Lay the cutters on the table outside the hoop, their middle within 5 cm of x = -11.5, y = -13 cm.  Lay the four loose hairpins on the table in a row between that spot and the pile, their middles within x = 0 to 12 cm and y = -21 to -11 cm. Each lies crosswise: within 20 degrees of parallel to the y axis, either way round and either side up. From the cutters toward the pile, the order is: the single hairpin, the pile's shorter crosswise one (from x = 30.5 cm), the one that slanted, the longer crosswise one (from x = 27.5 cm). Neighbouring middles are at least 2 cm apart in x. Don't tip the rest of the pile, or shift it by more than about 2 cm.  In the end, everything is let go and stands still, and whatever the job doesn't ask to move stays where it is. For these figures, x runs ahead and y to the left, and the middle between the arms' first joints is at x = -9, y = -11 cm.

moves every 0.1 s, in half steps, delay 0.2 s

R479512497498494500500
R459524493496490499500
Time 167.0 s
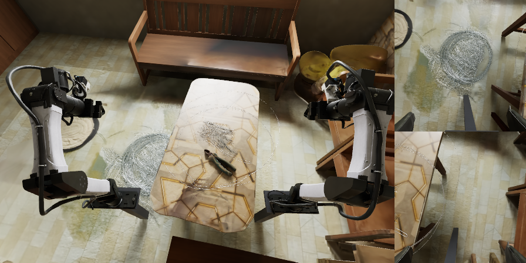C560 R615660361501589545600501497092 L391658366500589546600501498092

R438534489496484499493
R431532485498484498493
R434528482498486498500
R434528482497488497493
R433532484497488497493
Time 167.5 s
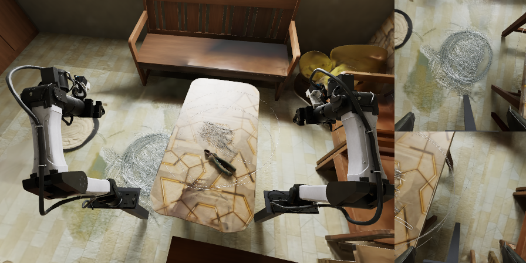C560 R604668360495592539600502509086 L391658366500589546600501498092

R433534484497486497500
R454522488500492498500
R454520488500494498495
R446524488500490498495
R433532486498486498500
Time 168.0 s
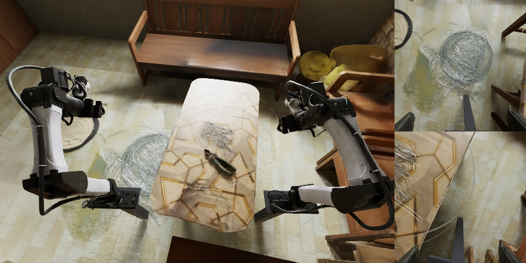C560 R590676357492594533598501522078 L391658366500589546600501498092

R453522490500492500500
R453524490498492498494
R444532490496490499494
R432542489493486497500
R451534493495492497500
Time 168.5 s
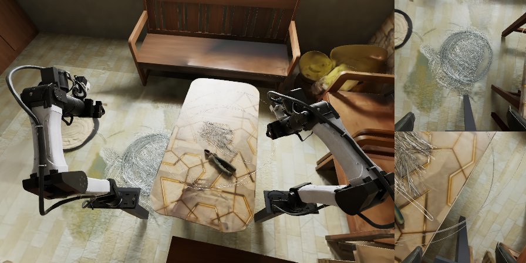C560 R578682355488595530595501532071 L391658366500589546600501498092

R451534493495492497494
R445534492496490499494
R432542489493486497500
R448534489493490497500
R448534489496490499500
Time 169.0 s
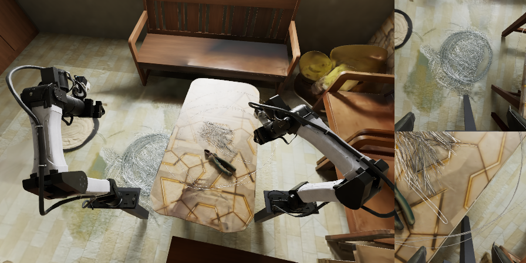C560 R565690352486596524590502543064 L391658366500589546600501498092

R441534491496488499500
R429544487493484497500
R448534489493490497500
R446532490494490499500
R438532487494488501500
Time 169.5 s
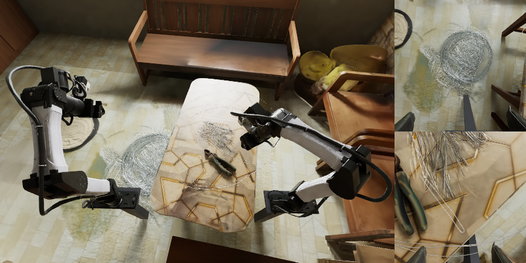C560 R553698350486597518585503552064 L391658366500589546600501498092

R423542485492482502500
R440528489494486501500
R439524491495486503500
R427520494495486505500
R414524493495482505500
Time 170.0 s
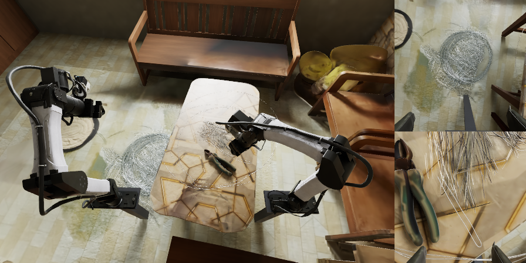C560 R543708347488599511580503560064 L391658366500589546600501498092

R431514495495486507500
R438508498497488507500
R440504499498490509500
R438506498498488509500
R446506496497488507500
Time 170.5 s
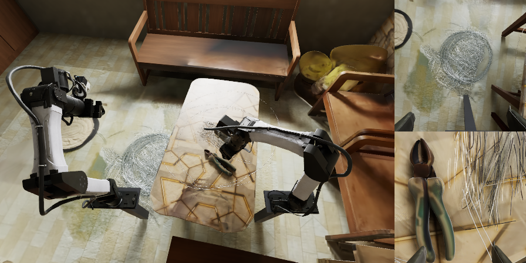C560 R531715345488599505574506567064 L391658366500589546600501498092

R453500500499490506500
R455496502502492508500
R460494503502492508500
R461494501502492508500
R461496501499490506500
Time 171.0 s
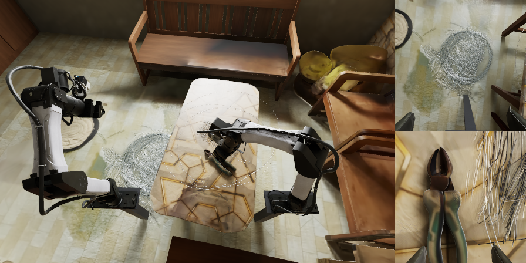C560 R526718344488599502572507569064 L391658366500589546600501498092

R461496501499490506500
R461496501499490506500
R467494501501492506500
R474490502501494506500
R476488503501494506500
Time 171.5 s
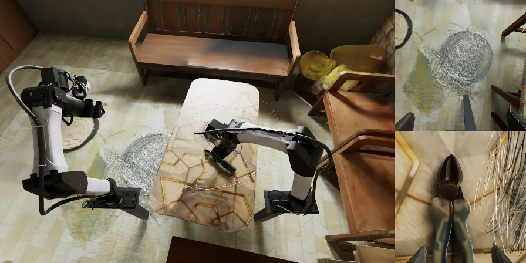C560 R523720344487599501570508571064 L391658366500589546600501498092

R476486503504494507500
R478488503504494507500
R478488503501494506500
R482488502501496506500
R488492501
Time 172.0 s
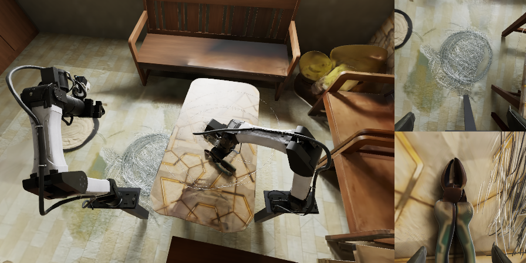C560 R522720344486599501569509572064 L391658366500589546600501498092

hold
hold
hold
hold
R500514498
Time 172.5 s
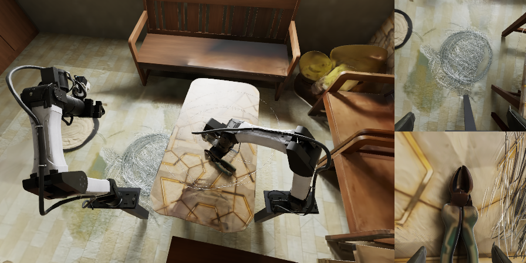C560 R520719344484599501568510573064 L391658366500589546600501498092

R501528496
R505530493
R517540486496502493500
R517542486496502493500
R517542486496502493500
R518538488496504493500
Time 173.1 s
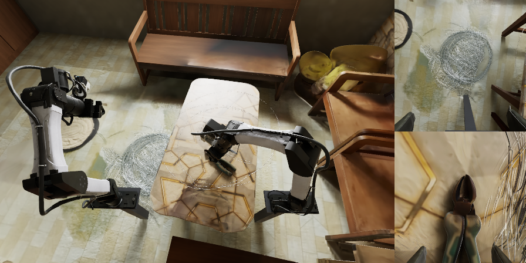C560 R518720345481598503567510574064 L391658366500589546600501498092

R518536488496504493500
R518536488496504493500
R520538487496504493500
R520536489496504493500
R520530489496504493500
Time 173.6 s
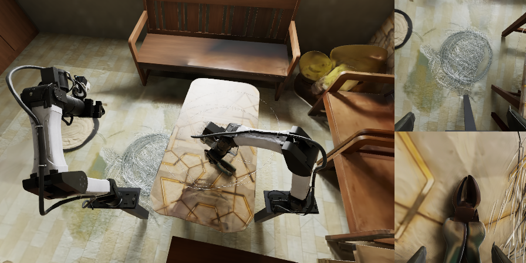C560 R517724344481598503566510574064 L391658366500589546600501498092

R518524490496504493500
R518520490496504493500
R519520492496504493500
R519520492496504493500
R519518492496504493500
R517516492497504495500
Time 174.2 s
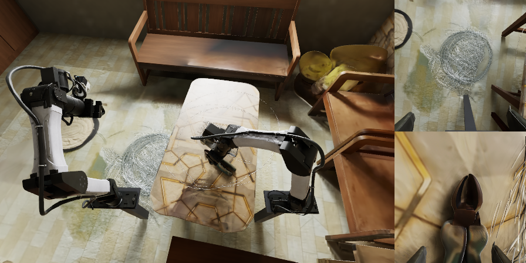C560 R518726343482598503566510574064 L391658366500589546600501498092

R511510495
R506504499
hold
hold
R500500502500500500491
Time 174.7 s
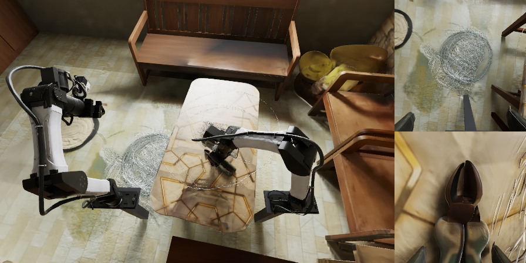C560 R520728342484599501567510573064 L391658366500589546600501498092

R500500502500500500491
R500500502500500500482
R500500502500500500482
R500500502500500500482
R500500500500500500482
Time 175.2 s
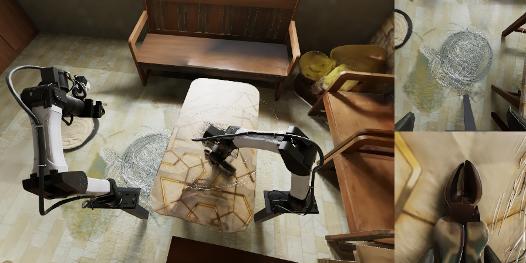C560 R520728342485599501568510573046 L391658366500589546600501498092

R500500500500500500491
R500500500500500500491
R500490500500500500491
R500480502
R501462504
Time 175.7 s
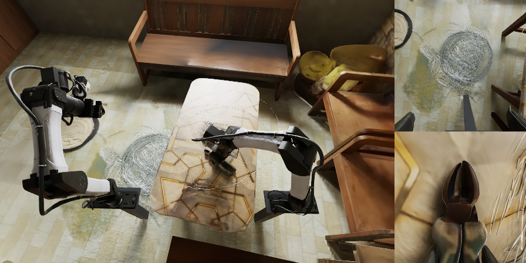C560 R520728342485599502568509573044 L391658366500589546600501498092

R497444507
R489432513504500507490
R478422519507500513490
R474430522509500514490
R476438520509500514490
R480446519509500514490
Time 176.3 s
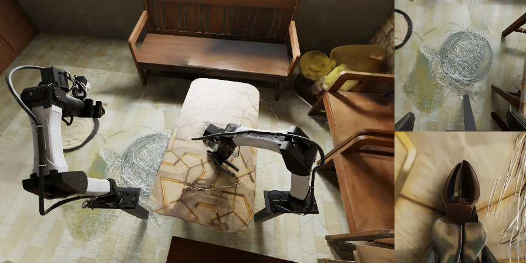C560 R522725341491600498568508573044 L391658366500589546600501498092

R482448519509500514490
R481448517509500514490
R481450517509500514490
R483454516507500513490
R489466513506500509490
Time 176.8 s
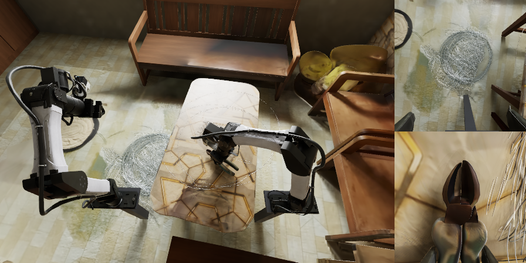C560 R522723341490599498568508573044 L391658366500589546600501498092

R495484507
hold
hold
hold
R495500479500494500490
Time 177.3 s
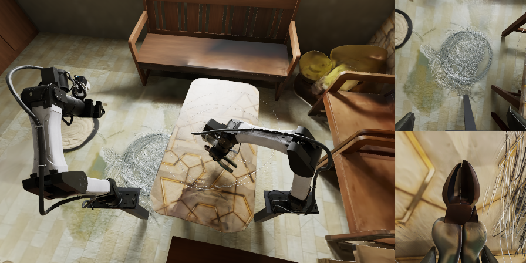C560 R520718343485599502568509573044 L391658366500589546600501498092

R488498458500488500490
R483496432500484502490
R479498408500478502490
R484504409498480498490
R484508411498482498490
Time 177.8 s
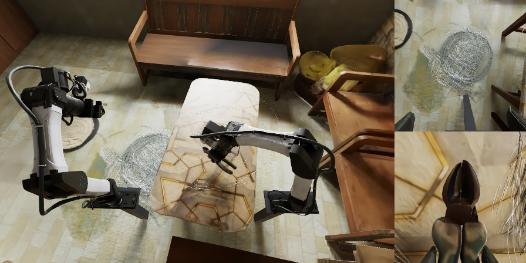C560 R517716338483598502563510577043 L391658366500589546600501498092

R486510411498482498490
R486508403500482498490
R491508426500488498490
R492508428500488498490
R491510426500488498490
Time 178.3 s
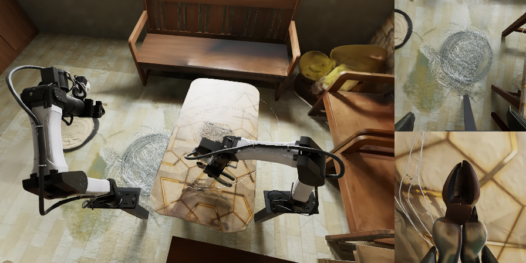C560 R512714321481598499550510586043 L391658366500589546600501498092

R488510410500484498490
R492510430500488498490
R491508432502488498490
R488506427502488500490
R485504423502486500490
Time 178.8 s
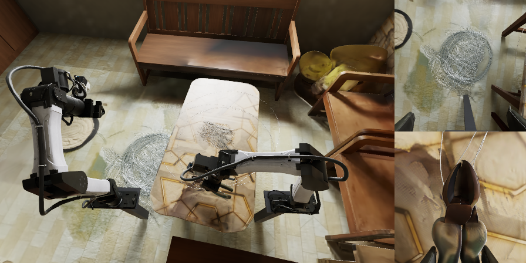C560 R509713307481598496539511592043 L391658366500589546600501498092

R482508428502486500490
R480510441502488502490
R481512453502492502490
R484526465
R486536476
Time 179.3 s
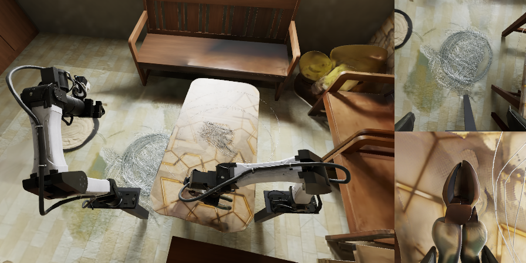C560 R506713293480598494527512596043 L391658366500589546600501498092

R490542484
R499550486502502491490
R506554488504502489490
R510558490504502489490
R512560491504502489490
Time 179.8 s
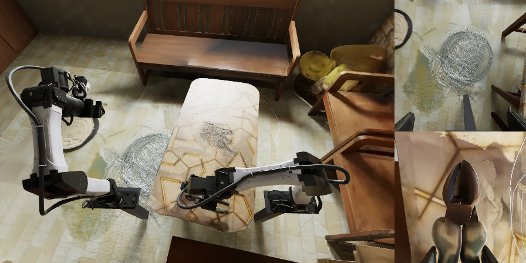C560 R503713290476597493525513596043 L391658366500589546600501498092

R517564492503502487490
R517560492503502485490
R517554492503502485490
R517548492501502487490
R517544492501502487490
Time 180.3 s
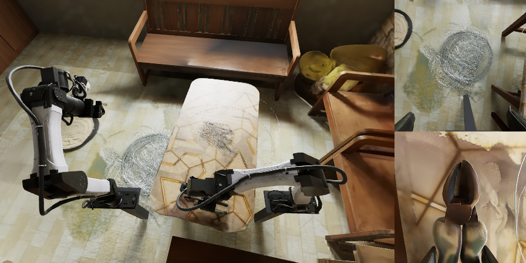C560 R502716289476597493525513596043 L391658366500589546600501498092

R517544492501502487490
R515538493502502489490
R509522496503502493490
R502508500
hold
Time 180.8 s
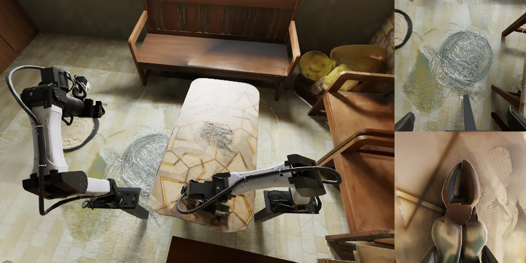C560 R504721288481598494526511596043 L391658366500589546600501498092

hold
R498500500500500500515
R498500500500500500515
R500500500500500500511
hold
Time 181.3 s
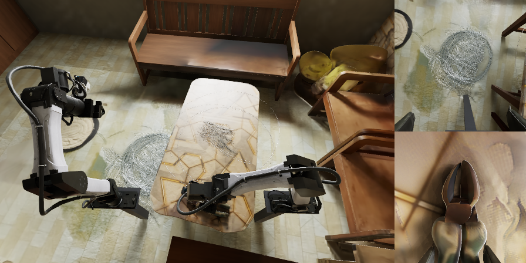C560 R504721288481598494526511596052 L391658366500589546600501498092

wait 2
R500484502
R501466504
R507438515
R508412525
R522426544499502506491
R533446562498504509491
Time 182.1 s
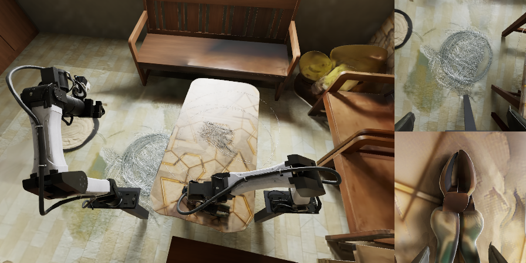C560 R507719288486599495527509596058 L391658366500589546600501498092

R547472571497504503493
R548490549
R555502543495496495490
R560502546495496495491
R569502558493498495495
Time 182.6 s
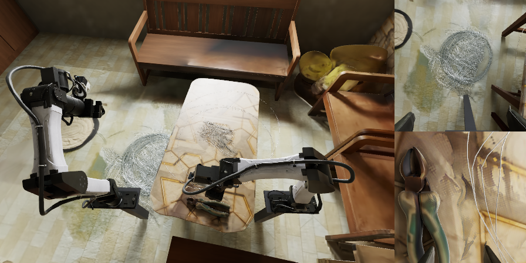C560 R513713300485599496532508594045 L391658366500589546600501498092

R553496543496498499500
R552498541494496499491
R559502544493496497491
R568506556493498495495
R554502537495496497500
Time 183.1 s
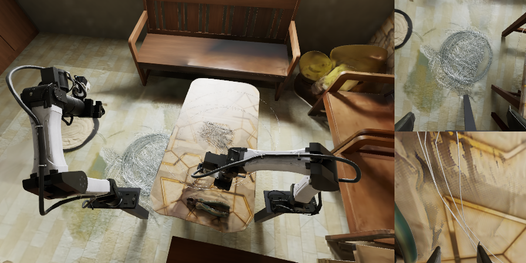C560 R522715310489599495535509593032 L391658366500589546600501498092

R552500538496496499500
R557500542494496499500
R568504554493498497500
R554502537493496497500
R553502533493494497500
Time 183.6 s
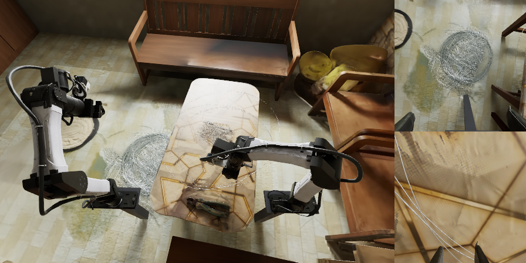C560 R533718322493600494538509592030 L391658366500589546600501498092

R556506541493496497500
R564510549493498497500
R550508530495496497500
R546512520493492497500
R543516519493492497500
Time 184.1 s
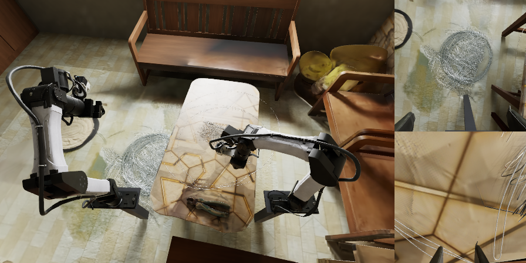C560 R542719333495600493541509591030 L391658366500589546600501498092

R546520522493496497500
R541520517493496495500
R533520509493494495500
R526518506495494497500
R524516507496496499500
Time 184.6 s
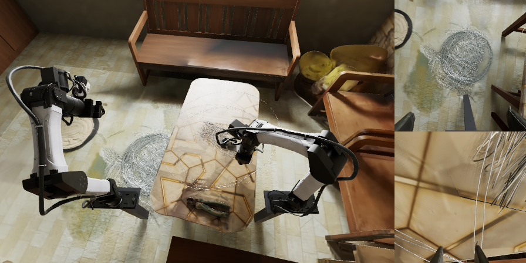C560 R548721338496600492540509591030 L391658366500589546600501498092

R524516507
R524518507
R524518505496498499500
R524518505496498499500
R521514501495498497500
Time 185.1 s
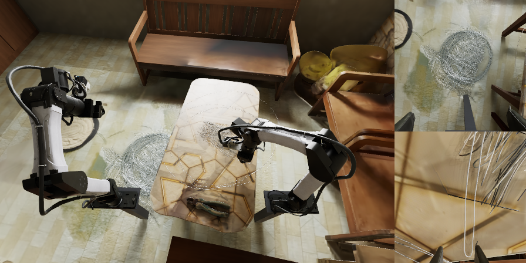C560 R551722341496600492540509591030 L391658366500589546600501498092

R518512498495496497500
R515510495495498497500
R513508495
R513508495
R513508495
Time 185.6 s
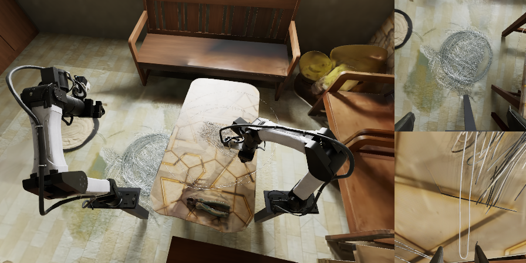C560 R552723342496600491539509592030 L391658366500589546600501498092

R511508495
R507504496
R503502497
hold
hold
R502510500
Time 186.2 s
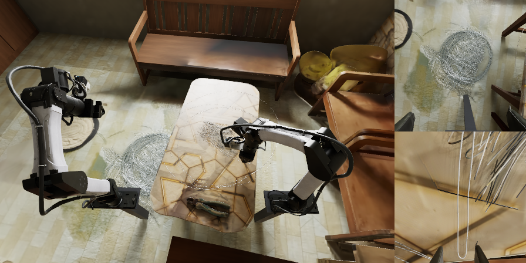C560 R553724341497599490539510592030 L391658366500589546600501498092

R504518501
R504522501
R500518502
R498514502
R499514504
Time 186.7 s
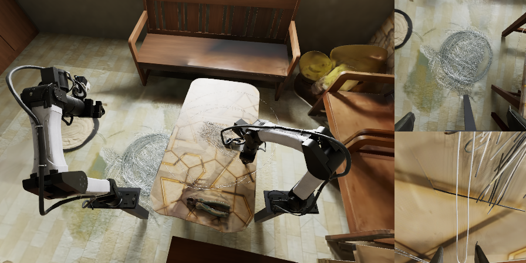C560 R554727341498599489539511591030 L391658366500589546600501498092

R499516504
R499516504
R498510502
R498504502
R498502502
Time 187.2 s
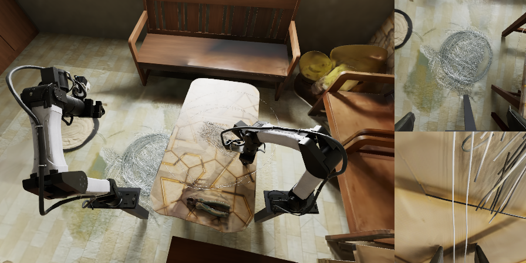C560 R555730341498599489539511591030 L391658366500589546600501498092

R498502502
R498502502
R498502502
R498502502
R497502503
R498502502500500502495
R498502502500500502495
R498502502500500502492
R498502500500500502492
R498502500500500500492
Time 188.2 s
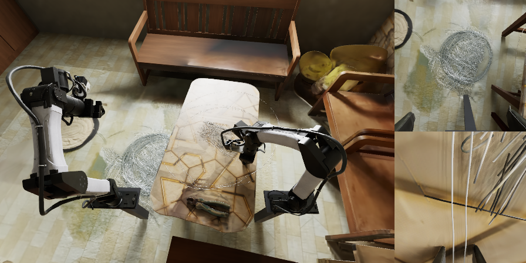C560 R555731341497599489539511591024 L391658366500589546600501498092

R500502500500500500492
R500502500500500500493
R500502500500500500494
R500502500500500500494
R500502500500500500495
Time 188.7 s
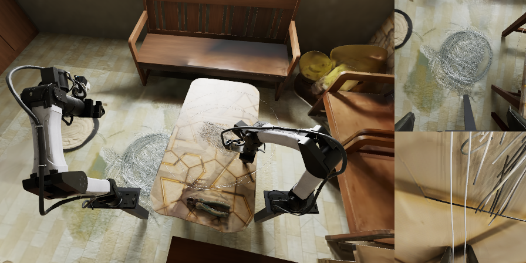C560 R554731341497599489539511591013 L391658366500589546600501498092

R500502500500500500506
R500492500
R500484502
R501470504
R500456508
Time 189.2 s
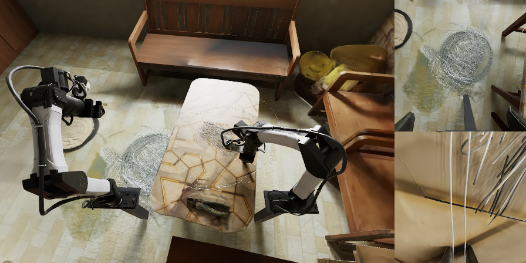C560 R554731341497599489539511591013 L391658366500589546600501498092

R493444516505500503500
R485436524510500508500
R483446524512500509500
R483456524512500509500
R484464520510500508500
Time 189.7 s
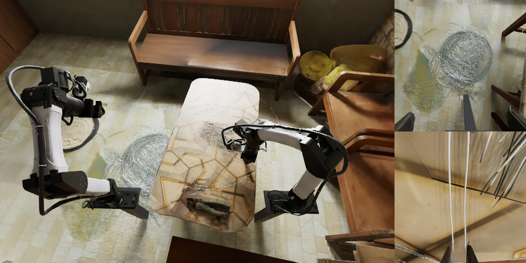C560 R556727340500599485539514591013 L391658366500589546600501498092

R486466518510500508500
R486468518510500508500
R486468518510500508500
R487472515508500506500
R494482510
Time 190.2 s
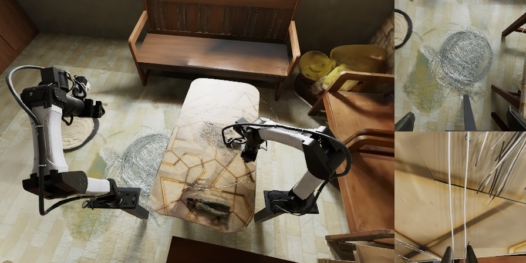C560 R556725341498599487539513591013 L391658366500589546600501498092

R499494504
hold
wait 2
R485496489500494500500
R470494476500490500500
R448492461500482502500
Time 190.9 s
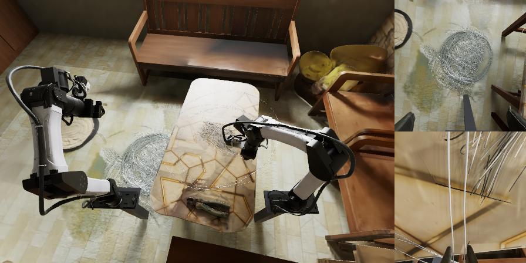C560 R555722342496599489539511591013 L391658366500589546600501498092

R433492448501476504500
R442494454500482502500
R444494451498484502500
R439494448498482502500
R433496441498480502500
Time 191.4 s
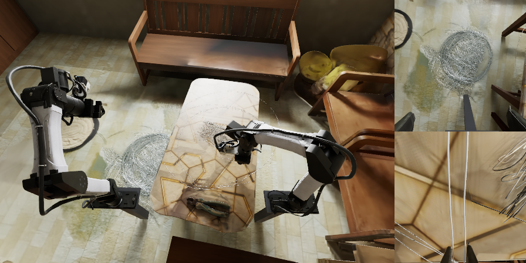C560 R545720336497600491525509596013 L391658366500589546600501498092

R431498440498480500500
R435504439495482497500
R450510450495486495500
R459522456495488495500
R464526461495490495500
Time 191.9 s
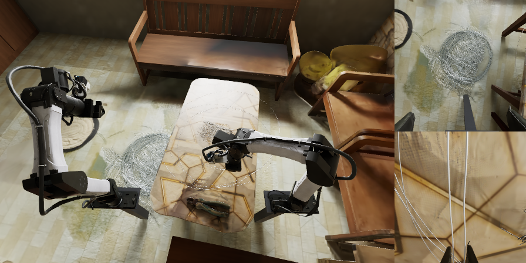C560 R532716326494600493508508599013 L391658366500589546600501498092

R472528467495492495500
R480534474495496495500
R485538481
R487542480
R493542479495502495500
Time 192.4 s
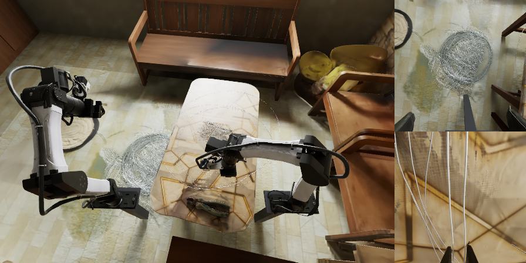C560 R527718322495600492501508600013 L391658366500589546600501498092

R501544477494502493500
R507548476494502491500
R511552475491502490500
R513552477491500488500
R513546477491500490500
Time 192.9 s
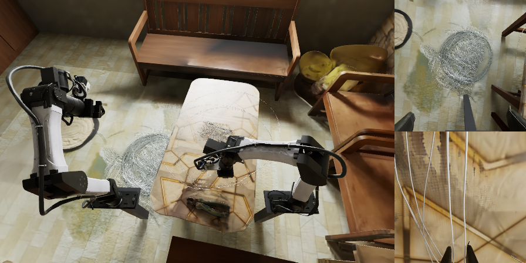C560 R524720322492599494501506600013 L391658366500589546600501498092

R513542477493500489500
R513536477493500489500
R511534477493500489500
R512534479493502489500
R512534479493502489500
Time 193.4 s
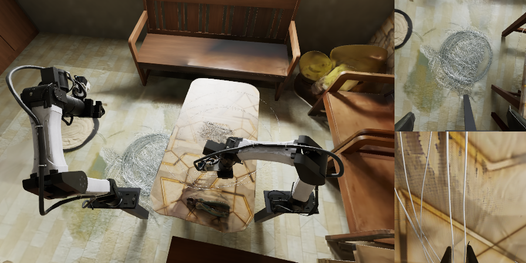C560 R524722321493600493501507600013 L391658366500589546600501498092

R511528483494502491500
R506516490
R501506494
R499502496
hold
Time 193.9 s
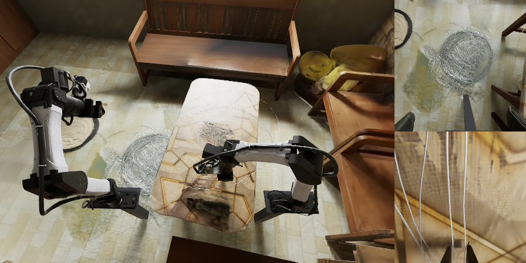C560 R526726319498600491502509600013 L391658366500589546600501498092

hold
hold
hold
hold
R500500500500498502515
R500500500500498500515
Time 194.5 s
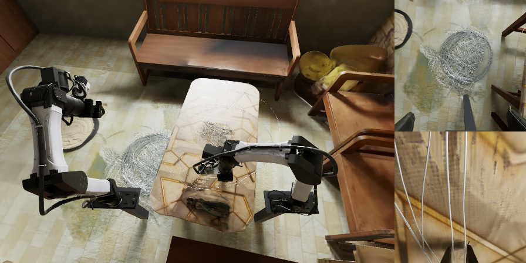C560 R525726319498599490502510599013 L391658366500589546600501498092

R502500500500500500509
hold
hold
hold
R502482502
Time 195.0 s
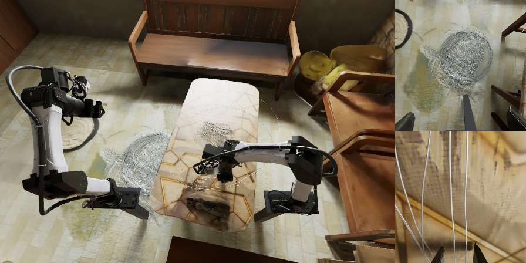C560 R525726319497599490502510599027 L391658366500589546600501498092

R503466503
R496448528501502504500
R482430555503504514500
R472440584507506521500
R477462598507508521500
R481480599506506517500
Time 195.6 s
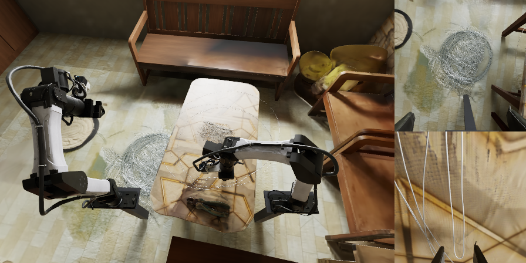C560 R527722321499599489504512599027 L391658366500589546600501498092

R483488569503502514500
R481496572503502512500
R481494580503502514500
R477494599506506517500
R484492575505504513500
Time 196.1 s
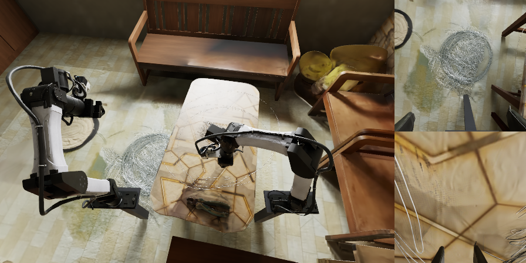C560 R525720335492599490509511599027 L391658366500589546600501498092

R484492575505502513500
R482494582505504513500
R482496601505506515500
R487494577505504513500
R485494577505504513500
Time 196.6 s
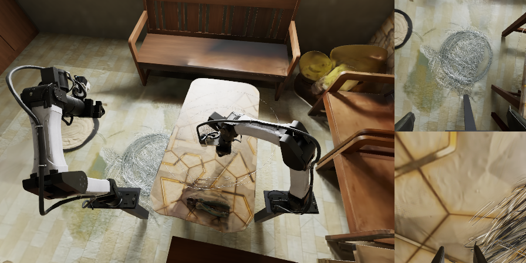C560 R524722350486599491514511598027 L391658366500589546600501498092

R482492584505504513500
R484494600504508516500
R493494576503506512500
R492496574503504512500
R488494581505504513500
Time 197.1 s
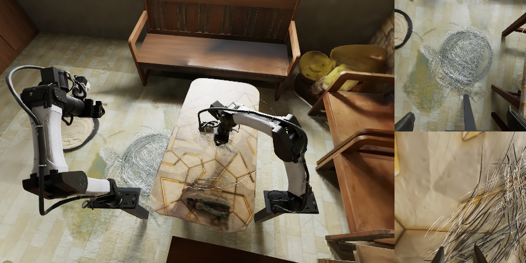C560 R521723365479598493519511598027 L391658366500589546600501498092

R488498591505506513500
R497496568502506510500
R497500558502502508500
R494498553504500507500
R494502557504500507500
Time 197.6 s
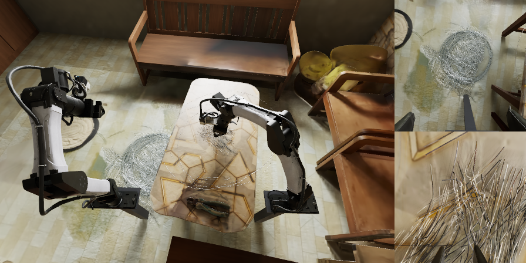C560 R520725378474596495523511597027 L391658366500589546600501498092

R499502551
R501500543
R500498537
R500496535
R500498535
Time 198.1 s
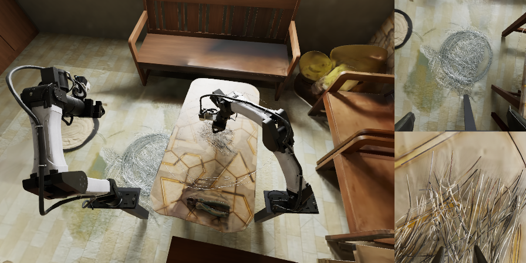C560 R519727385472596495523512597027 L391658366500589546600501498092

R502500534
R504500534
R503500532
R504496528
R505494521
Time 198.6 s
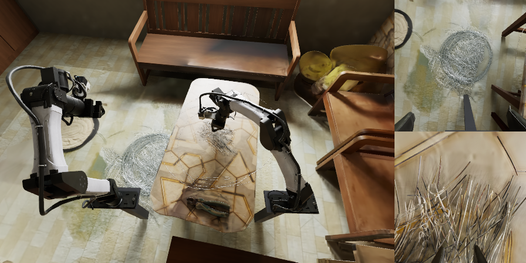C560 R518729388472596495523512597027 L391658366500589546600501498092

R504492520
R504492520
R504492520
R504492520
R504494516
R502496508
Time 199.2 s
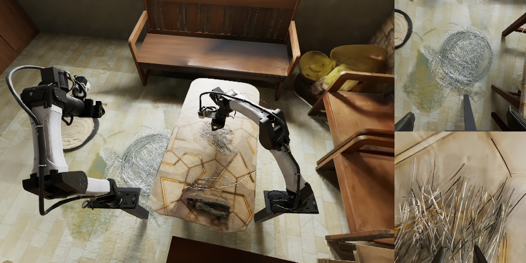C560 R518729390471596495523512597027 L391658366500589546600501498092

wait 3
R500508500
R500514502
R500518502
R502518500
R504522499500502498500
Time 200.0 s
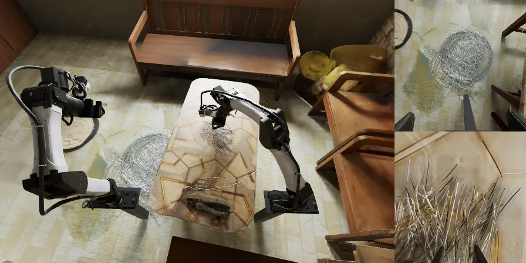C560 R518728391470595496523511597027 L391658366500589546600501498092

R506524499
R507528494
R510528491495502497500
R510524491495502497500
R510520491495502497500
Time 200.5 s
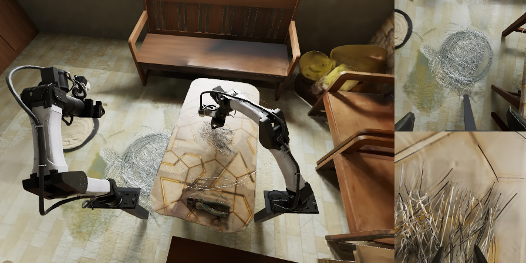C560 R517730393469595498522510597027 L391658366500589546600501498092

R508518492
R508518492
R508518492
R507514494
R503508497
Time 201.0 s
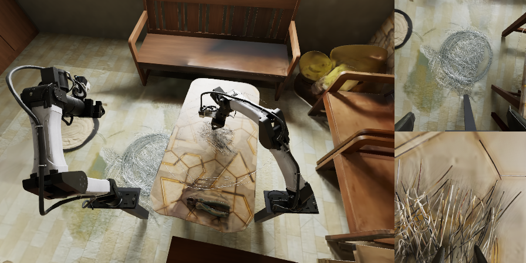C560 R518731392470595497523510597027 L391658366500589546600501498092

hold
hold
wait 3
R500500500500502500495
R500500500500502500495
R500498500500502500492
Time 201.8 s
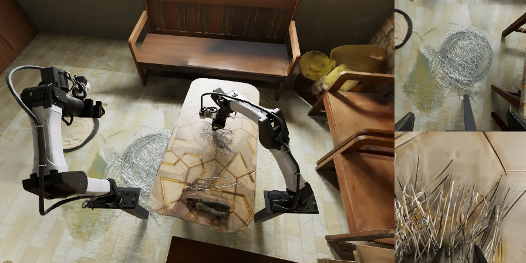C560 R519733392470595496523511597026 L391658366500589546600501498092

R500498500500500500492
R500498500500500500492
R500498500502500500493
R500498500500500500494
R500498500500500500495
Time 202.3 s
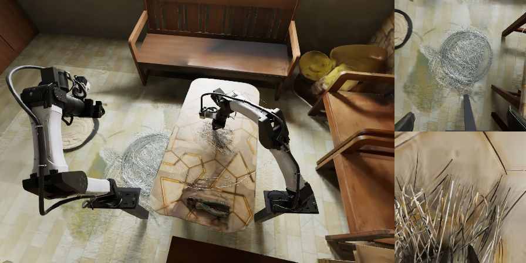C560 R519733391470595496523511597015 L391658366500589546600501498092

R500498500500500500495
R500488502500500500506
R500480502
R501466506
R500452510
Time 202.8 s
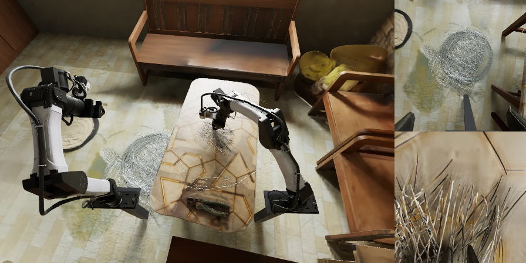C560 R519733391470595496523512597015 L391658366500589546600501498092

R496444517507500503500
R494442520507500505500
R493456516507500503500
R495470515507500503500
R497482513
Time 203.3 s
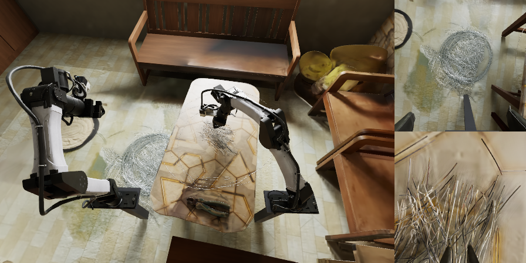C560 R519726391472596494524513596015 L391658366500589546600501498092

R498486511
R498486511
R498486511
R498488511
R499494506
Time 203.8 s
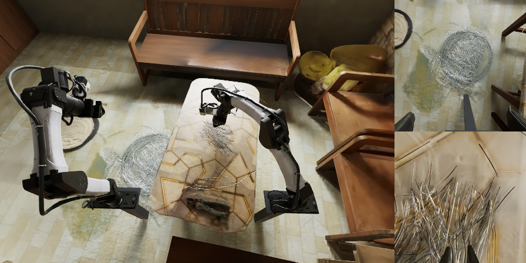C560 R519725392471596495524512596015 L391658366500589546600501498092

hold
hold
hold
R498500480500498500500
R493498459500496500500
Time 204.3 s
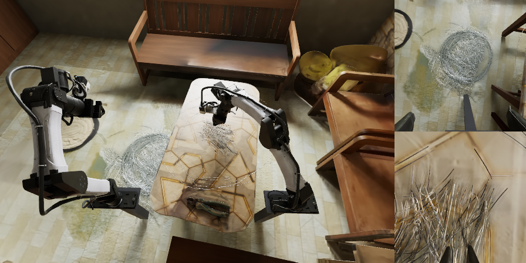C560 R519723393471596497524511596015 L391658366500589546600501498092

R490494428498494500500
R482466414503492503500
R472444414508490506500
R469442411508490508500
R475454409506492507500
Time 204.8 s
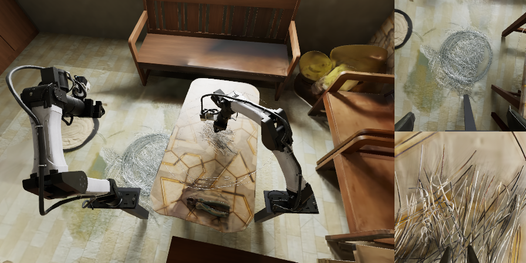C560 R520728384473596493522513597015 L391658366500589546600501498092

R480464402503492503500
R485470423503494503500
R483468424503494503500
R484466420503496505500
R483466405503494505500
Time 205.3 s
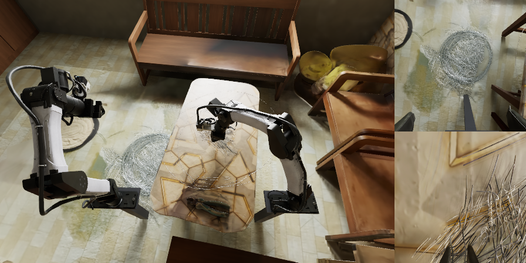C560 R516725368472596493516512598015 L391658366500589546600501498092

R483466424503494505500
R485468423503494505500
R488472419505496505500
R486472403503494503500
R487470423503494505500
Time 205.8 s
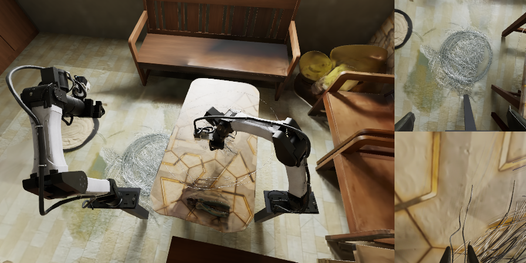C560 R513723354472596492512512599015 L391658366500589546600501498092

R488472427503496505500
R490474420503496505500
R491476416503494503500
R490478420503494505500
R493484432503496505500
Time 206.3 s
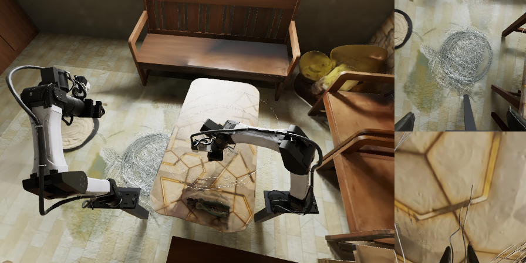C560 R510721339472596491507511599015 L391658366500589546600501498092

R497488443
R499498457
R501504469
R502508473
R504504474
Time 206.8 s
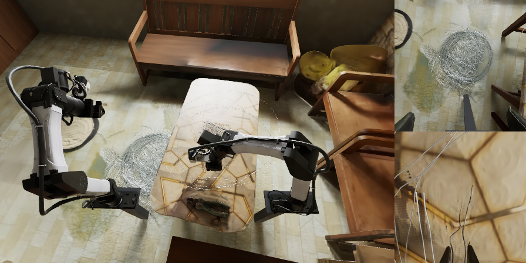C560 R508722329471595491504511599015 L391658366500589546600501498092

R503504477
R504506481
R504508481
R506510480
R506508480
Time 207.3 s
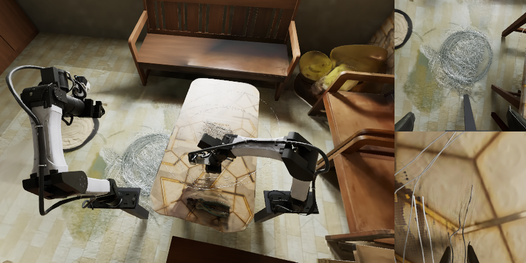C560 R508725328470595492505510599015 L391658366500589546600501498092

R506504480
R504502483
R506502482
R506502482
R506502482
R503498485
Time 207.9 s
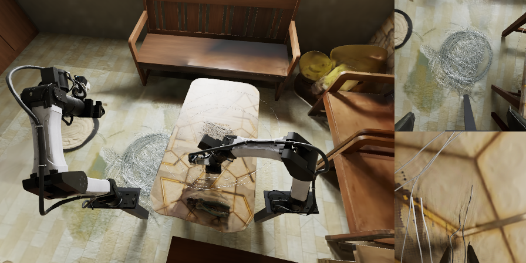C560 R508726328470595492505510599015 L391658366500589546600501498092

R502494491
R503494493
R502494498
R500494500
R498494500
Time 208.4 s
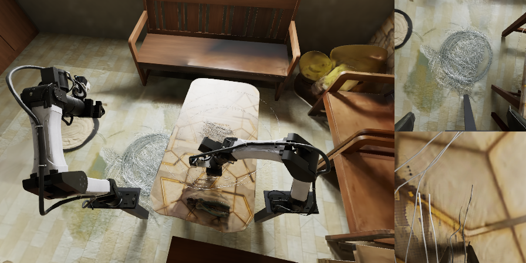C560 R509727326471595492504510599015 L391658366500589546600501498092

R498494500
R498496500
hold
hold
hold
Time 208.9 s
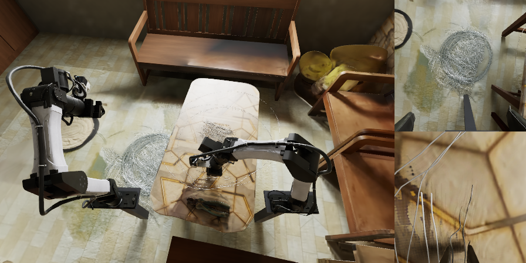C560 R509726326470595492504510599015 L391658366500589546600501498092

R498498500500500500514
R498498500500500500511
R498498500500500500505
hold
hold
hold
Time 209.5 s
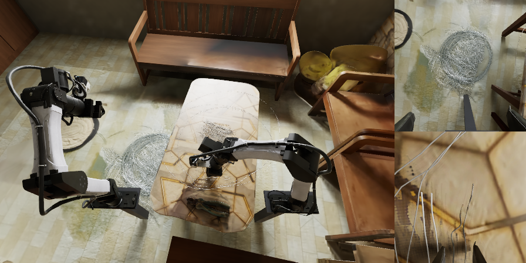C560 R509726326470595492504510599026 L391658366500589546600501498092

R498482502
R499466504
R496448519500504502500
R490434537501510504500
R495452559500522498500
R501474578498536492500
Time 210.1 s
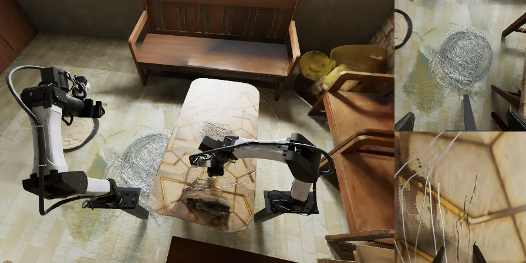C560 R510722325474596490505511599025 L391658366500589546600501498092

R508498590495544487500
R511522594494548481500
R515536593491548477500
R517536595491550477500
R515532595493550477500
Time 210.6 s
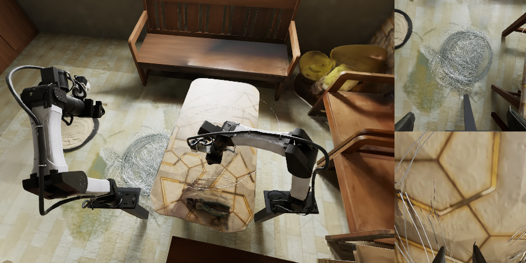C560 R511716337477597493526514596025 L391658366500589546600501498092

R518530596493550477500
R517534593493548479500
R518536588493546479500
R515532564496534484500
R513534557497524488500
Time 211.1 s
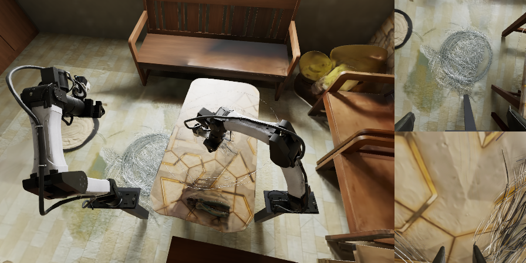C560 R513718354488599492555513582025 L391658366500589546600501498092

R514534552498516492500
R514538554498512492500
R517540549498510492500
R514534536498506492500
R513532530498504492500
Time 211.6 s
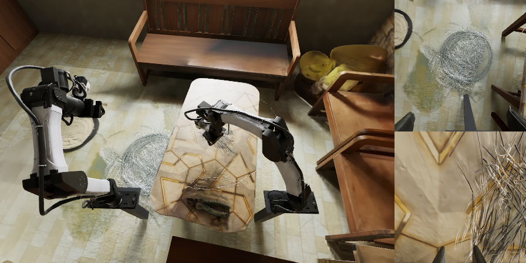C560 R514720363491599492566512575025 L391658366500589546600501498092

R513532530499502494500
R513534532499502494500
R516536533499502494500
R514536534499502494500
R515536529497500495500
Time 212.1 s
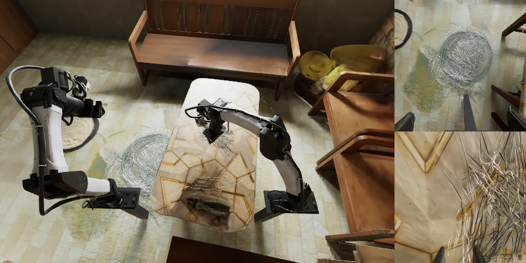C560 R515722366492599492567511573025 L391658366500589546600501498092

R514532524497500495500
R515530519497498495500
R512528516
R512528516
R512530516
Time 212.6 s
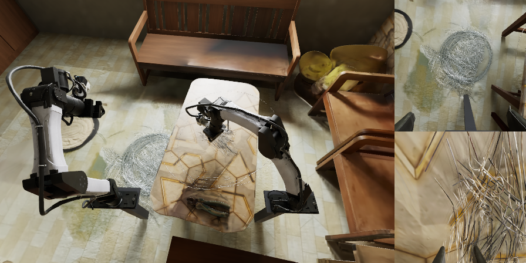C560 R515723368492599492568511572025 L391658366500589546600501498092

R512530516
R511526512
R506512507
R501502504
hold
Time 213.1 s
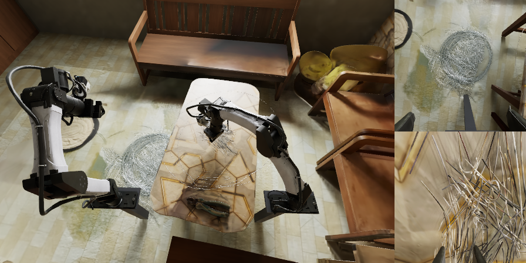C560 R516726370494599491568511573025 L391658366500589546600501498092

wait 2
R500508500
R502514500
R504520499
R505522497
R511528493
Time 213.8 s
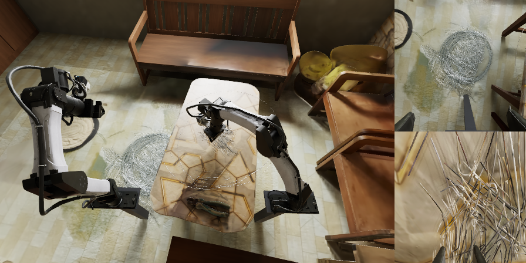C560 R516726371493599492567511573025 L391658366500589546600501498092

R512532491
R512532491
R512528491497502495500
R512522491
R510520491
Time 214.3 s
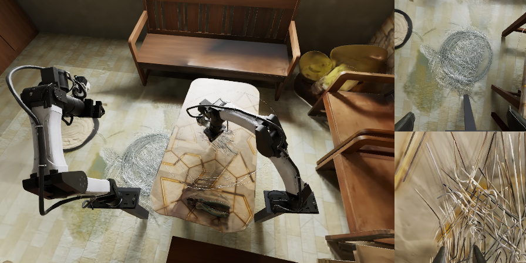C560 R516728371493599493567510573025 L391658366500589546600501498092

R510518491
R508518492
R508518490
R508514492
R505510495
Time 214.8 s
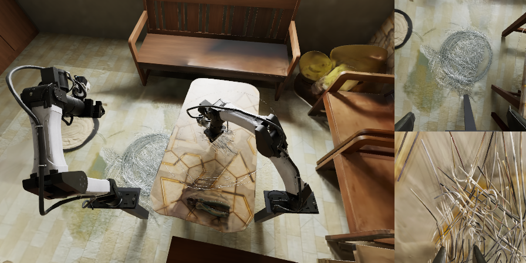C560 R517730371494600492567510573025 L391658366500589546600501498092

R502504498
R502504498
R502504498
R502504498498502500495
R502504498498502500495
R502504500500502500492
R502504500500500500492
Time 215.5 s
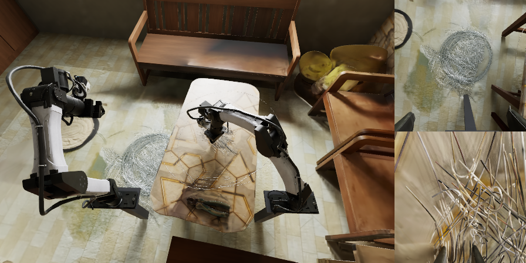C560 R517731370494599491568510573022 L391658366500589546600501498092

R503504497500500498492
R505504497500500498494
R505504497500500498495
R506504499500500498495
R506504499499500496495
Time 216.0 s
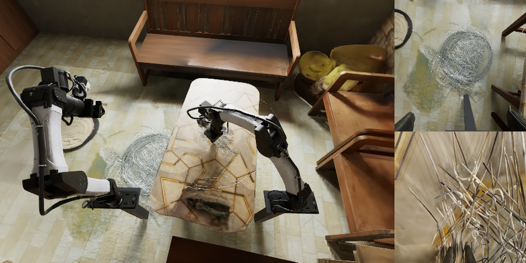C560 R517731370493599492568511573010 L391658366500589546600501498092

R506504499499500496495
R506504499499500496495
R506494499499500496506
R506486501
R505472503
R498458509
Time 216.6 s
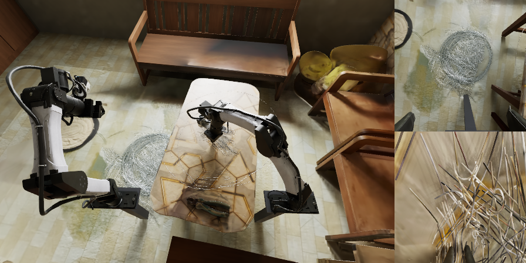C560 R517731370494599491568511573009 L391658366500589546600501498092

R489446517503500505500
R483438522507500511500
R482450520507500511500
R483462514507500511500
R482468512506498509500
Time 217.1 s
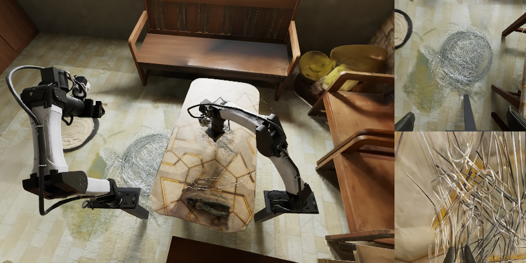C560 R520727370498599489569509572009 L391658366500589546600501498092

R482470510506498509500
R482468510506498509500
R482468510506498509500
R483474508504498509500
R489482505501498506500
R492486502
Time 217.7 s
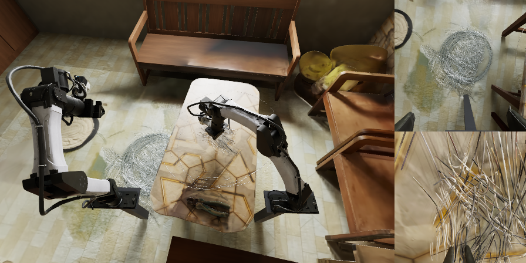C560 R519724371496600491569509572009 L391658366500589546600501498092

R494490501
R498498498
hold
hold
hold
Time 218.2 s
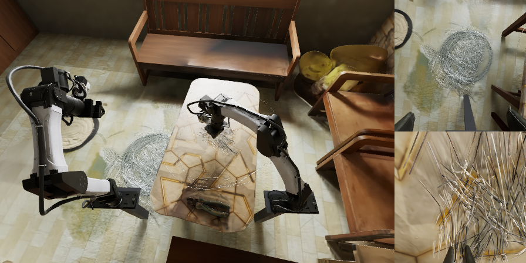C560 R518722372495600492568509572009 L391658366500589546600501498092

hold
hold
hold
R498500490500494502500
R496498480502488502500
R493496461500474502500
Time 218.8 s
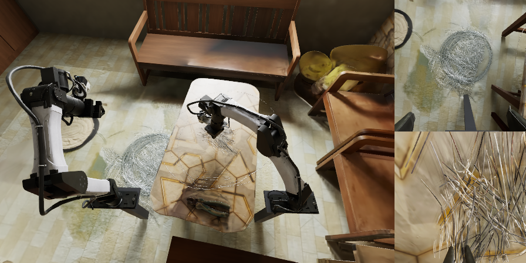C560 R518722372495599491568510573009 L391658366500589546600501498092

R490488449503466503500
R479476435506454507500
R475470428507448511500
R477472427507446511500
R481476426504446509500
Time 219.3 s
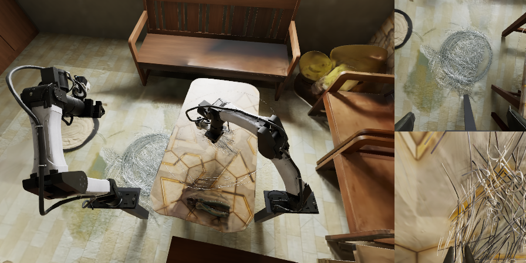C560 R517724364496599490555511583009 L391658366500589546600501498092

R483478426504444507500
R483480426504444507500
R481480426504444509500
R482478428504444509500
R485480432504448509500
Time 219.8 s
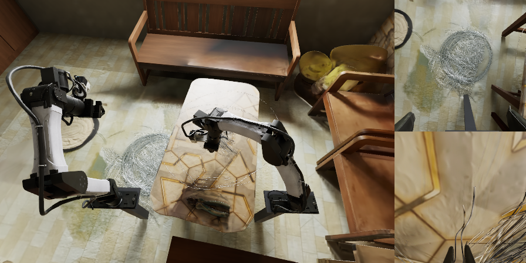C560 R513722351496599490523511597009 L391658366500589546600501498092

R486484438504452509500
R490492449502458508500
R495496458501464506500
R497506468501476506500
R496512474503486503500
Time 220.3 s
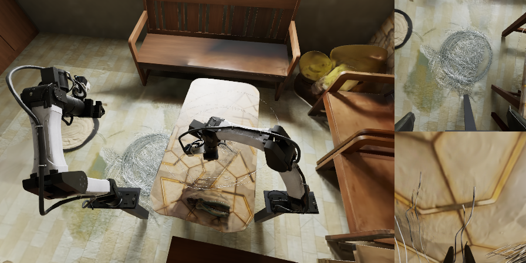C560 R510721340495599489493511599009 L391658366500589546600501498092

R499510476501492504500
R499508478
R502508481
R500508484
R500508484
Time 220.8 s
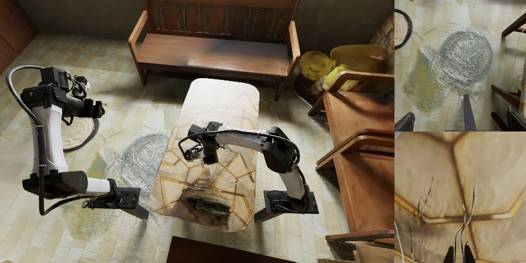C560 R509725337495599489486510598009 L391658366500589546600501498092

R500510484
R502508483
R502504483
R503500485
R501500485
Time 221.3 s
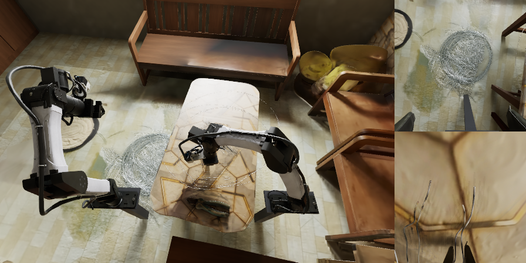C560 R509727337494599489485510598009 L391658366500589546600501498092

R501500485
R501500485
R501496487
R499492494
R498492498
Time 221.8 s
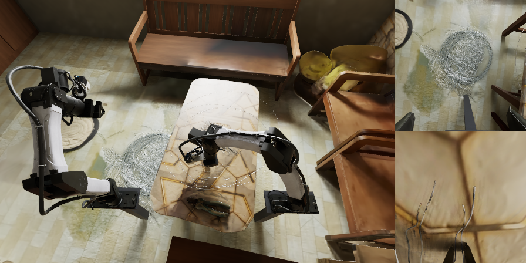C560 R509728336495599489484510598009 L391658366500589546600501498092

R498494500
hold
hold
hold
hold
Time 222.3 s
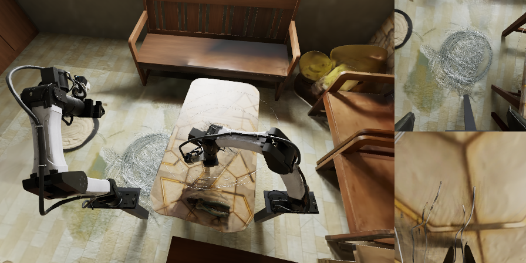C560 R509727335494599489484510598009 L391658366500589546600501498092

R500500500500500500514
R500500500500500500509
hold
hold
hold
hold
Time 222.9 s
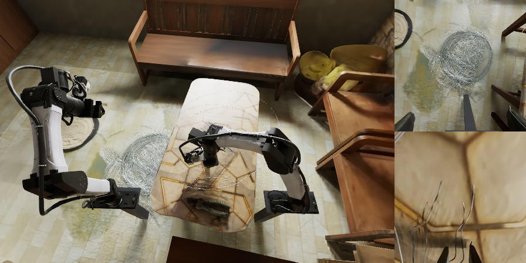C560 R509727335494599489484510598018 L391658366500589546600501498092

hold
R502482502
R503466503
R510450526502504500500
R510438555503506503500
R514454581504508507509
R525476599504510509509
R533496599503510505505
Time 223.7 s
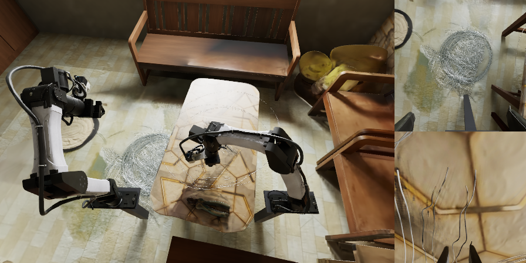C560 R511722337496599488486511598020 L391658366500589546600501498092

R522500569
R520504569500502502508
R525512574500504500508
R533522591498506500500
R530530571497506497500
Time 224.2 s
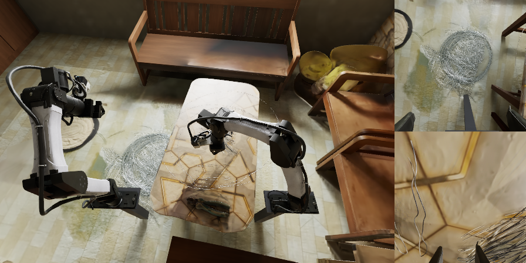C560 R516718352491599491492508599032 L391658366500589546600501498092

R530534567495504495500
R530532571495504497500
R533532583496506499500
R532532567495504497500
R525534556
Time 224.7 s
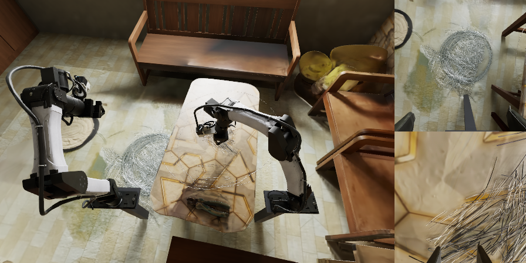C560 R522719366489599492498508600034 L391658366500589546600501498092

R519536549495500497500
R521536548
R525536548
R521534536
R517534531
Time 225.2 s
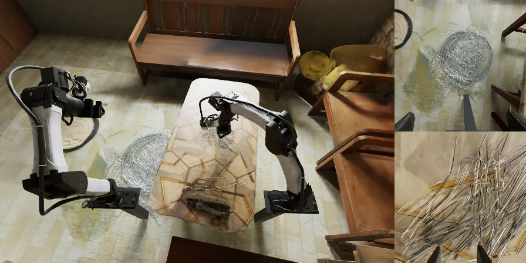C560 R526722375489599492501508600034 L391658366500589546600501498092

R514534527
R516534527
R516534527
R518534527
R516534527
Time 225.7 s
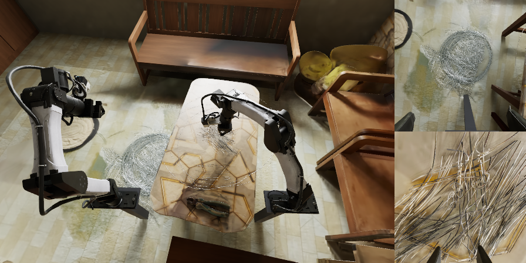C560 R527723380489599492500508600034 L391658366500589546600501498092

R515532521
R514530515
R513526511
R511526512
R511526512
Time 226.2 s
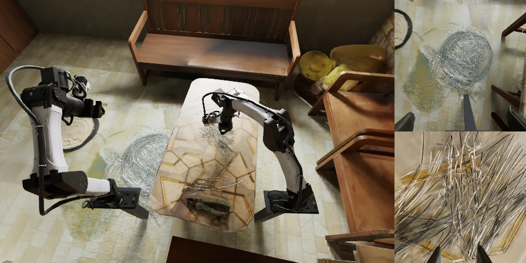C560 R528725382489599492500508600034 L391658366500589546600501498092

R511526512
R510524508
R507514505
R501504504
R498498502
hold
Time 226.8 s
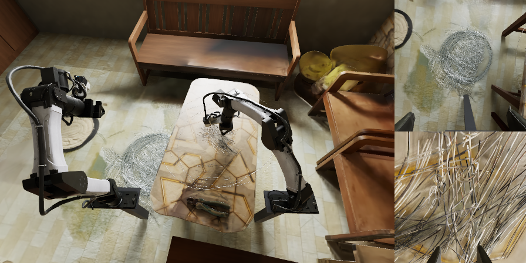C560 R530728383490599490500511599034 L391658366500589546600501498092

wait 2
R504510499
R506514501
R510520500500498500500
R510522500
R510524491
R506524492
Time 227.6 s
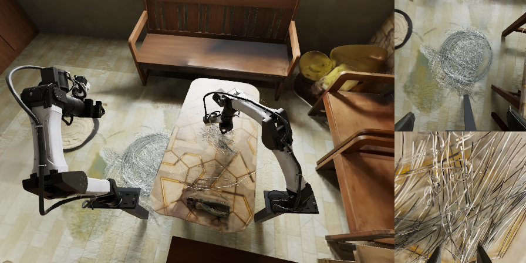C560 R530729384490599491500509600034 L391658366500589546600501498092

R506526490
R506522490
R506518488
R506514490
R504512491
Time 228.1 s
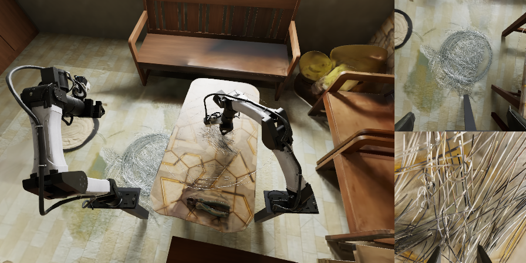C560 R530731384489599491499509600034 L391658366500589546600501498092

R504512491
R504512491
R505510493
R503504495
hold
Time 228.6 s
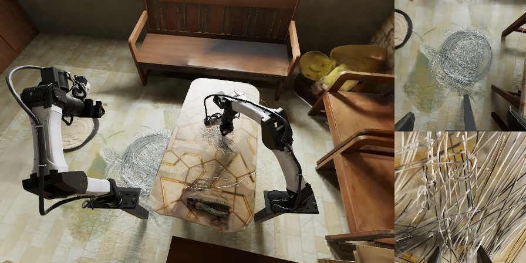C560 R531732384490599490499510599034 L391658366500589546600501498092

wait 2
R500500498500500500495
R500500498500500500495
R500500500500500500492
R502500500500500500492
R502500500500500498492
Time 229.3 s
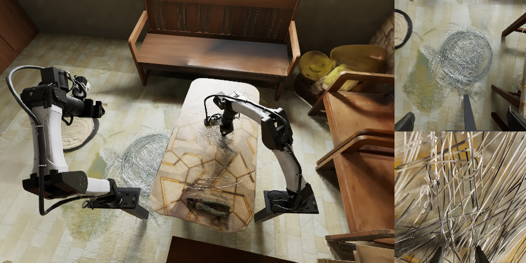C560 R531733383490599489499511599029 L391658366500589546600501498092

R502500502502500498492
R503500503502500498492
R502500502502500498492
R502500502502500498495
R502500502502500498495
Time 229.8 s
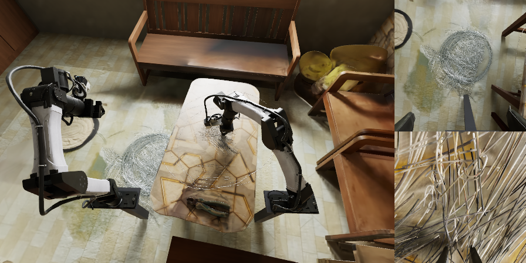C560 R531733383489599489499511599019 L391658366500589546600501498092

R503492503502500498506
R503482503
R501468506
R500454510
R494446518505500505500
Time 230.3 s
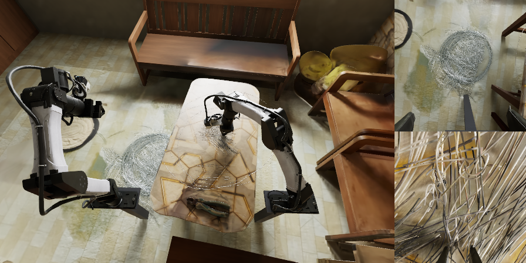C560 R531732382491599488499512599019 L391658366500589546600501498092

R490444521508500506500
R492456518505500505500
R493468516505500505500
R493478516505500505500
R494486512
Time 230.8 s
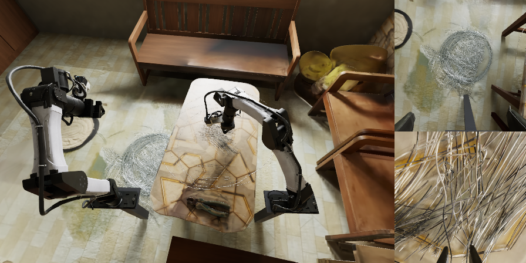C560 R532726383492599488499512599019 L391658366500589546600501498092

R494486512503500505500
R494486512503500505500
R496488509
R497492505
R496496501
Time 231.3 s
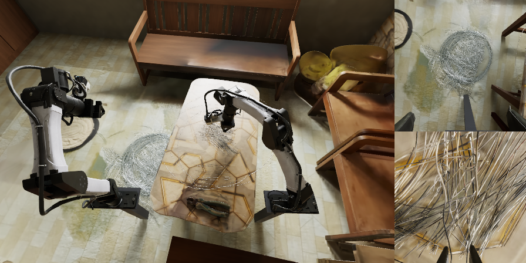C560 R532725384491599490499510599019 L391658366500589546600501498092

R498498498
R498498498
hold
hold
hold
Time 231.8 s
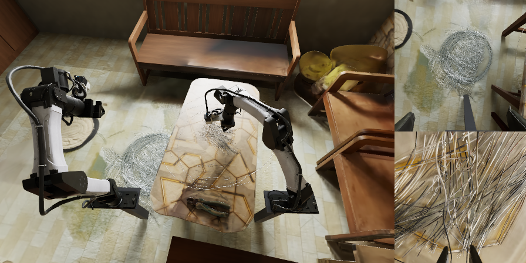C560 R531724384490599490499510599019 L391658366500589546600501498092

hold
R493498479
R485496460500502500500
R478492431500504498500
R466474415502506500500
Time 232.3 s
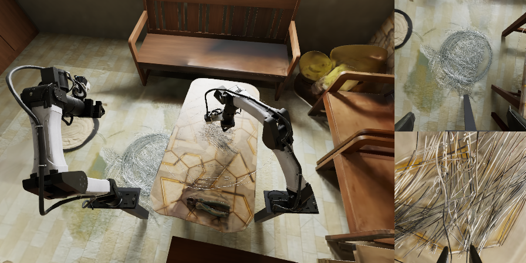C560 R532725384490599489499511599019 L391658366500589546600501498092

R461460417507506503500
R461460419507508503500
R466468415504510501500
R469476411502510500500
R476478430502508500500
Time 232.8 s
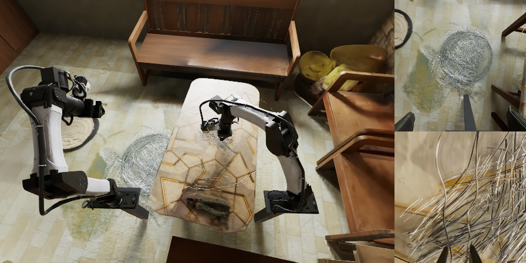C560 R526724369491599488500512599019 L391658366500589546600501498092

R476476430502510502500
R473476426504510501500
R474476422504510501500
R473480424504508501500
R480488437504510501500
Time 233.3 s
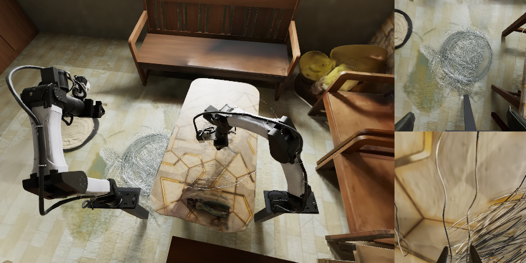C560 R521723355492599488502512599019 L391658366500589546600501498092

R486492448502510502500
R493500461502508502500
R495506470504506501500
R497508476504504501500
R497504476
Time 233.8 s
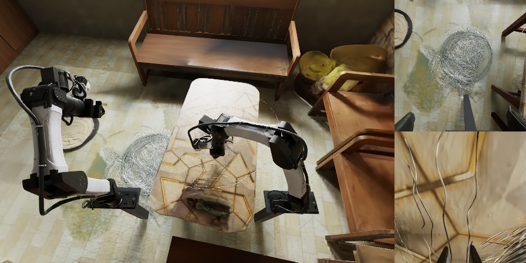C560 R517724346491599488505512599019 L391658366500589546600501498092

R500504482
R500506484
R501508485
R501508485
R501506485
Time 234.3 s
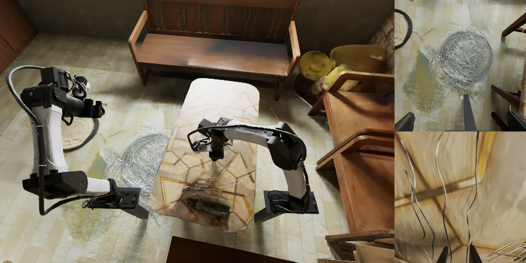C560 R516727344491599489505512599019 L391658366500589546600501498092

R503504485
R503500485
R503500485
R503500485
R503500487
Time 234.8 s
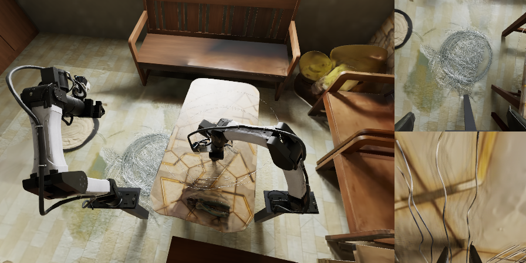C560 R516728344490599489506511599019 L391658366500589546600501498092

R502496491
R502492498
R502492500
R500494502
R498496502
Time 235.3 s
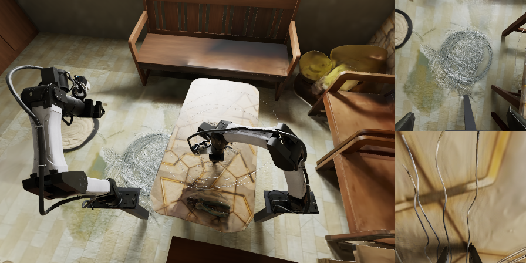C560 R517729342491599489506511599019 L391658366500589546600501498092

hold
hold
hold
R500498500500500500514
R500498500500500500509
hold
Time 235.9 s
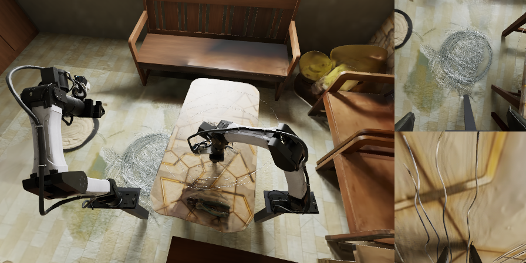C560 R517728342491599490506510599021 L391658366500589546600501498092

hold
hold
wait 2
R500482502
R501466504
R505436503501500504523
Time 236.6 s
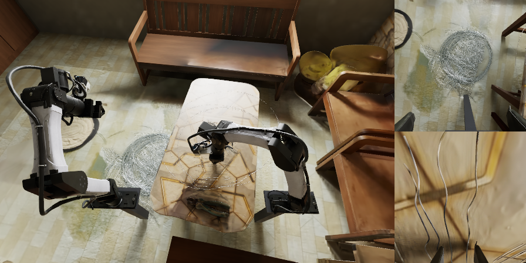C560 R517728342491599490506510599028 L391658366500589546600501498092

R503410505504498509523
R514396499505496515540
R521398493504496520540
R524416488502494516526
R527440484497494513507
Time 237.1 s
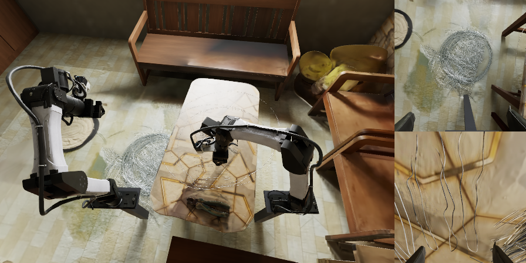C560 R520714340490599491506509599075 L391658366500589546600501498092

R521476491495496505500
R516498496494496501500
R510510500493498497500
R510512500493498497500
R508512500494498499500
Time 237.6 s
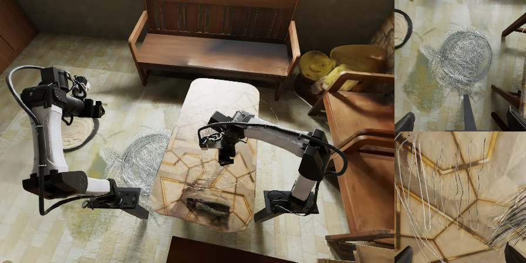C560 R523703337483598493503507600091 L391658366500589546600501498092

R506512501494498499500
R504510501
R502506500
R502506500
R502506500
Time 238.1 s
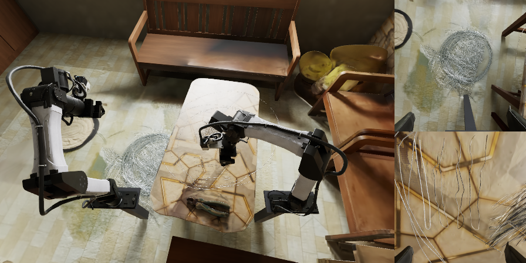C560 R524703338483598492502509600091 L391658366500589546600501498092

R502506500
R502508500
R500506500
R500506500
R500506500
R500504500
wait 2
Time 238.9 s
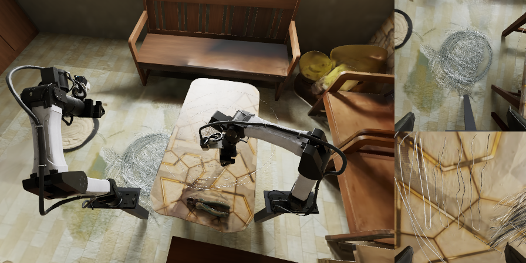C560 R524704337483598491501510600091 L391658366500589546600501498092

hold
hold
hold
hold
hold
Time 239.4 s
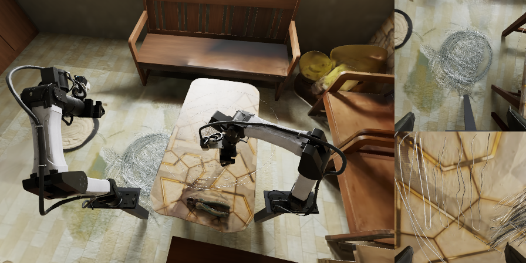C560 R524704337483598490501510599091 L391658366500589546600501498092

hold
hold
hold
hold
hold
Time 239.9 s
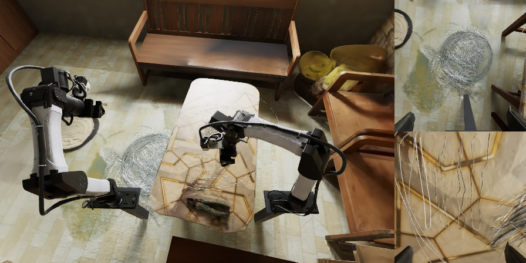C560 R524704337483598490501510599091 L391658366500589546600501498092

done
